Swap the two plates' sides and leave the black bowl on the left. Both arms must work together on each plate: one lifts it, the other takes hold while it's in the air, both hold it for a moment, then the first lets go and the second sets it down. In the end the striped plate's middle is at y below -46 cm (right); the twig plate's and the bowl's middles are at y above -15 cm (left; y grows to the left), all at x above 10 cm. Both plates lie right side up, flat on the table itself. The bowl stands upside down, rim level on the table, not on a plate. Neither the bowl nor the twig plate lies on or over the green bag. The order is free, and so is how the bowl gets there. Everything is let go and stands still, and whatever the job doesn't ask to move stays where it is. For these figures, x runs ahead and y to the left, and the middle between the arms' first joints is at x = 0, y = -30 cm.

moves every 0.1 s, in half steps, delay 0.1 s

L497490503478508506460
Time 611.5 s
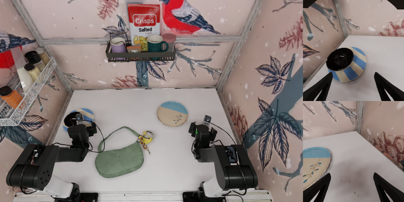C550 R581703370533540586593501464096 L402699370463533586593514535096

L494482505454516511460
L491472511439522516462
L488480505428524518482
L491522489412528518491
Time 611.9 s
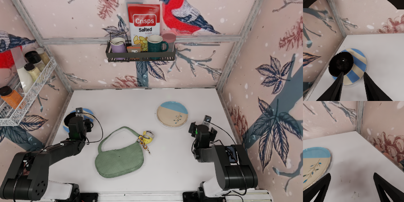C550 R581703370533540586593501464096 L401691375466543583594523527043

L492546475404528521500
L489556472401528520500
L488556471402528519500
L486550469405528519500
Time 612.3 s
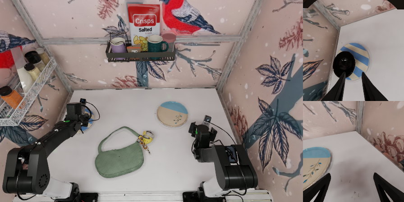C550 R581703370533540586593501464096 L399692378469573562592539499038

L484542466408528519500
L484536466410528518500
L478532466411528520500
L480524462432518517500
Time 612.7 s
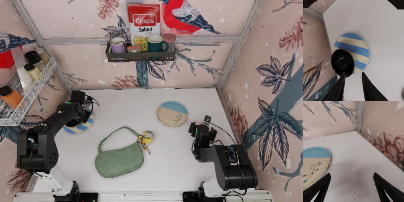C550 R581703370533540586593501464096 L398696380469589534586541470038

L482516455454510511500
L485508452473504508500
L486500469484502506500
L487496482491500505500
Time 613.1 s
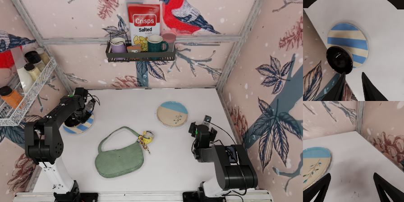C550 R581703370533540586593501464096 L398699377468593520583538460038

L488496486493500504500
L489496491495498504500
L492494497
L494496500
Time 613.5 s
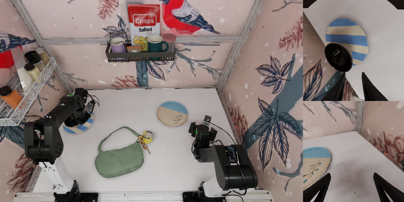C550 R581703370533540586593501464096 L397699374467593517583538458038

L497496503
hold
hold
hold
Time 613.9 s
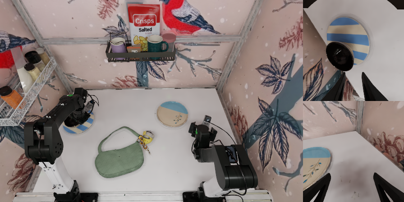C550 R581703370533540586593501464096 L396698375466592517582538458038

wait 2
L488526508
L476548513
L472568517
L474584512
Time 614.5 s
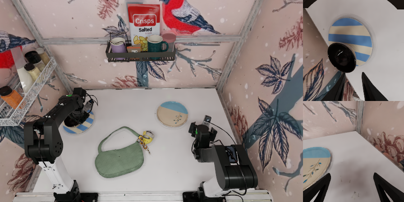C550 R581703370533540586593501464096 L393700376465592518583539460038

L482576510
L489562512
L494544511
L498536507
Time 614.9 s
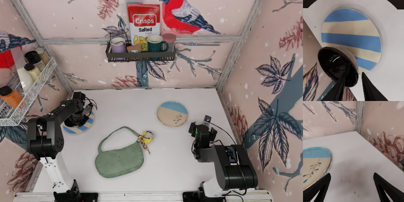C550 R581703370533540586593501464096 L389710378465592517583539460038

L501530502
L503526497
L506524495
L506524492
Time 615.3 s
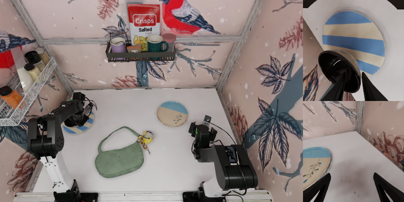C550 R581703370533540586593501464096 L389710379464592518582540460038

L506526492496502495500
L506526492496502495500
L506522492496502495462
L505512496497500497462
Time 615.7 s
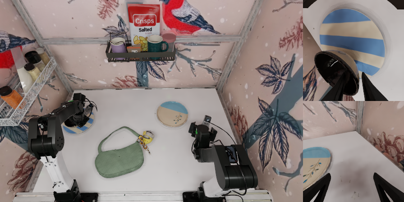C550 R581703370533540586593501464096 L389713378465592517582539459015

L503504500500500497486
L500496503501500502493
L500496503501500502493
L500496503501500502493
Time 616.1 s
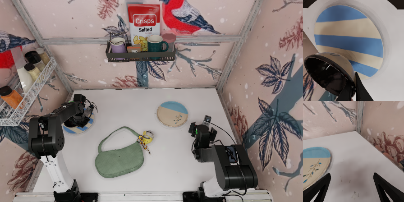C550 R581703370533540586593501464096 L389714377466593516583538458008

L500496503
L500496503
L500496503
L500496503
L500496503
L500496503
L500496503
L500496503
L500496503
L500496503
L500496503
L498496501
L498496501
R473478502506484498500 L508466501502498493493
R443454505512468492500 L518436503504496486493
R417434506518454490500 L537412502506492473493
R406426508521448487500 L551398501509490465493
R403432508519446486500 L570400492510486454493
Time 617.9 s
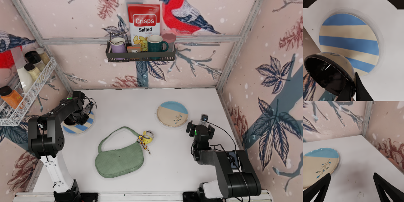C550 R572695371519533593598500480096 L393706380473595517586532461001

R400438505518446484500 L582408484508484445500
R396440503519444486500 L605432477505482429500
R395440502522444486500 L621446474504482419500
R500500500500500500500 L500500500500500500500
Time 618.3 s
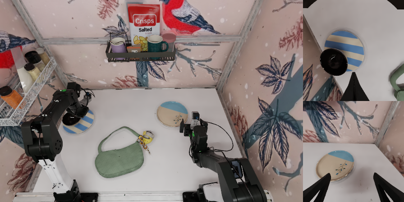C550 R559689372499527596600495502096 L401694381490597523594516470000

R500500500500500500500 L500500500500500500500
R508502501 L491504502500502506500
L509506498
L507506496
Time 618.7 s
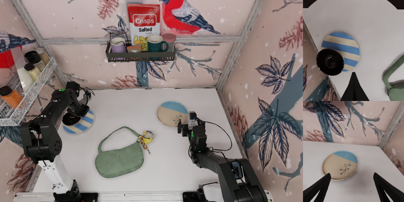C550 R556688371495526596600494507096 L402693381493597524595514472000

L488516492492508512538
L470526487487512530538
L450536483480516547523
L439546476475520554500
L456542477477516541500
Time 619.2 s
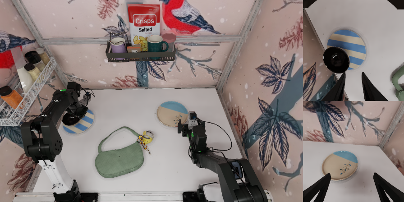C550 R556688371495526596600494507096 L396695380477595521590529466038

L471530483484510524500
L486516491492506512500
L495514491494504505500
L499516490493504504500
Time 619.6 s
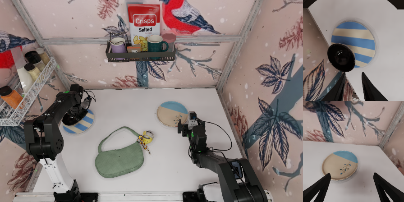C550 R556688371495526596600494507096 L392697379468593518585537462038

L502516487493504501500
L504514489493502501500
L503510492
L503506497
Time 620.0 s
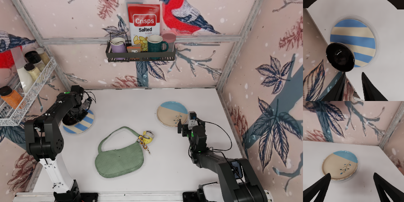C550 R556688372495526596600494507096 L392698378467593516584537460038

L500504497
L500504497
hold
hold
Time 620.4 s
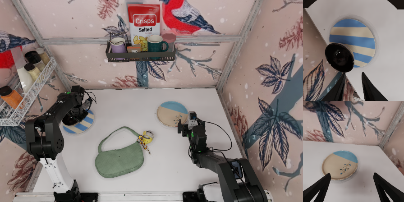C550 R556688372495526596600494507096 L392699378467593515584536460038

hold
hold
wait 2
L495526504502502499500
L490552506
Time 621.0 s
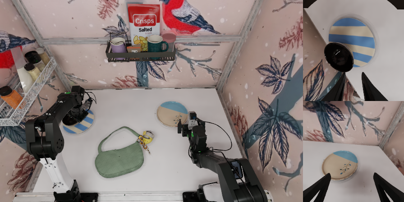C550 R556688372495526596600494507096 L392699378467593515584536460038

L485570510
L482572519
L477554525507500499500
L476540524509500498500
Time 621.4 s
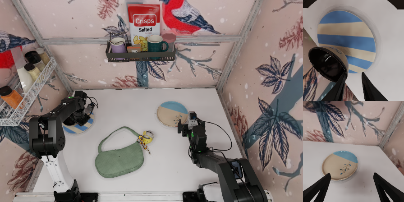C550 R556688372495526596600494507096 L391711378467594513583535457038

L482526519509500498500
L488520516506500498500
L491510514506500498500
L494506511506500498500
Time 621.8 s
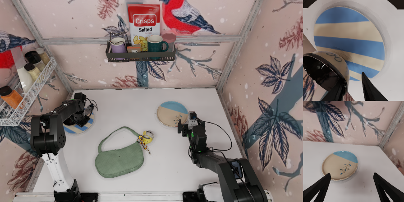C550 R556688372495526596600494507096 L389715379467593514583536457038

L494500508506500498500
L495500507
L495502504
L495502504
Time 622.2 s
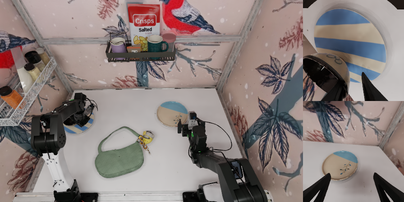C550 R556688372495526596600494507096 L389715380466593515583537458038

L497500503503500497462
L497498503503500497462
L503500500500500497485
L509508492496502495491
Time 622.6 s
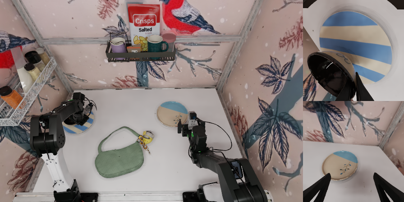C550 R556688372495526596600494507096 L387714381465592517583539460010

L506506492496500495491
L506506492496500495491
L506506492
L506506492
L508506493
L506506495
L506506495
L506506495
L506504495
L506504495
L506504495
L505504496
L505504496
L505504496
L505504496
L505500496
L505494496
L505488496
L505482496
L505474496
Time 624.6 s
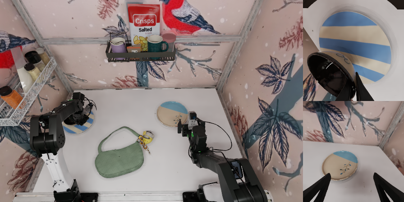C550 R556688372495526596600494507096 L388714381467593517584537459010

L502466499
L499468498
L494470502
L491472505504500507491
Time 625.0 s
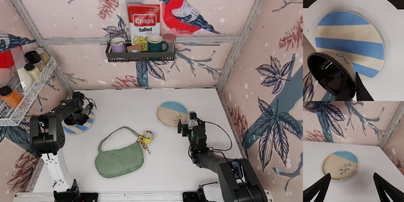C550 R556688372495526596600494507096 L389713380470594514584533458010

L491472508505500509491
L490472506505500509491
L490472506505500509491
L491472508505500509491
L489474509505500509491
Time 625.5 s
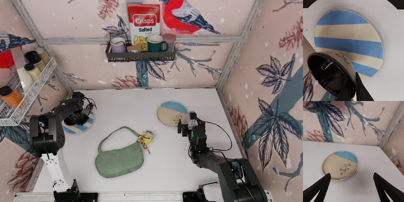C550 R556688372495526596600494507096 L390713379471595513585532457010

L489476515508498509491
L487476519509498508491
L487478519511498509491
L489478521512498508491
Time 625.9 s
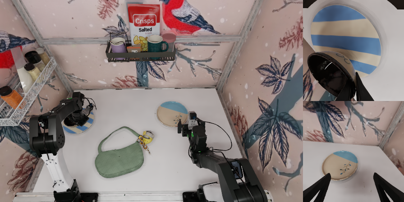C550 R556688372495526596600494507096 L390713377471595511585531456010

L489480521512498508491
L489482521511498506491
L492488518510498505491
L495494512505500503491
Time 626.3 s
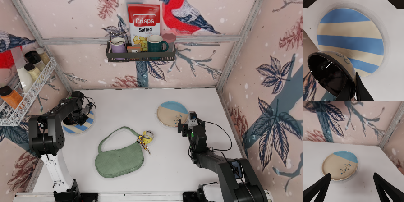C550 R556688372495526596600494507096 L388711379468594514584535458010

L500498506
hold
hold
hold
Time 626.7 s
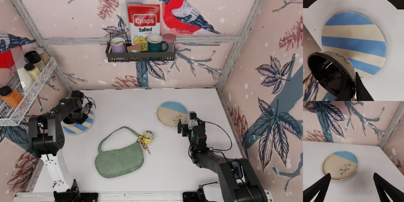C550 R556688372495526596600494507096 L388710380467593515584536458010

R480490502503490497494 L511476498501498492491
R460482503509478495494 L523454499502494485491
R442474503512470492500 L540436497505492472491
R429468504516464491500 L554432492504490462491
R422464505516460491500 L572444482502488451491
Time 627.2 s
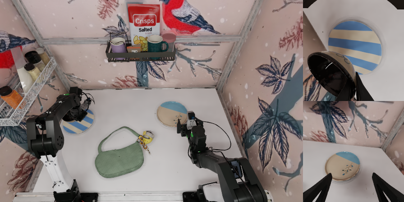C550 R553687372489524597599492513090 L390702382472594519586534463010

R423462506518460490500 L587458477498488443491
R422458508520460490500 L602468474497486433491
R419454507520458490500 L612470476498484425491
R417454506522458492500 L620466480503482418491
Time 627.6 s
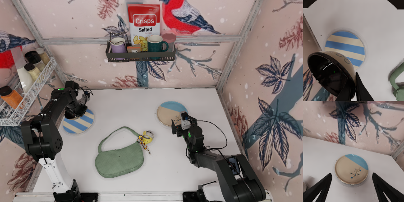C550 R541685372471519594594487532090 L401693381495597522595511471010

R416454504522458492500 L627460481506482415491
R415458503522458492500 L631458486506480413491
R415460500522458492500 L634462483506482410491
R416460499522460492500 L637466489506482410491
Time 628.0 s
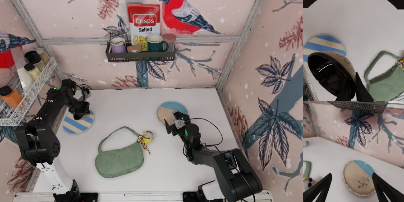C550 R531682373457515589587482545090 L414686380522593529597483481009

R415460497522460492500 L637464492507484408491
R415462497522460492500 L635454499510484409491
R415466494522460492500 L634446505515484407491
R416470492520460490500 L631438507515484407491
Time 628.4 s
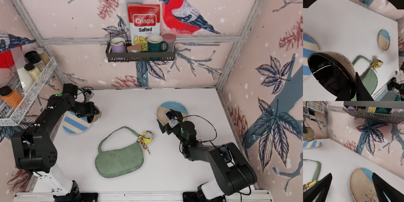C550 R518678373440510580576475560090 L433681377552576539584446493009

R416472492520460490500 L628434510517486408491
R416472492522460492500 L625428512519486406491
R417474490522460492500 L622422512520488408492
R417476487519460491500 L621414514523488408492
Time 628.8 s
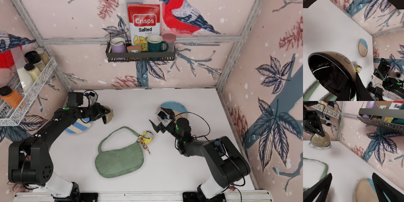C550 R506676372428507569563468570090 L450677377570550551558419500009

R416476486519460491500 L617404515527488410492
R416478486519460491500 L611398512529486411492
R416486486518460490500 L604394510531482411492
R441494488511470491500 L570412510527486434492
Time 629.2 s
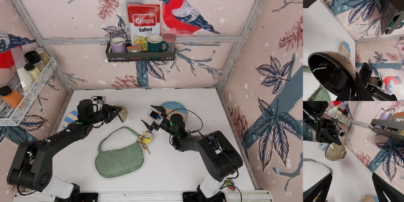C550 R494672372417503555549459577090 L469669377577518561524403498009

R465500488506480492500 L533438511521492455492
R485504489503488495500 L505462509516496476492
R489506494500492494500 L494480508514496485492
R490504495499494496500 L497498503510500494492
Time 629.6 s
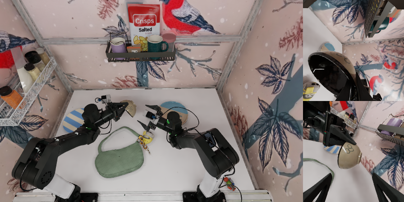C550 R491672371414503550544456578090 L474660378576500565507401492009

R492504497499494496500 L498508501507502496492
R492502497 L500514500504504499492
R493500498 L500514500
R496500498 L500504497
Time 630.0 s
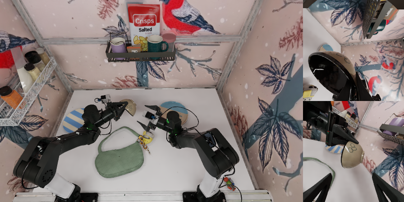C550 R490672370413504548542456579090 L474662379576499565506400492009

L500494497506504500492
L503492495506504500492
L503496497
hold
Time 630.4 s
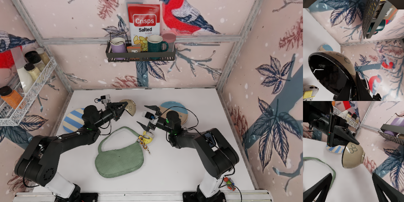C550 R490673370412505548541456580090 L474661378576497565505401490009

hold
hold
hold
hold
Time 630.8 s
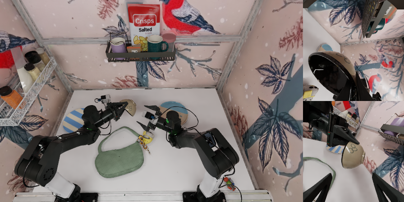C550 R490673370412505548541456580090 L474661378577497564505401489009

R482498510500502503500
R466496519501504504500
R465496520501504504500
R472494522501506504500
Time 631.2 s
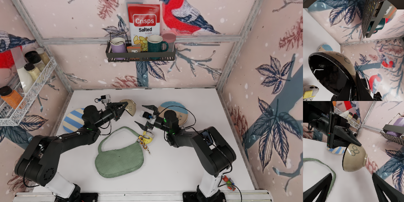C550 R484673371411505546539456581090 L474661378577497564506401489009

R481490524501508504500
R484490524501508504500
R487494519498508504500
R490498516497508503500
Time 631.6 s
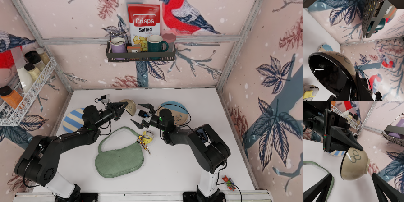C550 R481672373411504546540455580090 L474661378577497564506401489009

R490498516497506503500
R489500518497506503500
R492502518496506501500
R493506514496506501500
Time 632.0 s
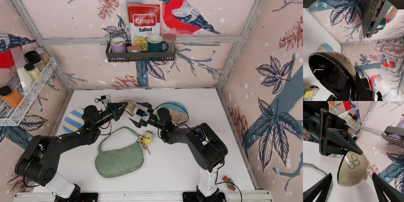C550 R478672375412502547541454579090 L474662378577498564506401490009

R499504511496506501500
R501506510496506501500
R502504509496506501500
R504504507496506501500
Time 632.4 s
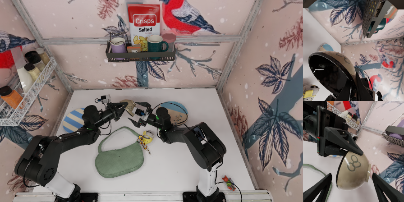C550 R478672375412503547541455579090 L474662378577498564506401490009

R504504507496504501494
R504502507496504501494
R504502507496504501488
R502502506497504500488
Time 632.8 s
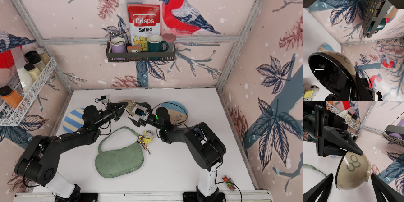C550 R478672376412503548542456579080 L474662378577498564506401490009

R503502503498502501488
R501502502500502500488
R501500502500500500488
R500500500500500500488
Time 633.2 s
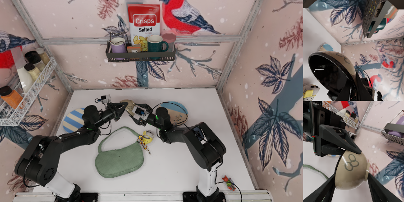C550 R478672376413503549543456579068 L474662378577498564506401490009

R500500500500500500494 L500496500
R500500500500500500494
R502500499500500500494 L500496500
R502500499500500500504
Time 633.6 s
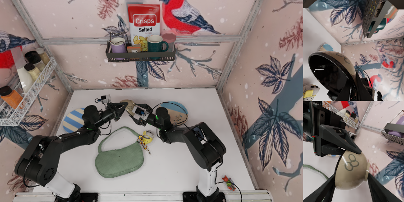C550 R478672376413503549543456579068 L474662378577498564506401490009

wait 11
L500498500502500499526
L500498500502500499526
L500500500500500500519
R499492498 L500512497
R499492498 L500512497
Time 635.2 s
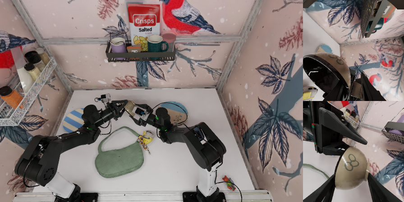C550 R478673376413504549543457579068 L474660378577496563505401487034

R500494500 L500512497
R500494500 L484512485
R499494498 L468512472
R500494500 L445514452
R498492501 L435514435
R480504523515496484500 L415530439489484499540
R460516546525492468500 L400552449480466499540
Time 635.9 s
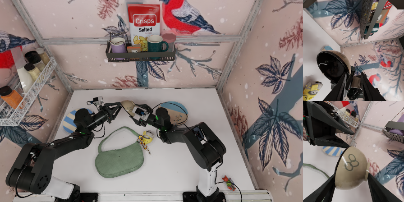C550 R478674376413505549543457580068 L464660373574495567506401487044

R443526566536490453500 L388572460472450498540
R439534570539488444500 L377582469468440496522
R439544561538486440500 L370588476465434496512
R438550560538486437500 L364596476461432495500
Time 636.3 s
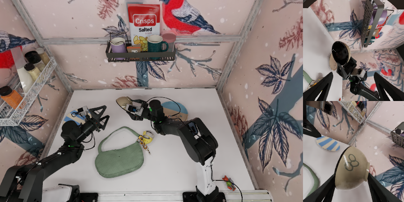C550 R469677389414517548527436572068 L444665365553498585506400494095

R438554557538486434500 L361600475459432496500
R441556560538488434500 L361606472458432494500
R445556562538488434500 L362610470457430493500
R448556562538488434500 L363616466455430491500
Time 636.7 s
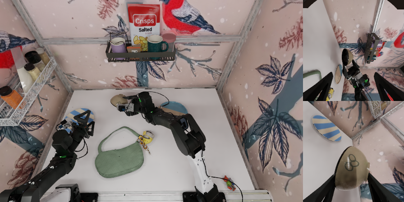C550 R459683399418533547502419559068 L422672362520507598504400506095

R448556562537488433500 L364614463455430491500
R449556560537488433500 L364614460457432493500
R458562550534490438500 L382618465461440492500
R468570539528492444500 L398622472464448492500
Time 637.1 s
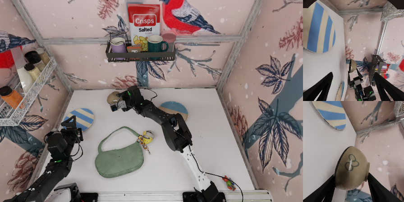C550 R450689409425544551478412543068 L403680360490518598497402518095

R486586520516494457500 L434630491472466493500
R498594510509496471500 L457622509482480495500
R507588499503496482500 L478596514493490498500
R503572500505498490500 L485558519504494502500
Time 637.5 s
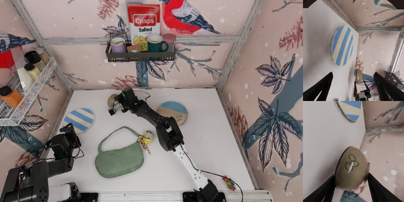C550 R447703413434555552459416536068 L392704360475537590489407536095

R497550503506498498500 L488526516511496504500
R495536507508498501500 L491520514510496502500
R494520508508498503500 L492516509507496502500
R492512509508498503500 L492518509
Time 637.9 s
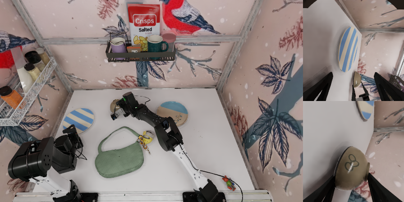C550 R448712412435557551457418537068 L391708363474533591490406531095

R494508508508498503500 L494520505
R494508508507498502500 L496524501
R494508505507498502500 L498524494
R495506504 L499522490493498498500
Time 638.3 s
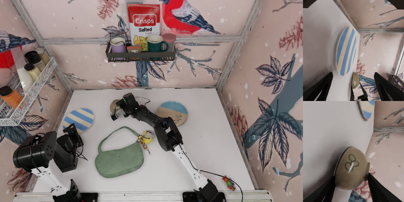C550 R447712412435555552457417535068 L390709366474529592491404528095

R495506504 L501522489493498498500
R497506503 L501524489492498497500
R497504503 L501526489490498498500
R497506503 L499530487489498496500
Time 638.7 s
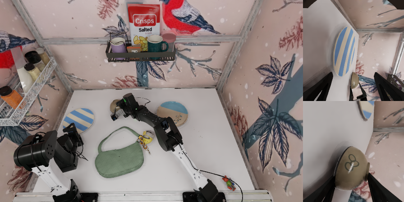C550 R447712413434555552458416534068 L390708366474528592491404526095

R497504503 L499528487489498496500
R498504501 L501522489492498497500
L501518489493498498500
L502516490493498498500
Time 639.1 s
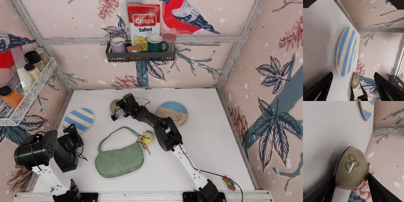C550 R447713413434554553458416533068 L390710365473530592490405528095

L502512493
L502508496
L502508496
L502508496
L502508496
L502508496
L502508496
L502508496
L502508496
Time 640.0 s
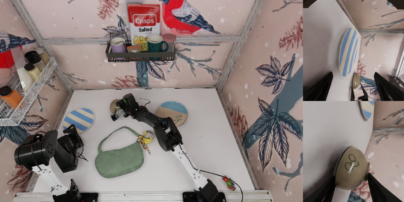C550 R447713413434553553458415533068 L390710365473531591490405529095

L502508496
L502508496
L500508497
R500502500497500500515 L500508497
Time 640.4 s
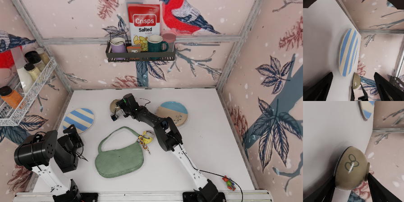C550 R447713413434553553458415533068 L390710365472531591490405529095

R500502500497500500515 L500506497
R500502500497500500510 L503506497
R502504499 L503506497
R502504499 L502506499
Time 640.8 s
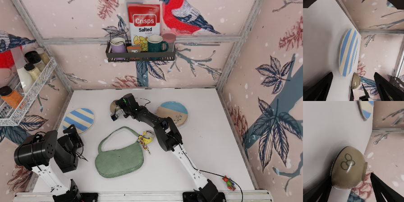C550 R447712413434553553458415532082 L390710365472531591490405529095

L500506497
R509504492 L498510501
R517504485 L498512507
R526502478 L498512515
R532502469 L498512525
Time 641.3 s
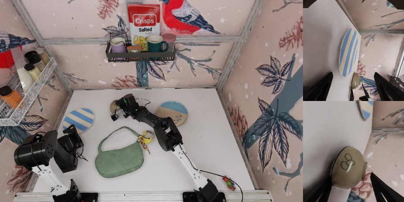C550 R447712412433551554459414531082 L389710365472531591490405529095

R533488465493500495500 L494512532
R535476467495500497500 L495512534
R533454471 L496512532
R528438478 L498512528
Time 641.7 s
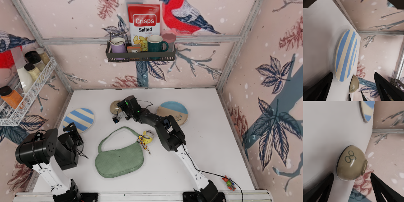C550 R451712407434554552457416533082 L388710369471530591490405529095

R524426485 L500512524
R519420489 L502512517
R519428491 L503512513
R518440490 L504512510
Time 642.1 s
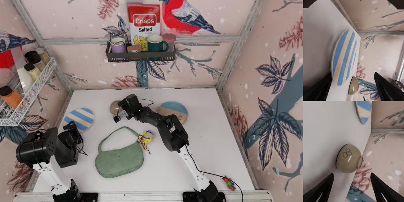C550 R453705406434554553458416533082 L387710371470531590490405529095

R518452490 L504512510
R518458487 L504512510
R518456490 L504512510
R516452488 L505512509
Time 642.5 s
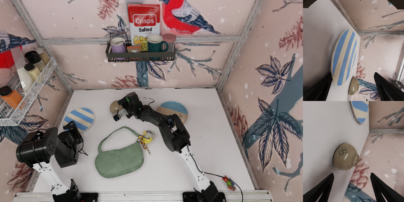C550 R454702406434554552457416534082 L387710372470530591490405528095

R516448491 L505510503
R515452492 L506510500497504500460
R515458492 L507510499496504498460
R512466492 L507496502503504500460
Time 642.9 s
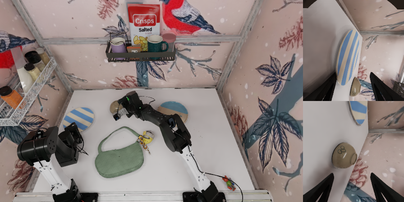C550 R454700405434554552457416534082 L387715371471536589488407534055

R512468492 L504474507510504502460
R512466492 L502468511514502504460
R512466492 L499454517520502504474
R509468495 L497448521524502506492
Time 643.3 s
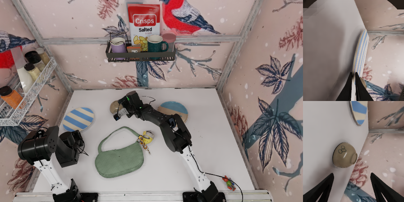C550 R455699405434555552457416534082 L388719369472542586487409540007

R504478499 L497448521522502507494
R503494500 L497450521521502506494
R502510499 L496452520521500506494
R502512499 L496456517520500504494
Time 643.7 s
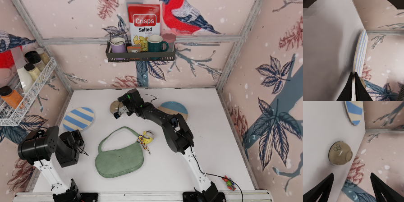C550 R455694405433553553459415533082 L388718370472540587488408538007

R502512499 L498460515517500504494
R500508500 L496470511513500502494
R500506500 L497476508510500502495
L497482508507500502495
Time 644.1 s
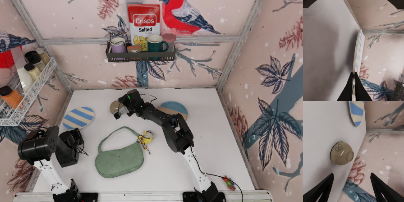C550 R456695404434554552458416533082 L388715371472535589489406534006

R498504501 L497486505
R498504501 L497492503
L497496503
R498504501
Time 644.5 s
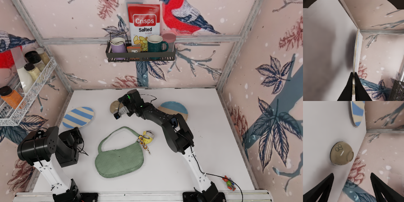C550 R456695404434554552458416533082 L388713372472533590490406531005

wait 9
L502498499
L500494497500500500496
L500486497503498500496
L500482494
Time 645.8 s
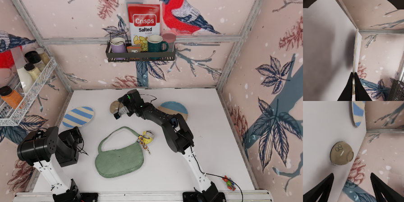C550 R456695404434554552458416533082 L388712372472532591490405530005

L502480493503498500496
L501474492
L502478493
L500482494
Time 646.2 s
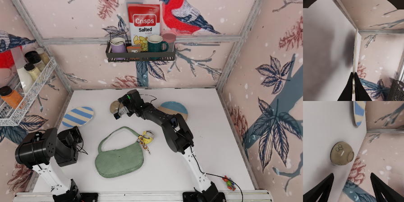C550 R456696405434554552458416533082 L388710372472532590490405531005

L502488496
L502490496
L500488497507500502496
L500486497507500502496
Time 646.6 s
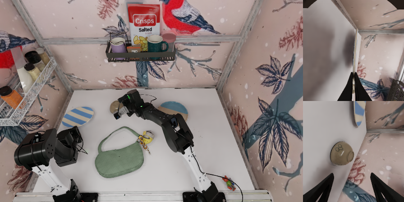C550 R456696405434554552458416533082 L388710371472533590490406531005

L500484500507500502496
L498482501507500502496
L498482504507500502496
L500484503507500502496
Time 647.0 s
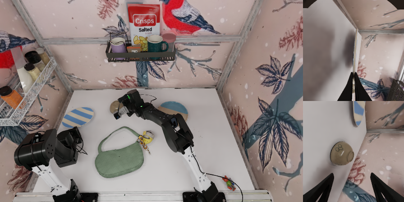C550 R456696405434554552458416533082 L388710371472533590490406531005

L500488503
L498494501
hold
hold
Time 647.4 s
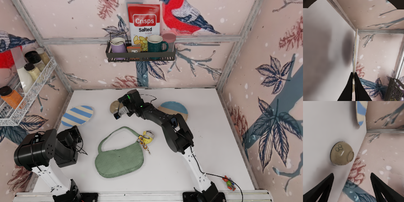C550 R456696405434554552458416533082 L388708371472530591491404528005

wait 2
R531486481504502505494 L500494497
R561474463507502508494 L500486497503500500496
R587458445511504512488 L502472496504500502496
R590408451520504520488 L502468493506500500496
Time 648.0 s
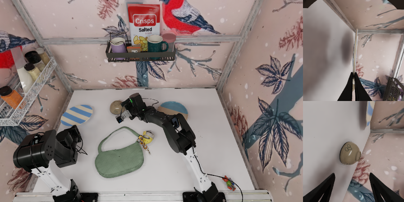C550 R464704398436558551456419538073 L388705371472527592491404525005

R583374459529504527488 L506456489510502502496
R578374458531502529488 L508448485511506504496
R580392451528502526488 L519450486510510502496
R583410446524502524491 L532452491510516502496
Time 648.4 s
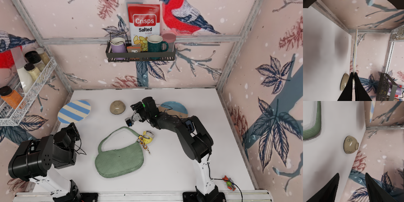C550 R479691391433546558465411530054 L389694369473517595494401516005

R583416443523502523500 L549462495507522502496
R583416443521502524500 L565476499503528500496
R585414442521502524500 L588490503498534501496
R585418439520502523500 L604498510497540500496
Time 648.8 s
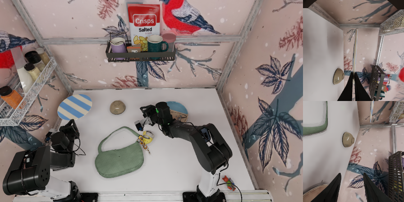C550 R494683382432537563472407524050 L397685369483508598497400508005

R586422438520502523500 L617506512494544500496
R585428436518502521500 L622508512493546501496
R585434433516500521500 L627506514493546501496
R584438432516500521500 L626500517496546501496
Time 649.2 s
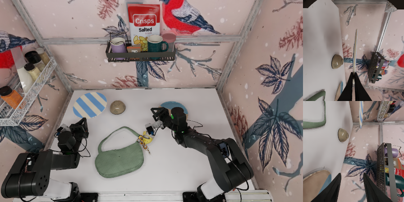C550 R507675375431527568480404518050 L414684370504508600498400508005

R554454450512498516500 L625494521498544501496
R522472467506496510500 L623486525501544502496
R500488482501494507500 L623488528500544503496
R497496484500496506500 L624496527498544501496
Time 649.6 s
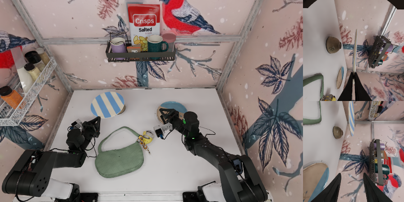C550 R516669370431518570486402512050 L434682371528507596499400508005

R498498486 L627500524497544503496
R501498486 L629502523497546503496
R501498489 L628502521498546504496
R501494492 L628500521498546504496
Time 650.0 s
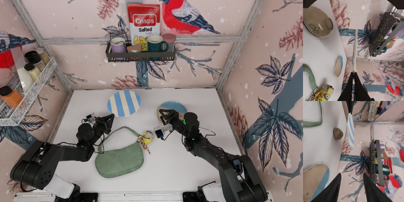C550 R516670368430518569487402513050 L457680374552506585501400506005

R499490496 L604504518498538504496
R500496497 L580510512495530504496
L549516507494520505496
L533520508494514505496
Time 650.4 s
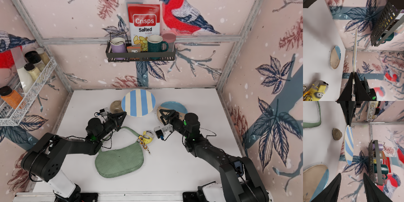C550 R516668368429516569489401512050 L471678375565504576501400504005

L519518510494508505496
L513518512494504505496
L509514513495504504496
L509512513495502504496
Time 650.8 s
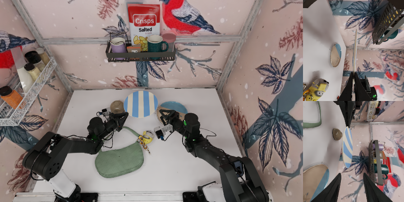C550 R516668368429516569489401512050 L472679375568506574502400506005

L509512513
L509512513
L505512512
L504510505
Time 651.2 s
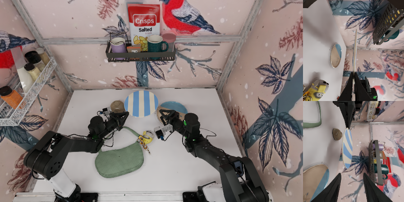C550 R516668368429516569489401512050 L473680376568507573503400506005

L501508502
hold
hold
hold
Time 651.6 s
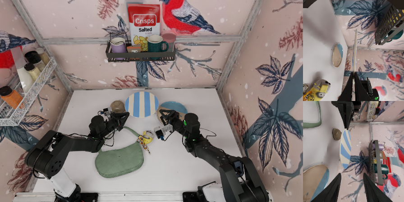C550 R516668368429516569489401512050 L473681376568509573504400508005

L500496500
L500496500
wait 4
R489524512505500503494
R477546523512500508494
R470564532515500511500
R468552531518502514500
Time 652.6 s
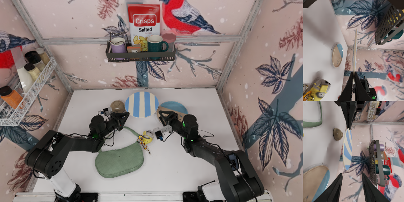C550 R513678370428517568489401512044 L473681376568508573504400508005

R475512530524502516500
R477478531526504514500
R478468530521504511500
R477466531515504508500
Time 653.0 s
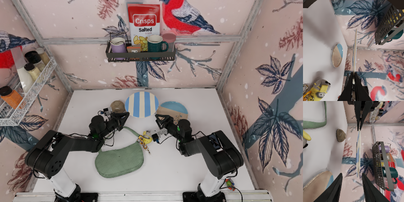C550 R509683372428510568492400506044 L473681376568508573504400508005

R481474530509504508500
R485488529505504506500
R487498525
R484498524
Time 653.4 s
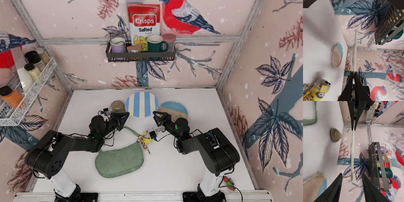C550 R507680375428505569494400502044 L473681376568508573504400508005

R487496522
R489496521
R490500519
R490500516
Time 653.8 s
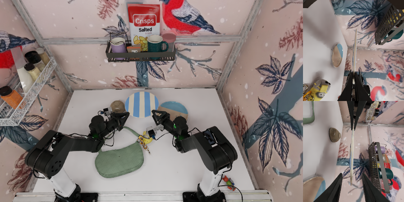C550 R505680377428505569495400501044 L473681376568508573504400508005

R492500515
R495500512
R496502514
R496502511498502501460
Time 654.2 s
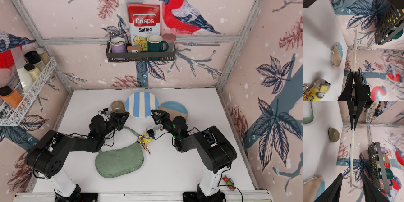C550 R505680377428504569495400501044 L473681376568508573504400508005

R496502511498502501460
R498502510498502501478
R498500507500502500494
R498500504502502499494
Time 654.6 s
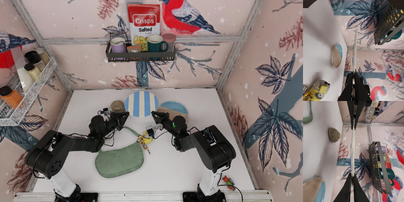C550 R504680378428504569496400502006 L473681377568508573504400507005

R500500503502502499494
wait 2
L503502497
L503502497
L503502497
L503502497
L503502497
hold
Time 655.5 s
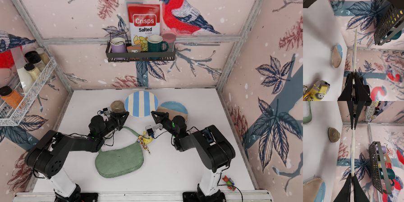C550 R504680379428504570496400502006 L473681377567508574504400507005

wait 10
L502502499500502500540
L502502499500502500540
R501496502 L500506500498500501525
R500482500504498505495 L494514500
R499482498504498505495 L496514501
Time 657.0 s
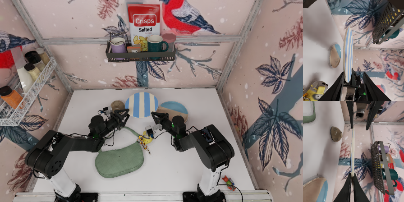C550 R504682379429507570494400504006 L474679377568505573502400505044

R499482498504498505495 L496514501
R499482498504498505495 L486512491
R499482498504498505495 L477512480
R523486490501514504495 L463510464
R548490485498530504495 L451510453
R571492478495542504495 L450506464487496509506
R579478478498548507495 L456514480475494520506
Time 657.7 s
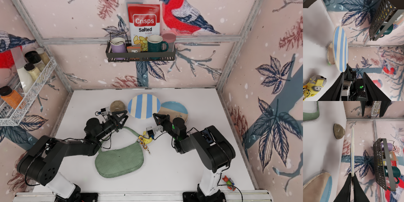C550 R510687377438514577491401511006 L470672370571500571500400499046

R578462480504550510495 L465522488464492526500
R578458482506552513495 L467534492457492530500
R579464481503552513495 L463546495450490534500
R584470480503552513495 L462560493447490536500
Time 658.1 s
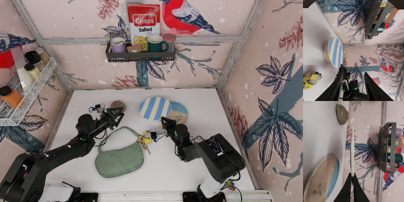C550 R520688374457517588491402515006 L469662367571504570505400500049

R585474479501554513495 L466574495450490531500
R585476479502554514495 L470586497457490524500
R585478479502554514495 L473594500463490519500
R587482477501556513495 L473584502469490516500
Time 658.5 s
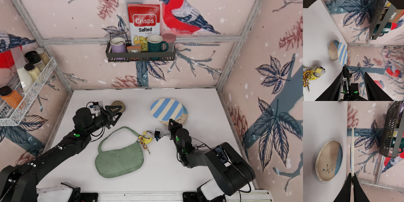C550 R532688371481521596495402520006 L468661366570517569514402511049

R590484475501556513495 L474572504475490514500
R588488473501556513495 L476566505476490513500
R590492472499556511495 L478558506481490511500
R591498471499556511495 L484548503484494509500
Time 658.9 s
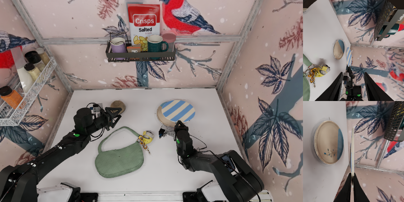C550 R545687367506523597500403523006 L466665366569524569517403517049

R590500469498558510495 L489536502488494505500
R591502468498558510495 L493522501493496504500
R591502468499560508495 L497512500
R591496471499560508495 L499508498
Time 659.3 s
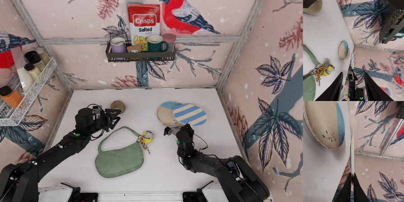C550 R558690362533529590507404528006 L464670366566530569520405523049

R593490472502560509495 L502504499
R594488471504562507495
R586498470504558507495
R576514471503552503495
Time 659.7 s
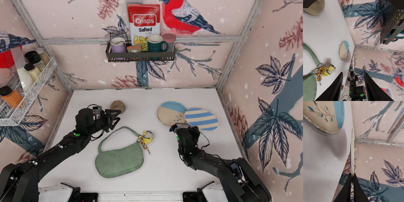C550 R569691360554532578516405528006 L464670366566531569520405523049

R555540475503538503495
R538562480503528500495
R524564485506518500495
R519556486511516501495
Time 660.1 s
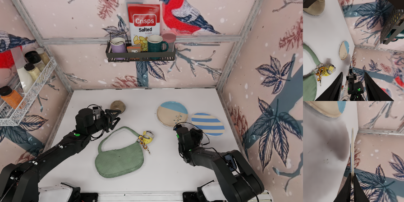C550 R574701358562536570518407532006 L464671366566531569520405524049

R518534490515514502495
R516518494520514504495
R516512491517512501495
R518514487511512501495
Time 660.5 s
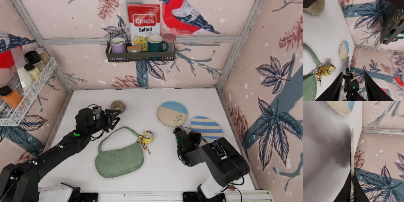C550 R574707358562534570520406528006 L464671366566531569520405524049

R518512484508512501495
R518512481504510499495
R518510481504510499495
R520510480502510499495
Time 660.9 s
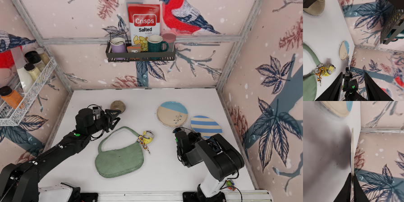C550 R574707359563533571521406525006 L464671366566531569520405524049

R518508479500510497495
R518508479500510497495
R518508479500510497495
R518508479500510497495
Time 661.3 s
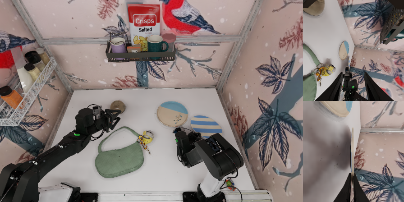C550 R574707359563532571521405524006 L464670366566530569520405523049

R518508481500508497495
R514506485500506497495
R511504491
R505502496
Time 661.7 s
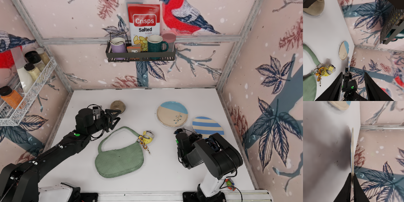C550 R576708357565531569521405523006 L464670366566530569520405523049

hold
hold
hold
R498502501497500500540
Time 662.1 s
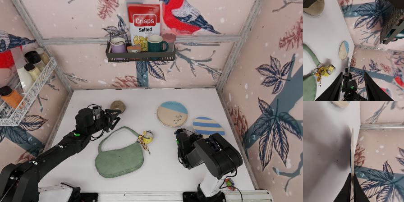C550 R577708356566531569521405523006 L464670366566530569520405523049

R498502501497500500540
R496502501497498500540
R496504501497498500540
R494504502497498500540
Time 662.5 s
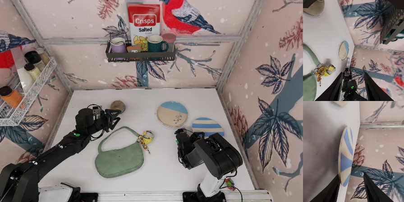C550 R577708356567530568521405522071 L464670366566530569520405523049

R494504502498498501524
R494504502497496503508
R496504501
R496504501
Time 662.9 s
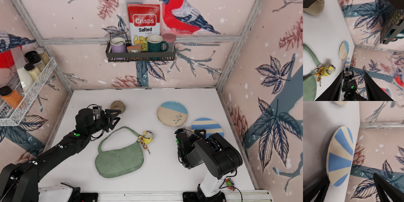C550 R577708356567531567520405523095 L464670366566530569520405523049

R494502502
R495500504
R489500499
R485498492
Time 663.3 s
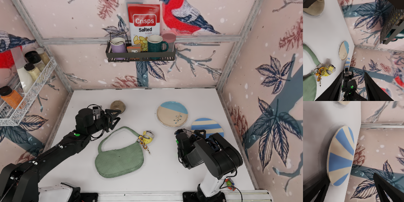C550 R577709356567532567521405524095 L464670366566530569520405523049

R480498483
R477498477
R477490467
R479484460499506496500
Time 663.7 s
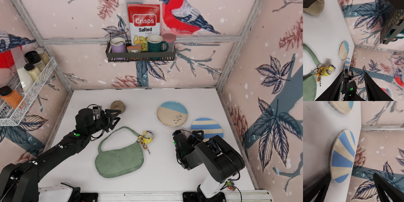C550 R572708354563533570523405524095 L464670366566530569520405523049

R482458476487494498500
R489438491473482497500
R485442508462470499500
R478466517448458498500
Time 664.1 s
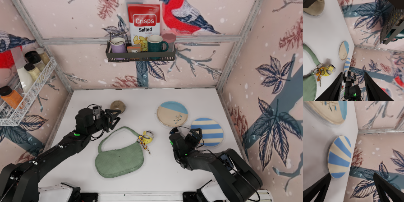C550 R568697354558534574526406523095 L464670366566530569520405523049

R466514522437446494460
R457542524431440494460
R447554528432436498460
R440550534436434503466
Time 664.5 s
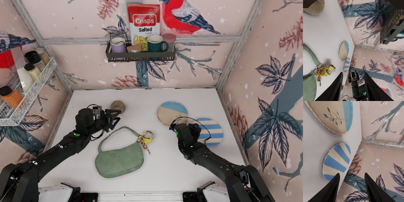C550 R563692360540553575519415550046 L464670366566530569520405523049

R437552534439434506476
R436554530441434509492
R436564527443432510500
R436574524443432510500
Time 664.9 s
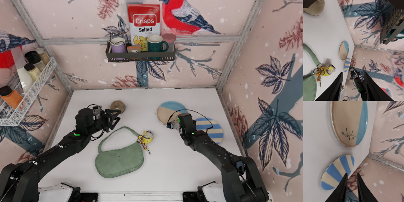C550 R556696369518572567506431572022 L464670366566530569520405523049

R436586521441432512500
R435592520442432513500
R452572502458448510500
R467548486473464508500
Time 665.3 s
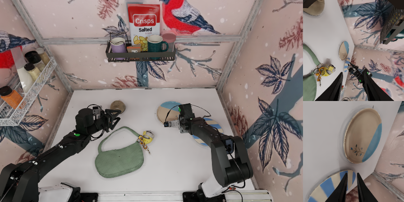C550 R549706377498586551488449585022 L464670366566530569520405523049

R480528475483478505500
R487520479487486503500
R491518484489490502500
R494518487491490502500
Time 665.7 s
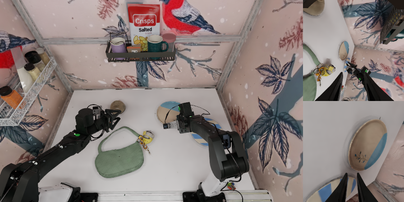C550 R547707375494588547484452586022 L464670366566530569520405523049

R496516490491494502500
R499514493493496501500
R500512494
R499504498
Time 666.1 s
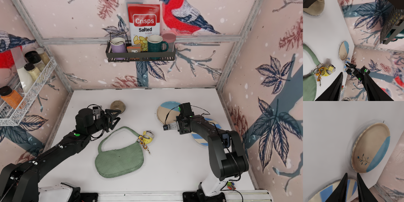C550 R546710373491590543481456588022 L464670366566530569520405523050

hold
hold
hold
hold
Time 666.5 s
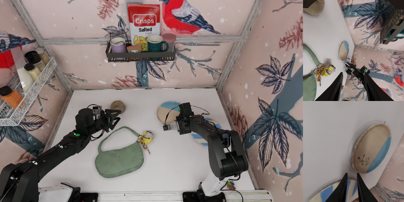C550 R546709373491590543481456588022 L464670366566530569520405523050

hold
R494518511
R488530516502498499500
R483536523
R487520522
R489512523507498502500
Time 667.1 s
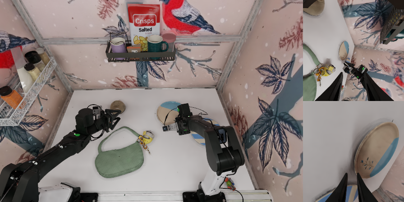C550 R546715374492591540480459589022 L464670366566530569520405523050

R491508524508498501500
R491512524507500502500
R493512519506500500500
R492510518506500500500
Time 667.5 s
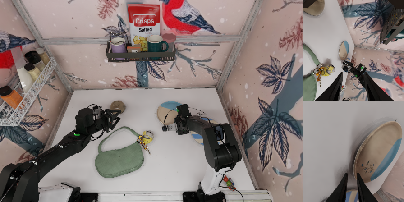C550 R545718376492591541480458589022 L464670366566530569520405523050

R492508518507498502500
R492506518507498502500
R493506517506500500500
R493504514
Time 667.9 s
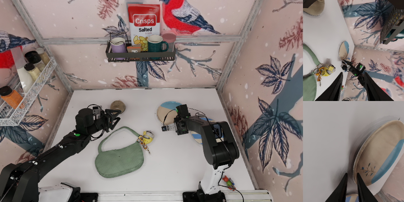C550 R545720378492591541480458588022 L464670366566530569520405523050

R495500512
R495500507
R494500505
R495500504
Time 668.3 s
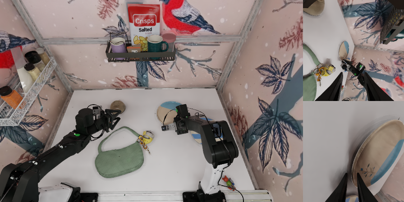C550 R545720379491590542480457588022 L464670366566530569520405523050

R495502504
R495500504
hold
hold
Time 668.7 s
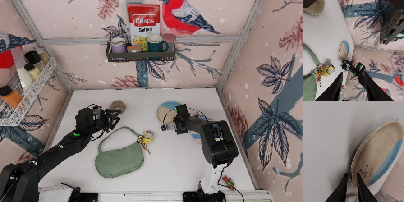C550 R544720379491590543480456588022 L464670366566530569520405523050

hold
hold
R504502499
hold
R503502497
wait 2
R502502499500500500478
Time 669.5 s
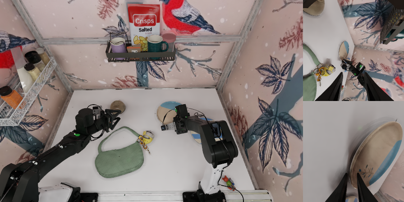C550 R544720380491590544480456587022 L464670366566530569520405523050

R502502499500500500478
R502502499500500500493
R500502497500500500493
R502502496498500501493
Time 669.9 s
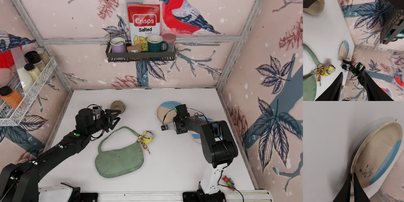C550 R544720380491589544480455587007 L464670366566530569520405523050

hold
hold
R499502496
R499502496
R499502496
R499502496
R499502496
R499502496
R497502497
R497502497
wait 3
R497494497507498502493
R499486498514498504493
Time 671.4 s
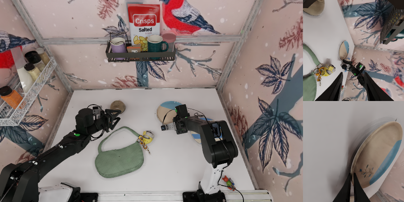C550 R544720380491589544480455587007 L464670366566530569520405523050

R499470498524498506493
R498454501532500506493
R497440508542500508493
R496422525552500510493
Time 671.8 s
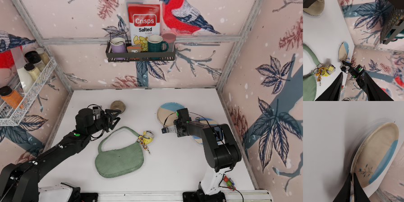C550 R544720376489587549480450584007 L464670366566530569520405523050

R494422542548500509493
R492424555542502508493
R489424563539502508494
R489424563539502508494
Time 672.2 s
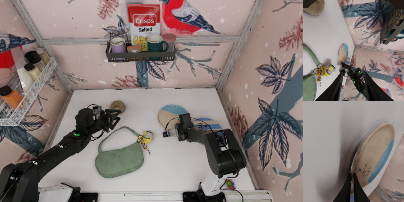C550 R545720372488584553481446582007 L464670366566530569520405523050

R489424563539502508494
R489424563538502507494
R489424563538502507494
R490428562536502508494
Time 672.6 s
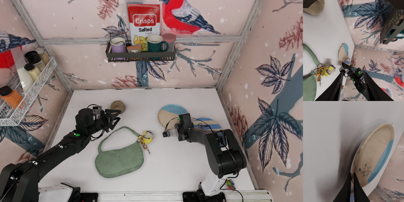C550 R545719372488583554481444581007 L464670366566530569520405523050

R492436558534502505494
R493448549528502505494
R495462539521500503494
R497472530515500502494
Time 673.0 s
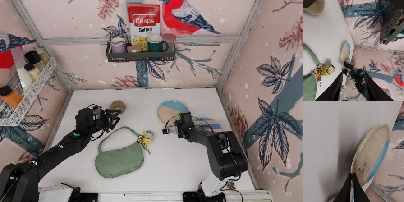C550 R544714377486577562483437575007 L464670366566530569520405523050

R497478524511500501494
R498484515508500501494
R499490508
R501498504
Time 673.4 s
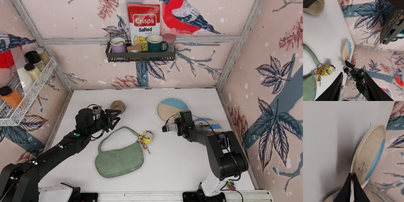C550 R544711379485574565484433572007 L464670366566530569520405523050

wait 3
R502492499
R502484499
R489456496500494500494
R479434492500490500494
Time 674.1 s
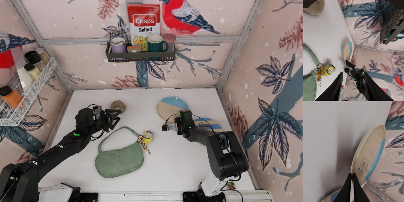C550 R543708381485573567484432571007 L464670366566530569520405523050

R467424489499484498494
R456428486497478500494
R442446476493472498494
R435462469487468498494
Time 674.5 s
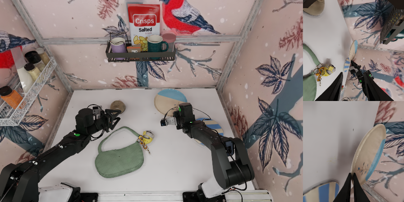C550 R538692383480568571479427565007 L464670366566530569520405523050

R426474464485462498494
R416478465486458499494
R409476466487454501494
R404478467489452499494
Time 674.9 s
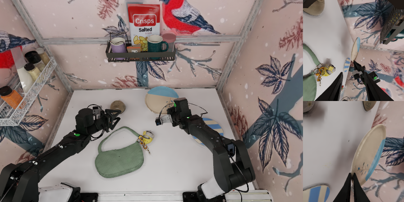C550 R528686381471569566468428561007 L464670366566530569520405523050

R400482468489450499494
R399494469486448499494
R421516471483458496494
R444532469480466496494
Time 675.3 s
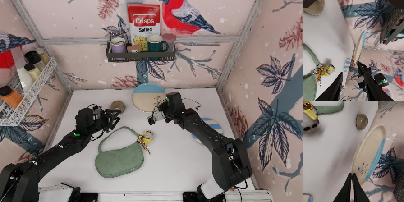C550 R511676380455567559455426549007 L464670366566530569520405523050

R469542471480478496494
R480540475482484497494
R484536479483488499494
R483530480484488500494
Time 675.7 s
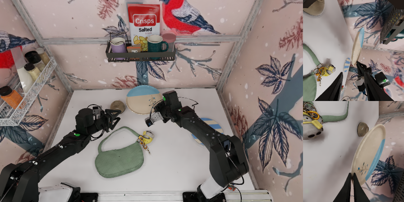C550 R509678379454569555450428549007 L464670366566530569520405523050

R484528482486490502494
R484526482487490501494
R484528482487490501494
R484528482486490502494
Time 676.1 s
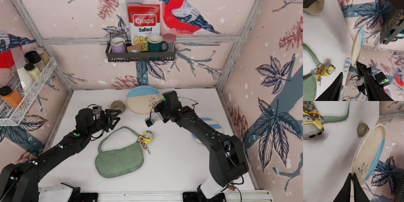C550 R509678379453570555450428548007 L464670366566530569520405523050

R487526485487492501494
R491518487490494501494
R495506491
R497498497
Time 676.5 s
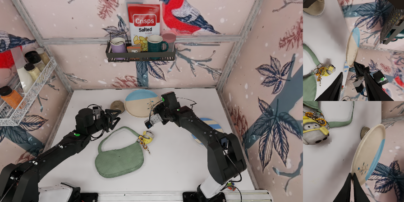C550 R508682376451573548448431551007 L464670366566530569520405523050

R498496501
R501496502
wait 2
L513518512500500503494
L525538526499500508494
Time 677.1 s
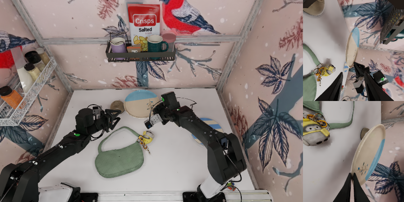C550 R507681376451573548448431551007 L464671366566530569520405523048

L534550536501500510500
L534540539505500512500
L526510539512498508500
L523486541517498504500
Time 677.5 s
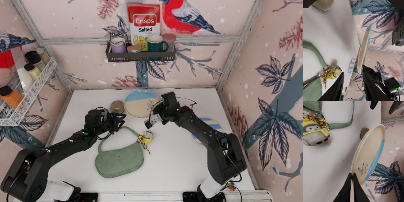C550 R507681376451573548448431551007 L469683369565539566525408530044

L521476540517498501500
L522478537514498501500
L519482531511498501500
L517482528510498499500
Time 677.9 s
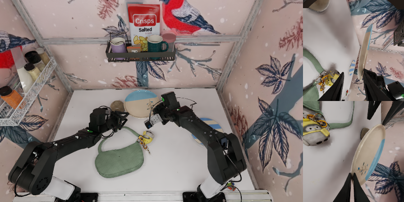C550 R507681376451573548448431551007 L472684373564538567527408527044

L515484527510498499500
L515484527509498498500
L513482524507500499500
L511482522507500499500
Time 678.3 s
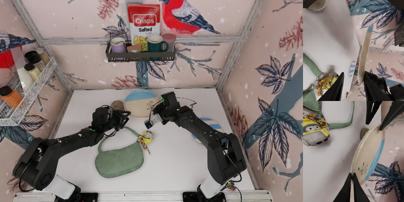C550 R507681376451573548448431551007 L473685375563538567527408527044

L511482519507500499500
L509484516507498499500
L509486513507498499500
L506482513507500499500
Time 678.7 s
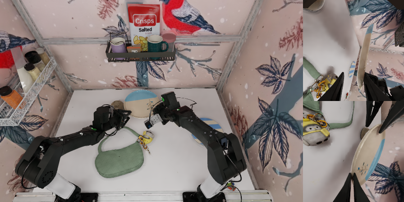C550 R507681376451573548448431551007 L474685376563538568527407526044

L506482513506500498500
L505484512506500498460
L505484512506500498460
L502488509504500499479
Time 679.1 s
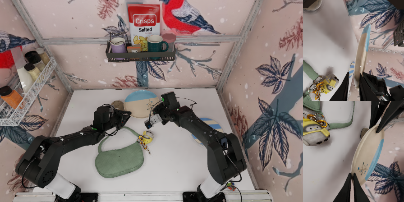C550 R507681376451573548447431550007 L475683377563536569525407525010

L501496504504500502491
L501496504504502502491
L501496502504502502491
L500496503
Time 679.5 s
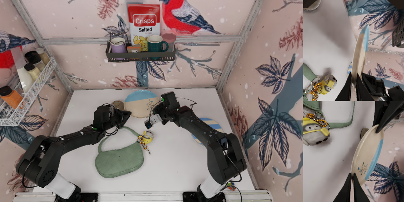C550 R507681377451572549447431550007 L475683378564536569525407525010

L501496502
L501496502
L503496500
hold
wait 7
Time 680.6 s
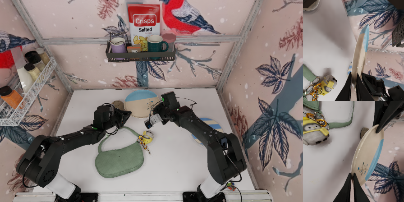C550 R507681377451572549448431550007 L475683378564535569526406524010

hold
hold
R499502498500500500526
R499502498500500500526
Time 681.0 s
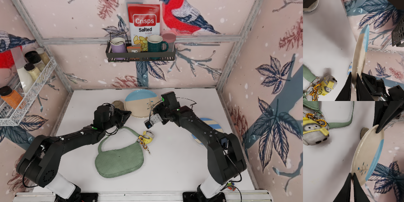C550 R507681377451572549448431550010 L475683378563535569526406523010

R502504499499500498519
R509528495493500492500 L500486500499496493491
R513552491485500486500 L504464505505496488491
R514558488484500485500 L504456507508496485491
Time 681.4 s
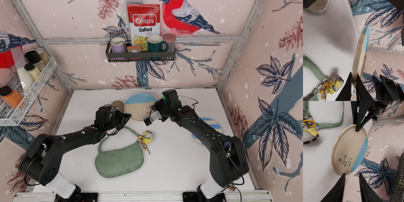C550 R505673378446565553453424545031 L474689377562542567533409527010

R520546480485500486500 L504458507509496486491
R526528475488500486500 L504458507511498488491
R535498470494500490500 L460466500509484492491
R541476462496500493500 L414478493506468495491
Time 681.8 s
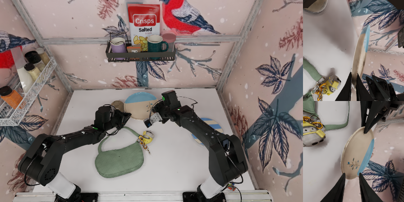C550 R506678376448570549450429549031 L474687378562539568528408527010

R558462463 L379492486502456496491
R570462465 L354504495500446497491
R574472467 L348512500497442500491
R572482464495498497500 L351514497497442500491
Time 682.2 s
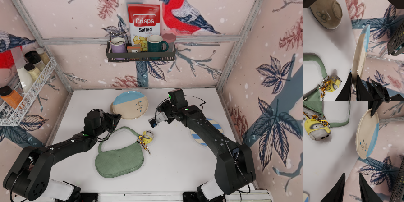C550 R516669373450570552450428549031 L455685374545537581519407531010

R568484459495496497500 L355512492497444500491
R565482459495494497500 L358512489496446498491
R543490465495494497500 L356516488494446500491
R520500472493492498500 L355522486493446501491
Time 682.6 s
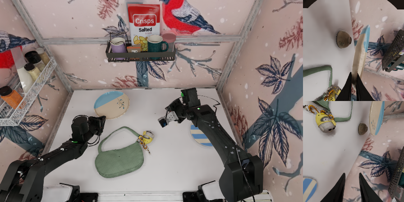C550 R527666370452570552451429550031 L433685373522536591507407535010

R503504479496492498500 L358546484486446502491
R500500484497494500500 L361566481480448502491
R501498489 L379588481476454500491
R501498489 L395602480474460501491
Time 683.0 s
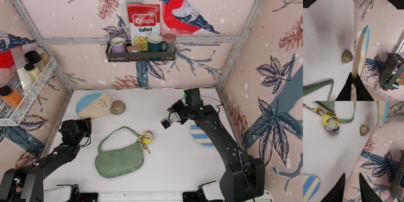C550 R527666368451572549449430550031 L412690371498539592497408539010

R502496493 L431612486479474500491
R503496495 L460610490486484502491
R503496497 L479590497494492502491
L487566503501494504491
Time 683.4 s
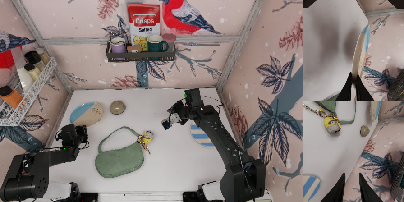C550 R527666367450572548448430550031 L405706368490549586492413549010

L487540509507496505491
L485526510510496505491
L487520506507496505491
L487522501504496505491
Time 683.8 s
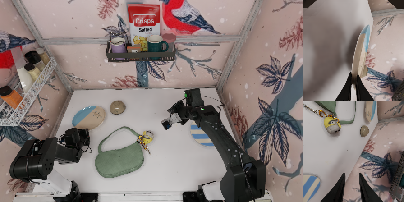C550 R527666367450572548448430550031 L405713369490548587492412547010

L489524496
L489526494497496503491
L489526491494496502491
L489524491494496502491
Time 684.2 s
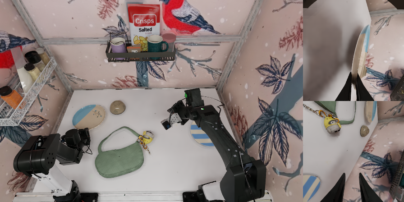C550 R528666367450572548448430550031 L405714370489544589492410544010

L489526491491496502491
L489528488491496502491
L489526488490496501491
L491518489493496501491
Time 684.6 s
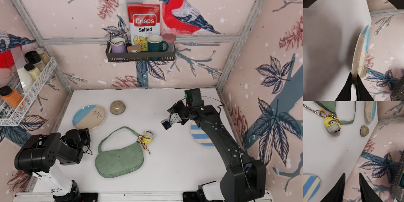C550 R528666367450572548448430550031 L404716369489546588492411545010

L493508495
L497506497
L499506498
L500506497
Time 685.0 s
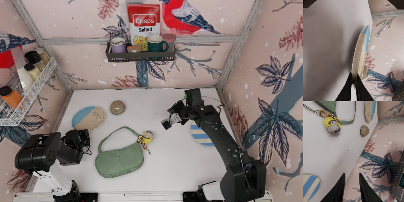C550 R528666367450572548448430550031 L403716369487546588492411546010

L502506499
L502504499
L502504499
hold
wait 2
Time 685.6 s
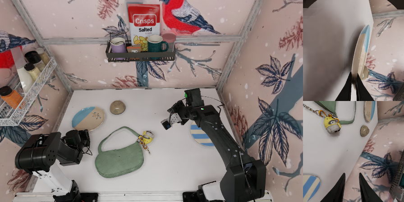C550 R528666367450572548448430550031 L403717368487547587492412547010

hold
hold
hold
L501498502501500502540
L501498502501500502540
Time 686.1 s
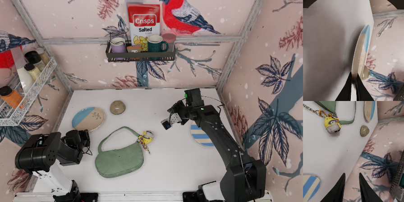C550 R528666367450572548448430550031 L403716369487546588492411546021

L502504499498500501530
L502516493492500499500
L501516492492500499500
L501518492492500499500
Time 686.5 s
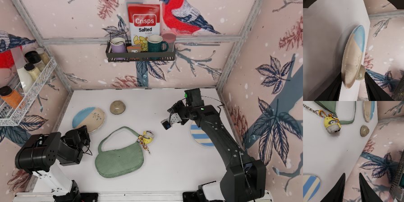C550 R528666367450572548448430550031 L403714370486544589493410543051

L502518493492500499500
L502516493492500499500
L502514485493500498500
L503510479
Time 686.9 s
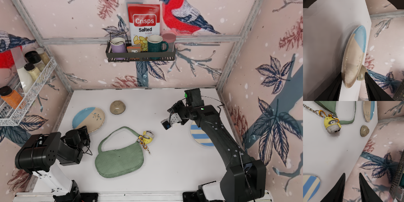C550 R528666367450572548448430550031 L403716369486546588492411545051

L505504469
L508502458
L508496448
L509490444
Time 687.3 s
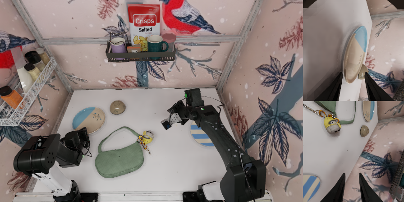C550 R528666367450572548448430550031 L403714365486545588493411545051

L510470441
L511458437492502497500
L511452434487500498500
L513470427478502496500
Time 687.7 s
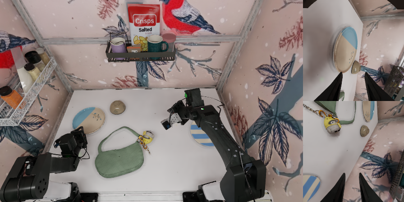C550 R528666367450572548448430550031 L404700361486536592494407535051

L514496422466502495500
L513502424463500495500
L512522444465502493500
L508546458466500495500
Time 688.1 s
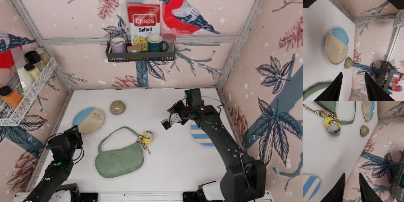C550 R528666367450572548448430550031 L405684353485532593494405532051

L505564472468500494500
L506556479475502496500
L504540486483500496500
L505530488486502496500
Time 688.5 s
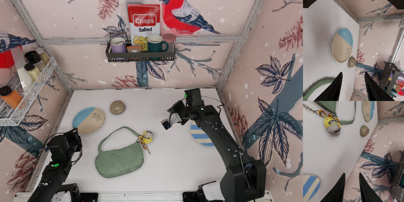C550 R528666367450572548448430550031 L405689350486542590493409541051

L505524490489502496500
L502516493493500498500
L504508499
L503504500
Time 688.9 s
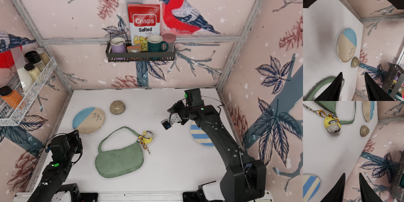C550 R528666367450572549448430550031 L405692349486546588493411545051

hold
hold
hold
hold
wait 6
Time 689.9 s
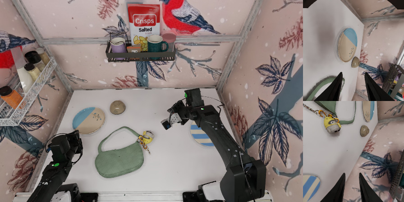C550 R528666367450572549448430550031 L406692349486546588492411546051

hold
hold
hold
hold
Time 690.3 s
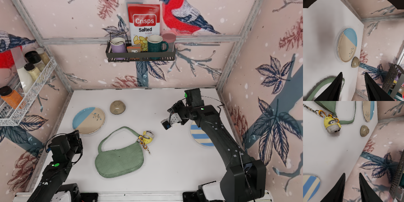C550 R528666367450572549448430550031 L406692349486546588492411545051

done
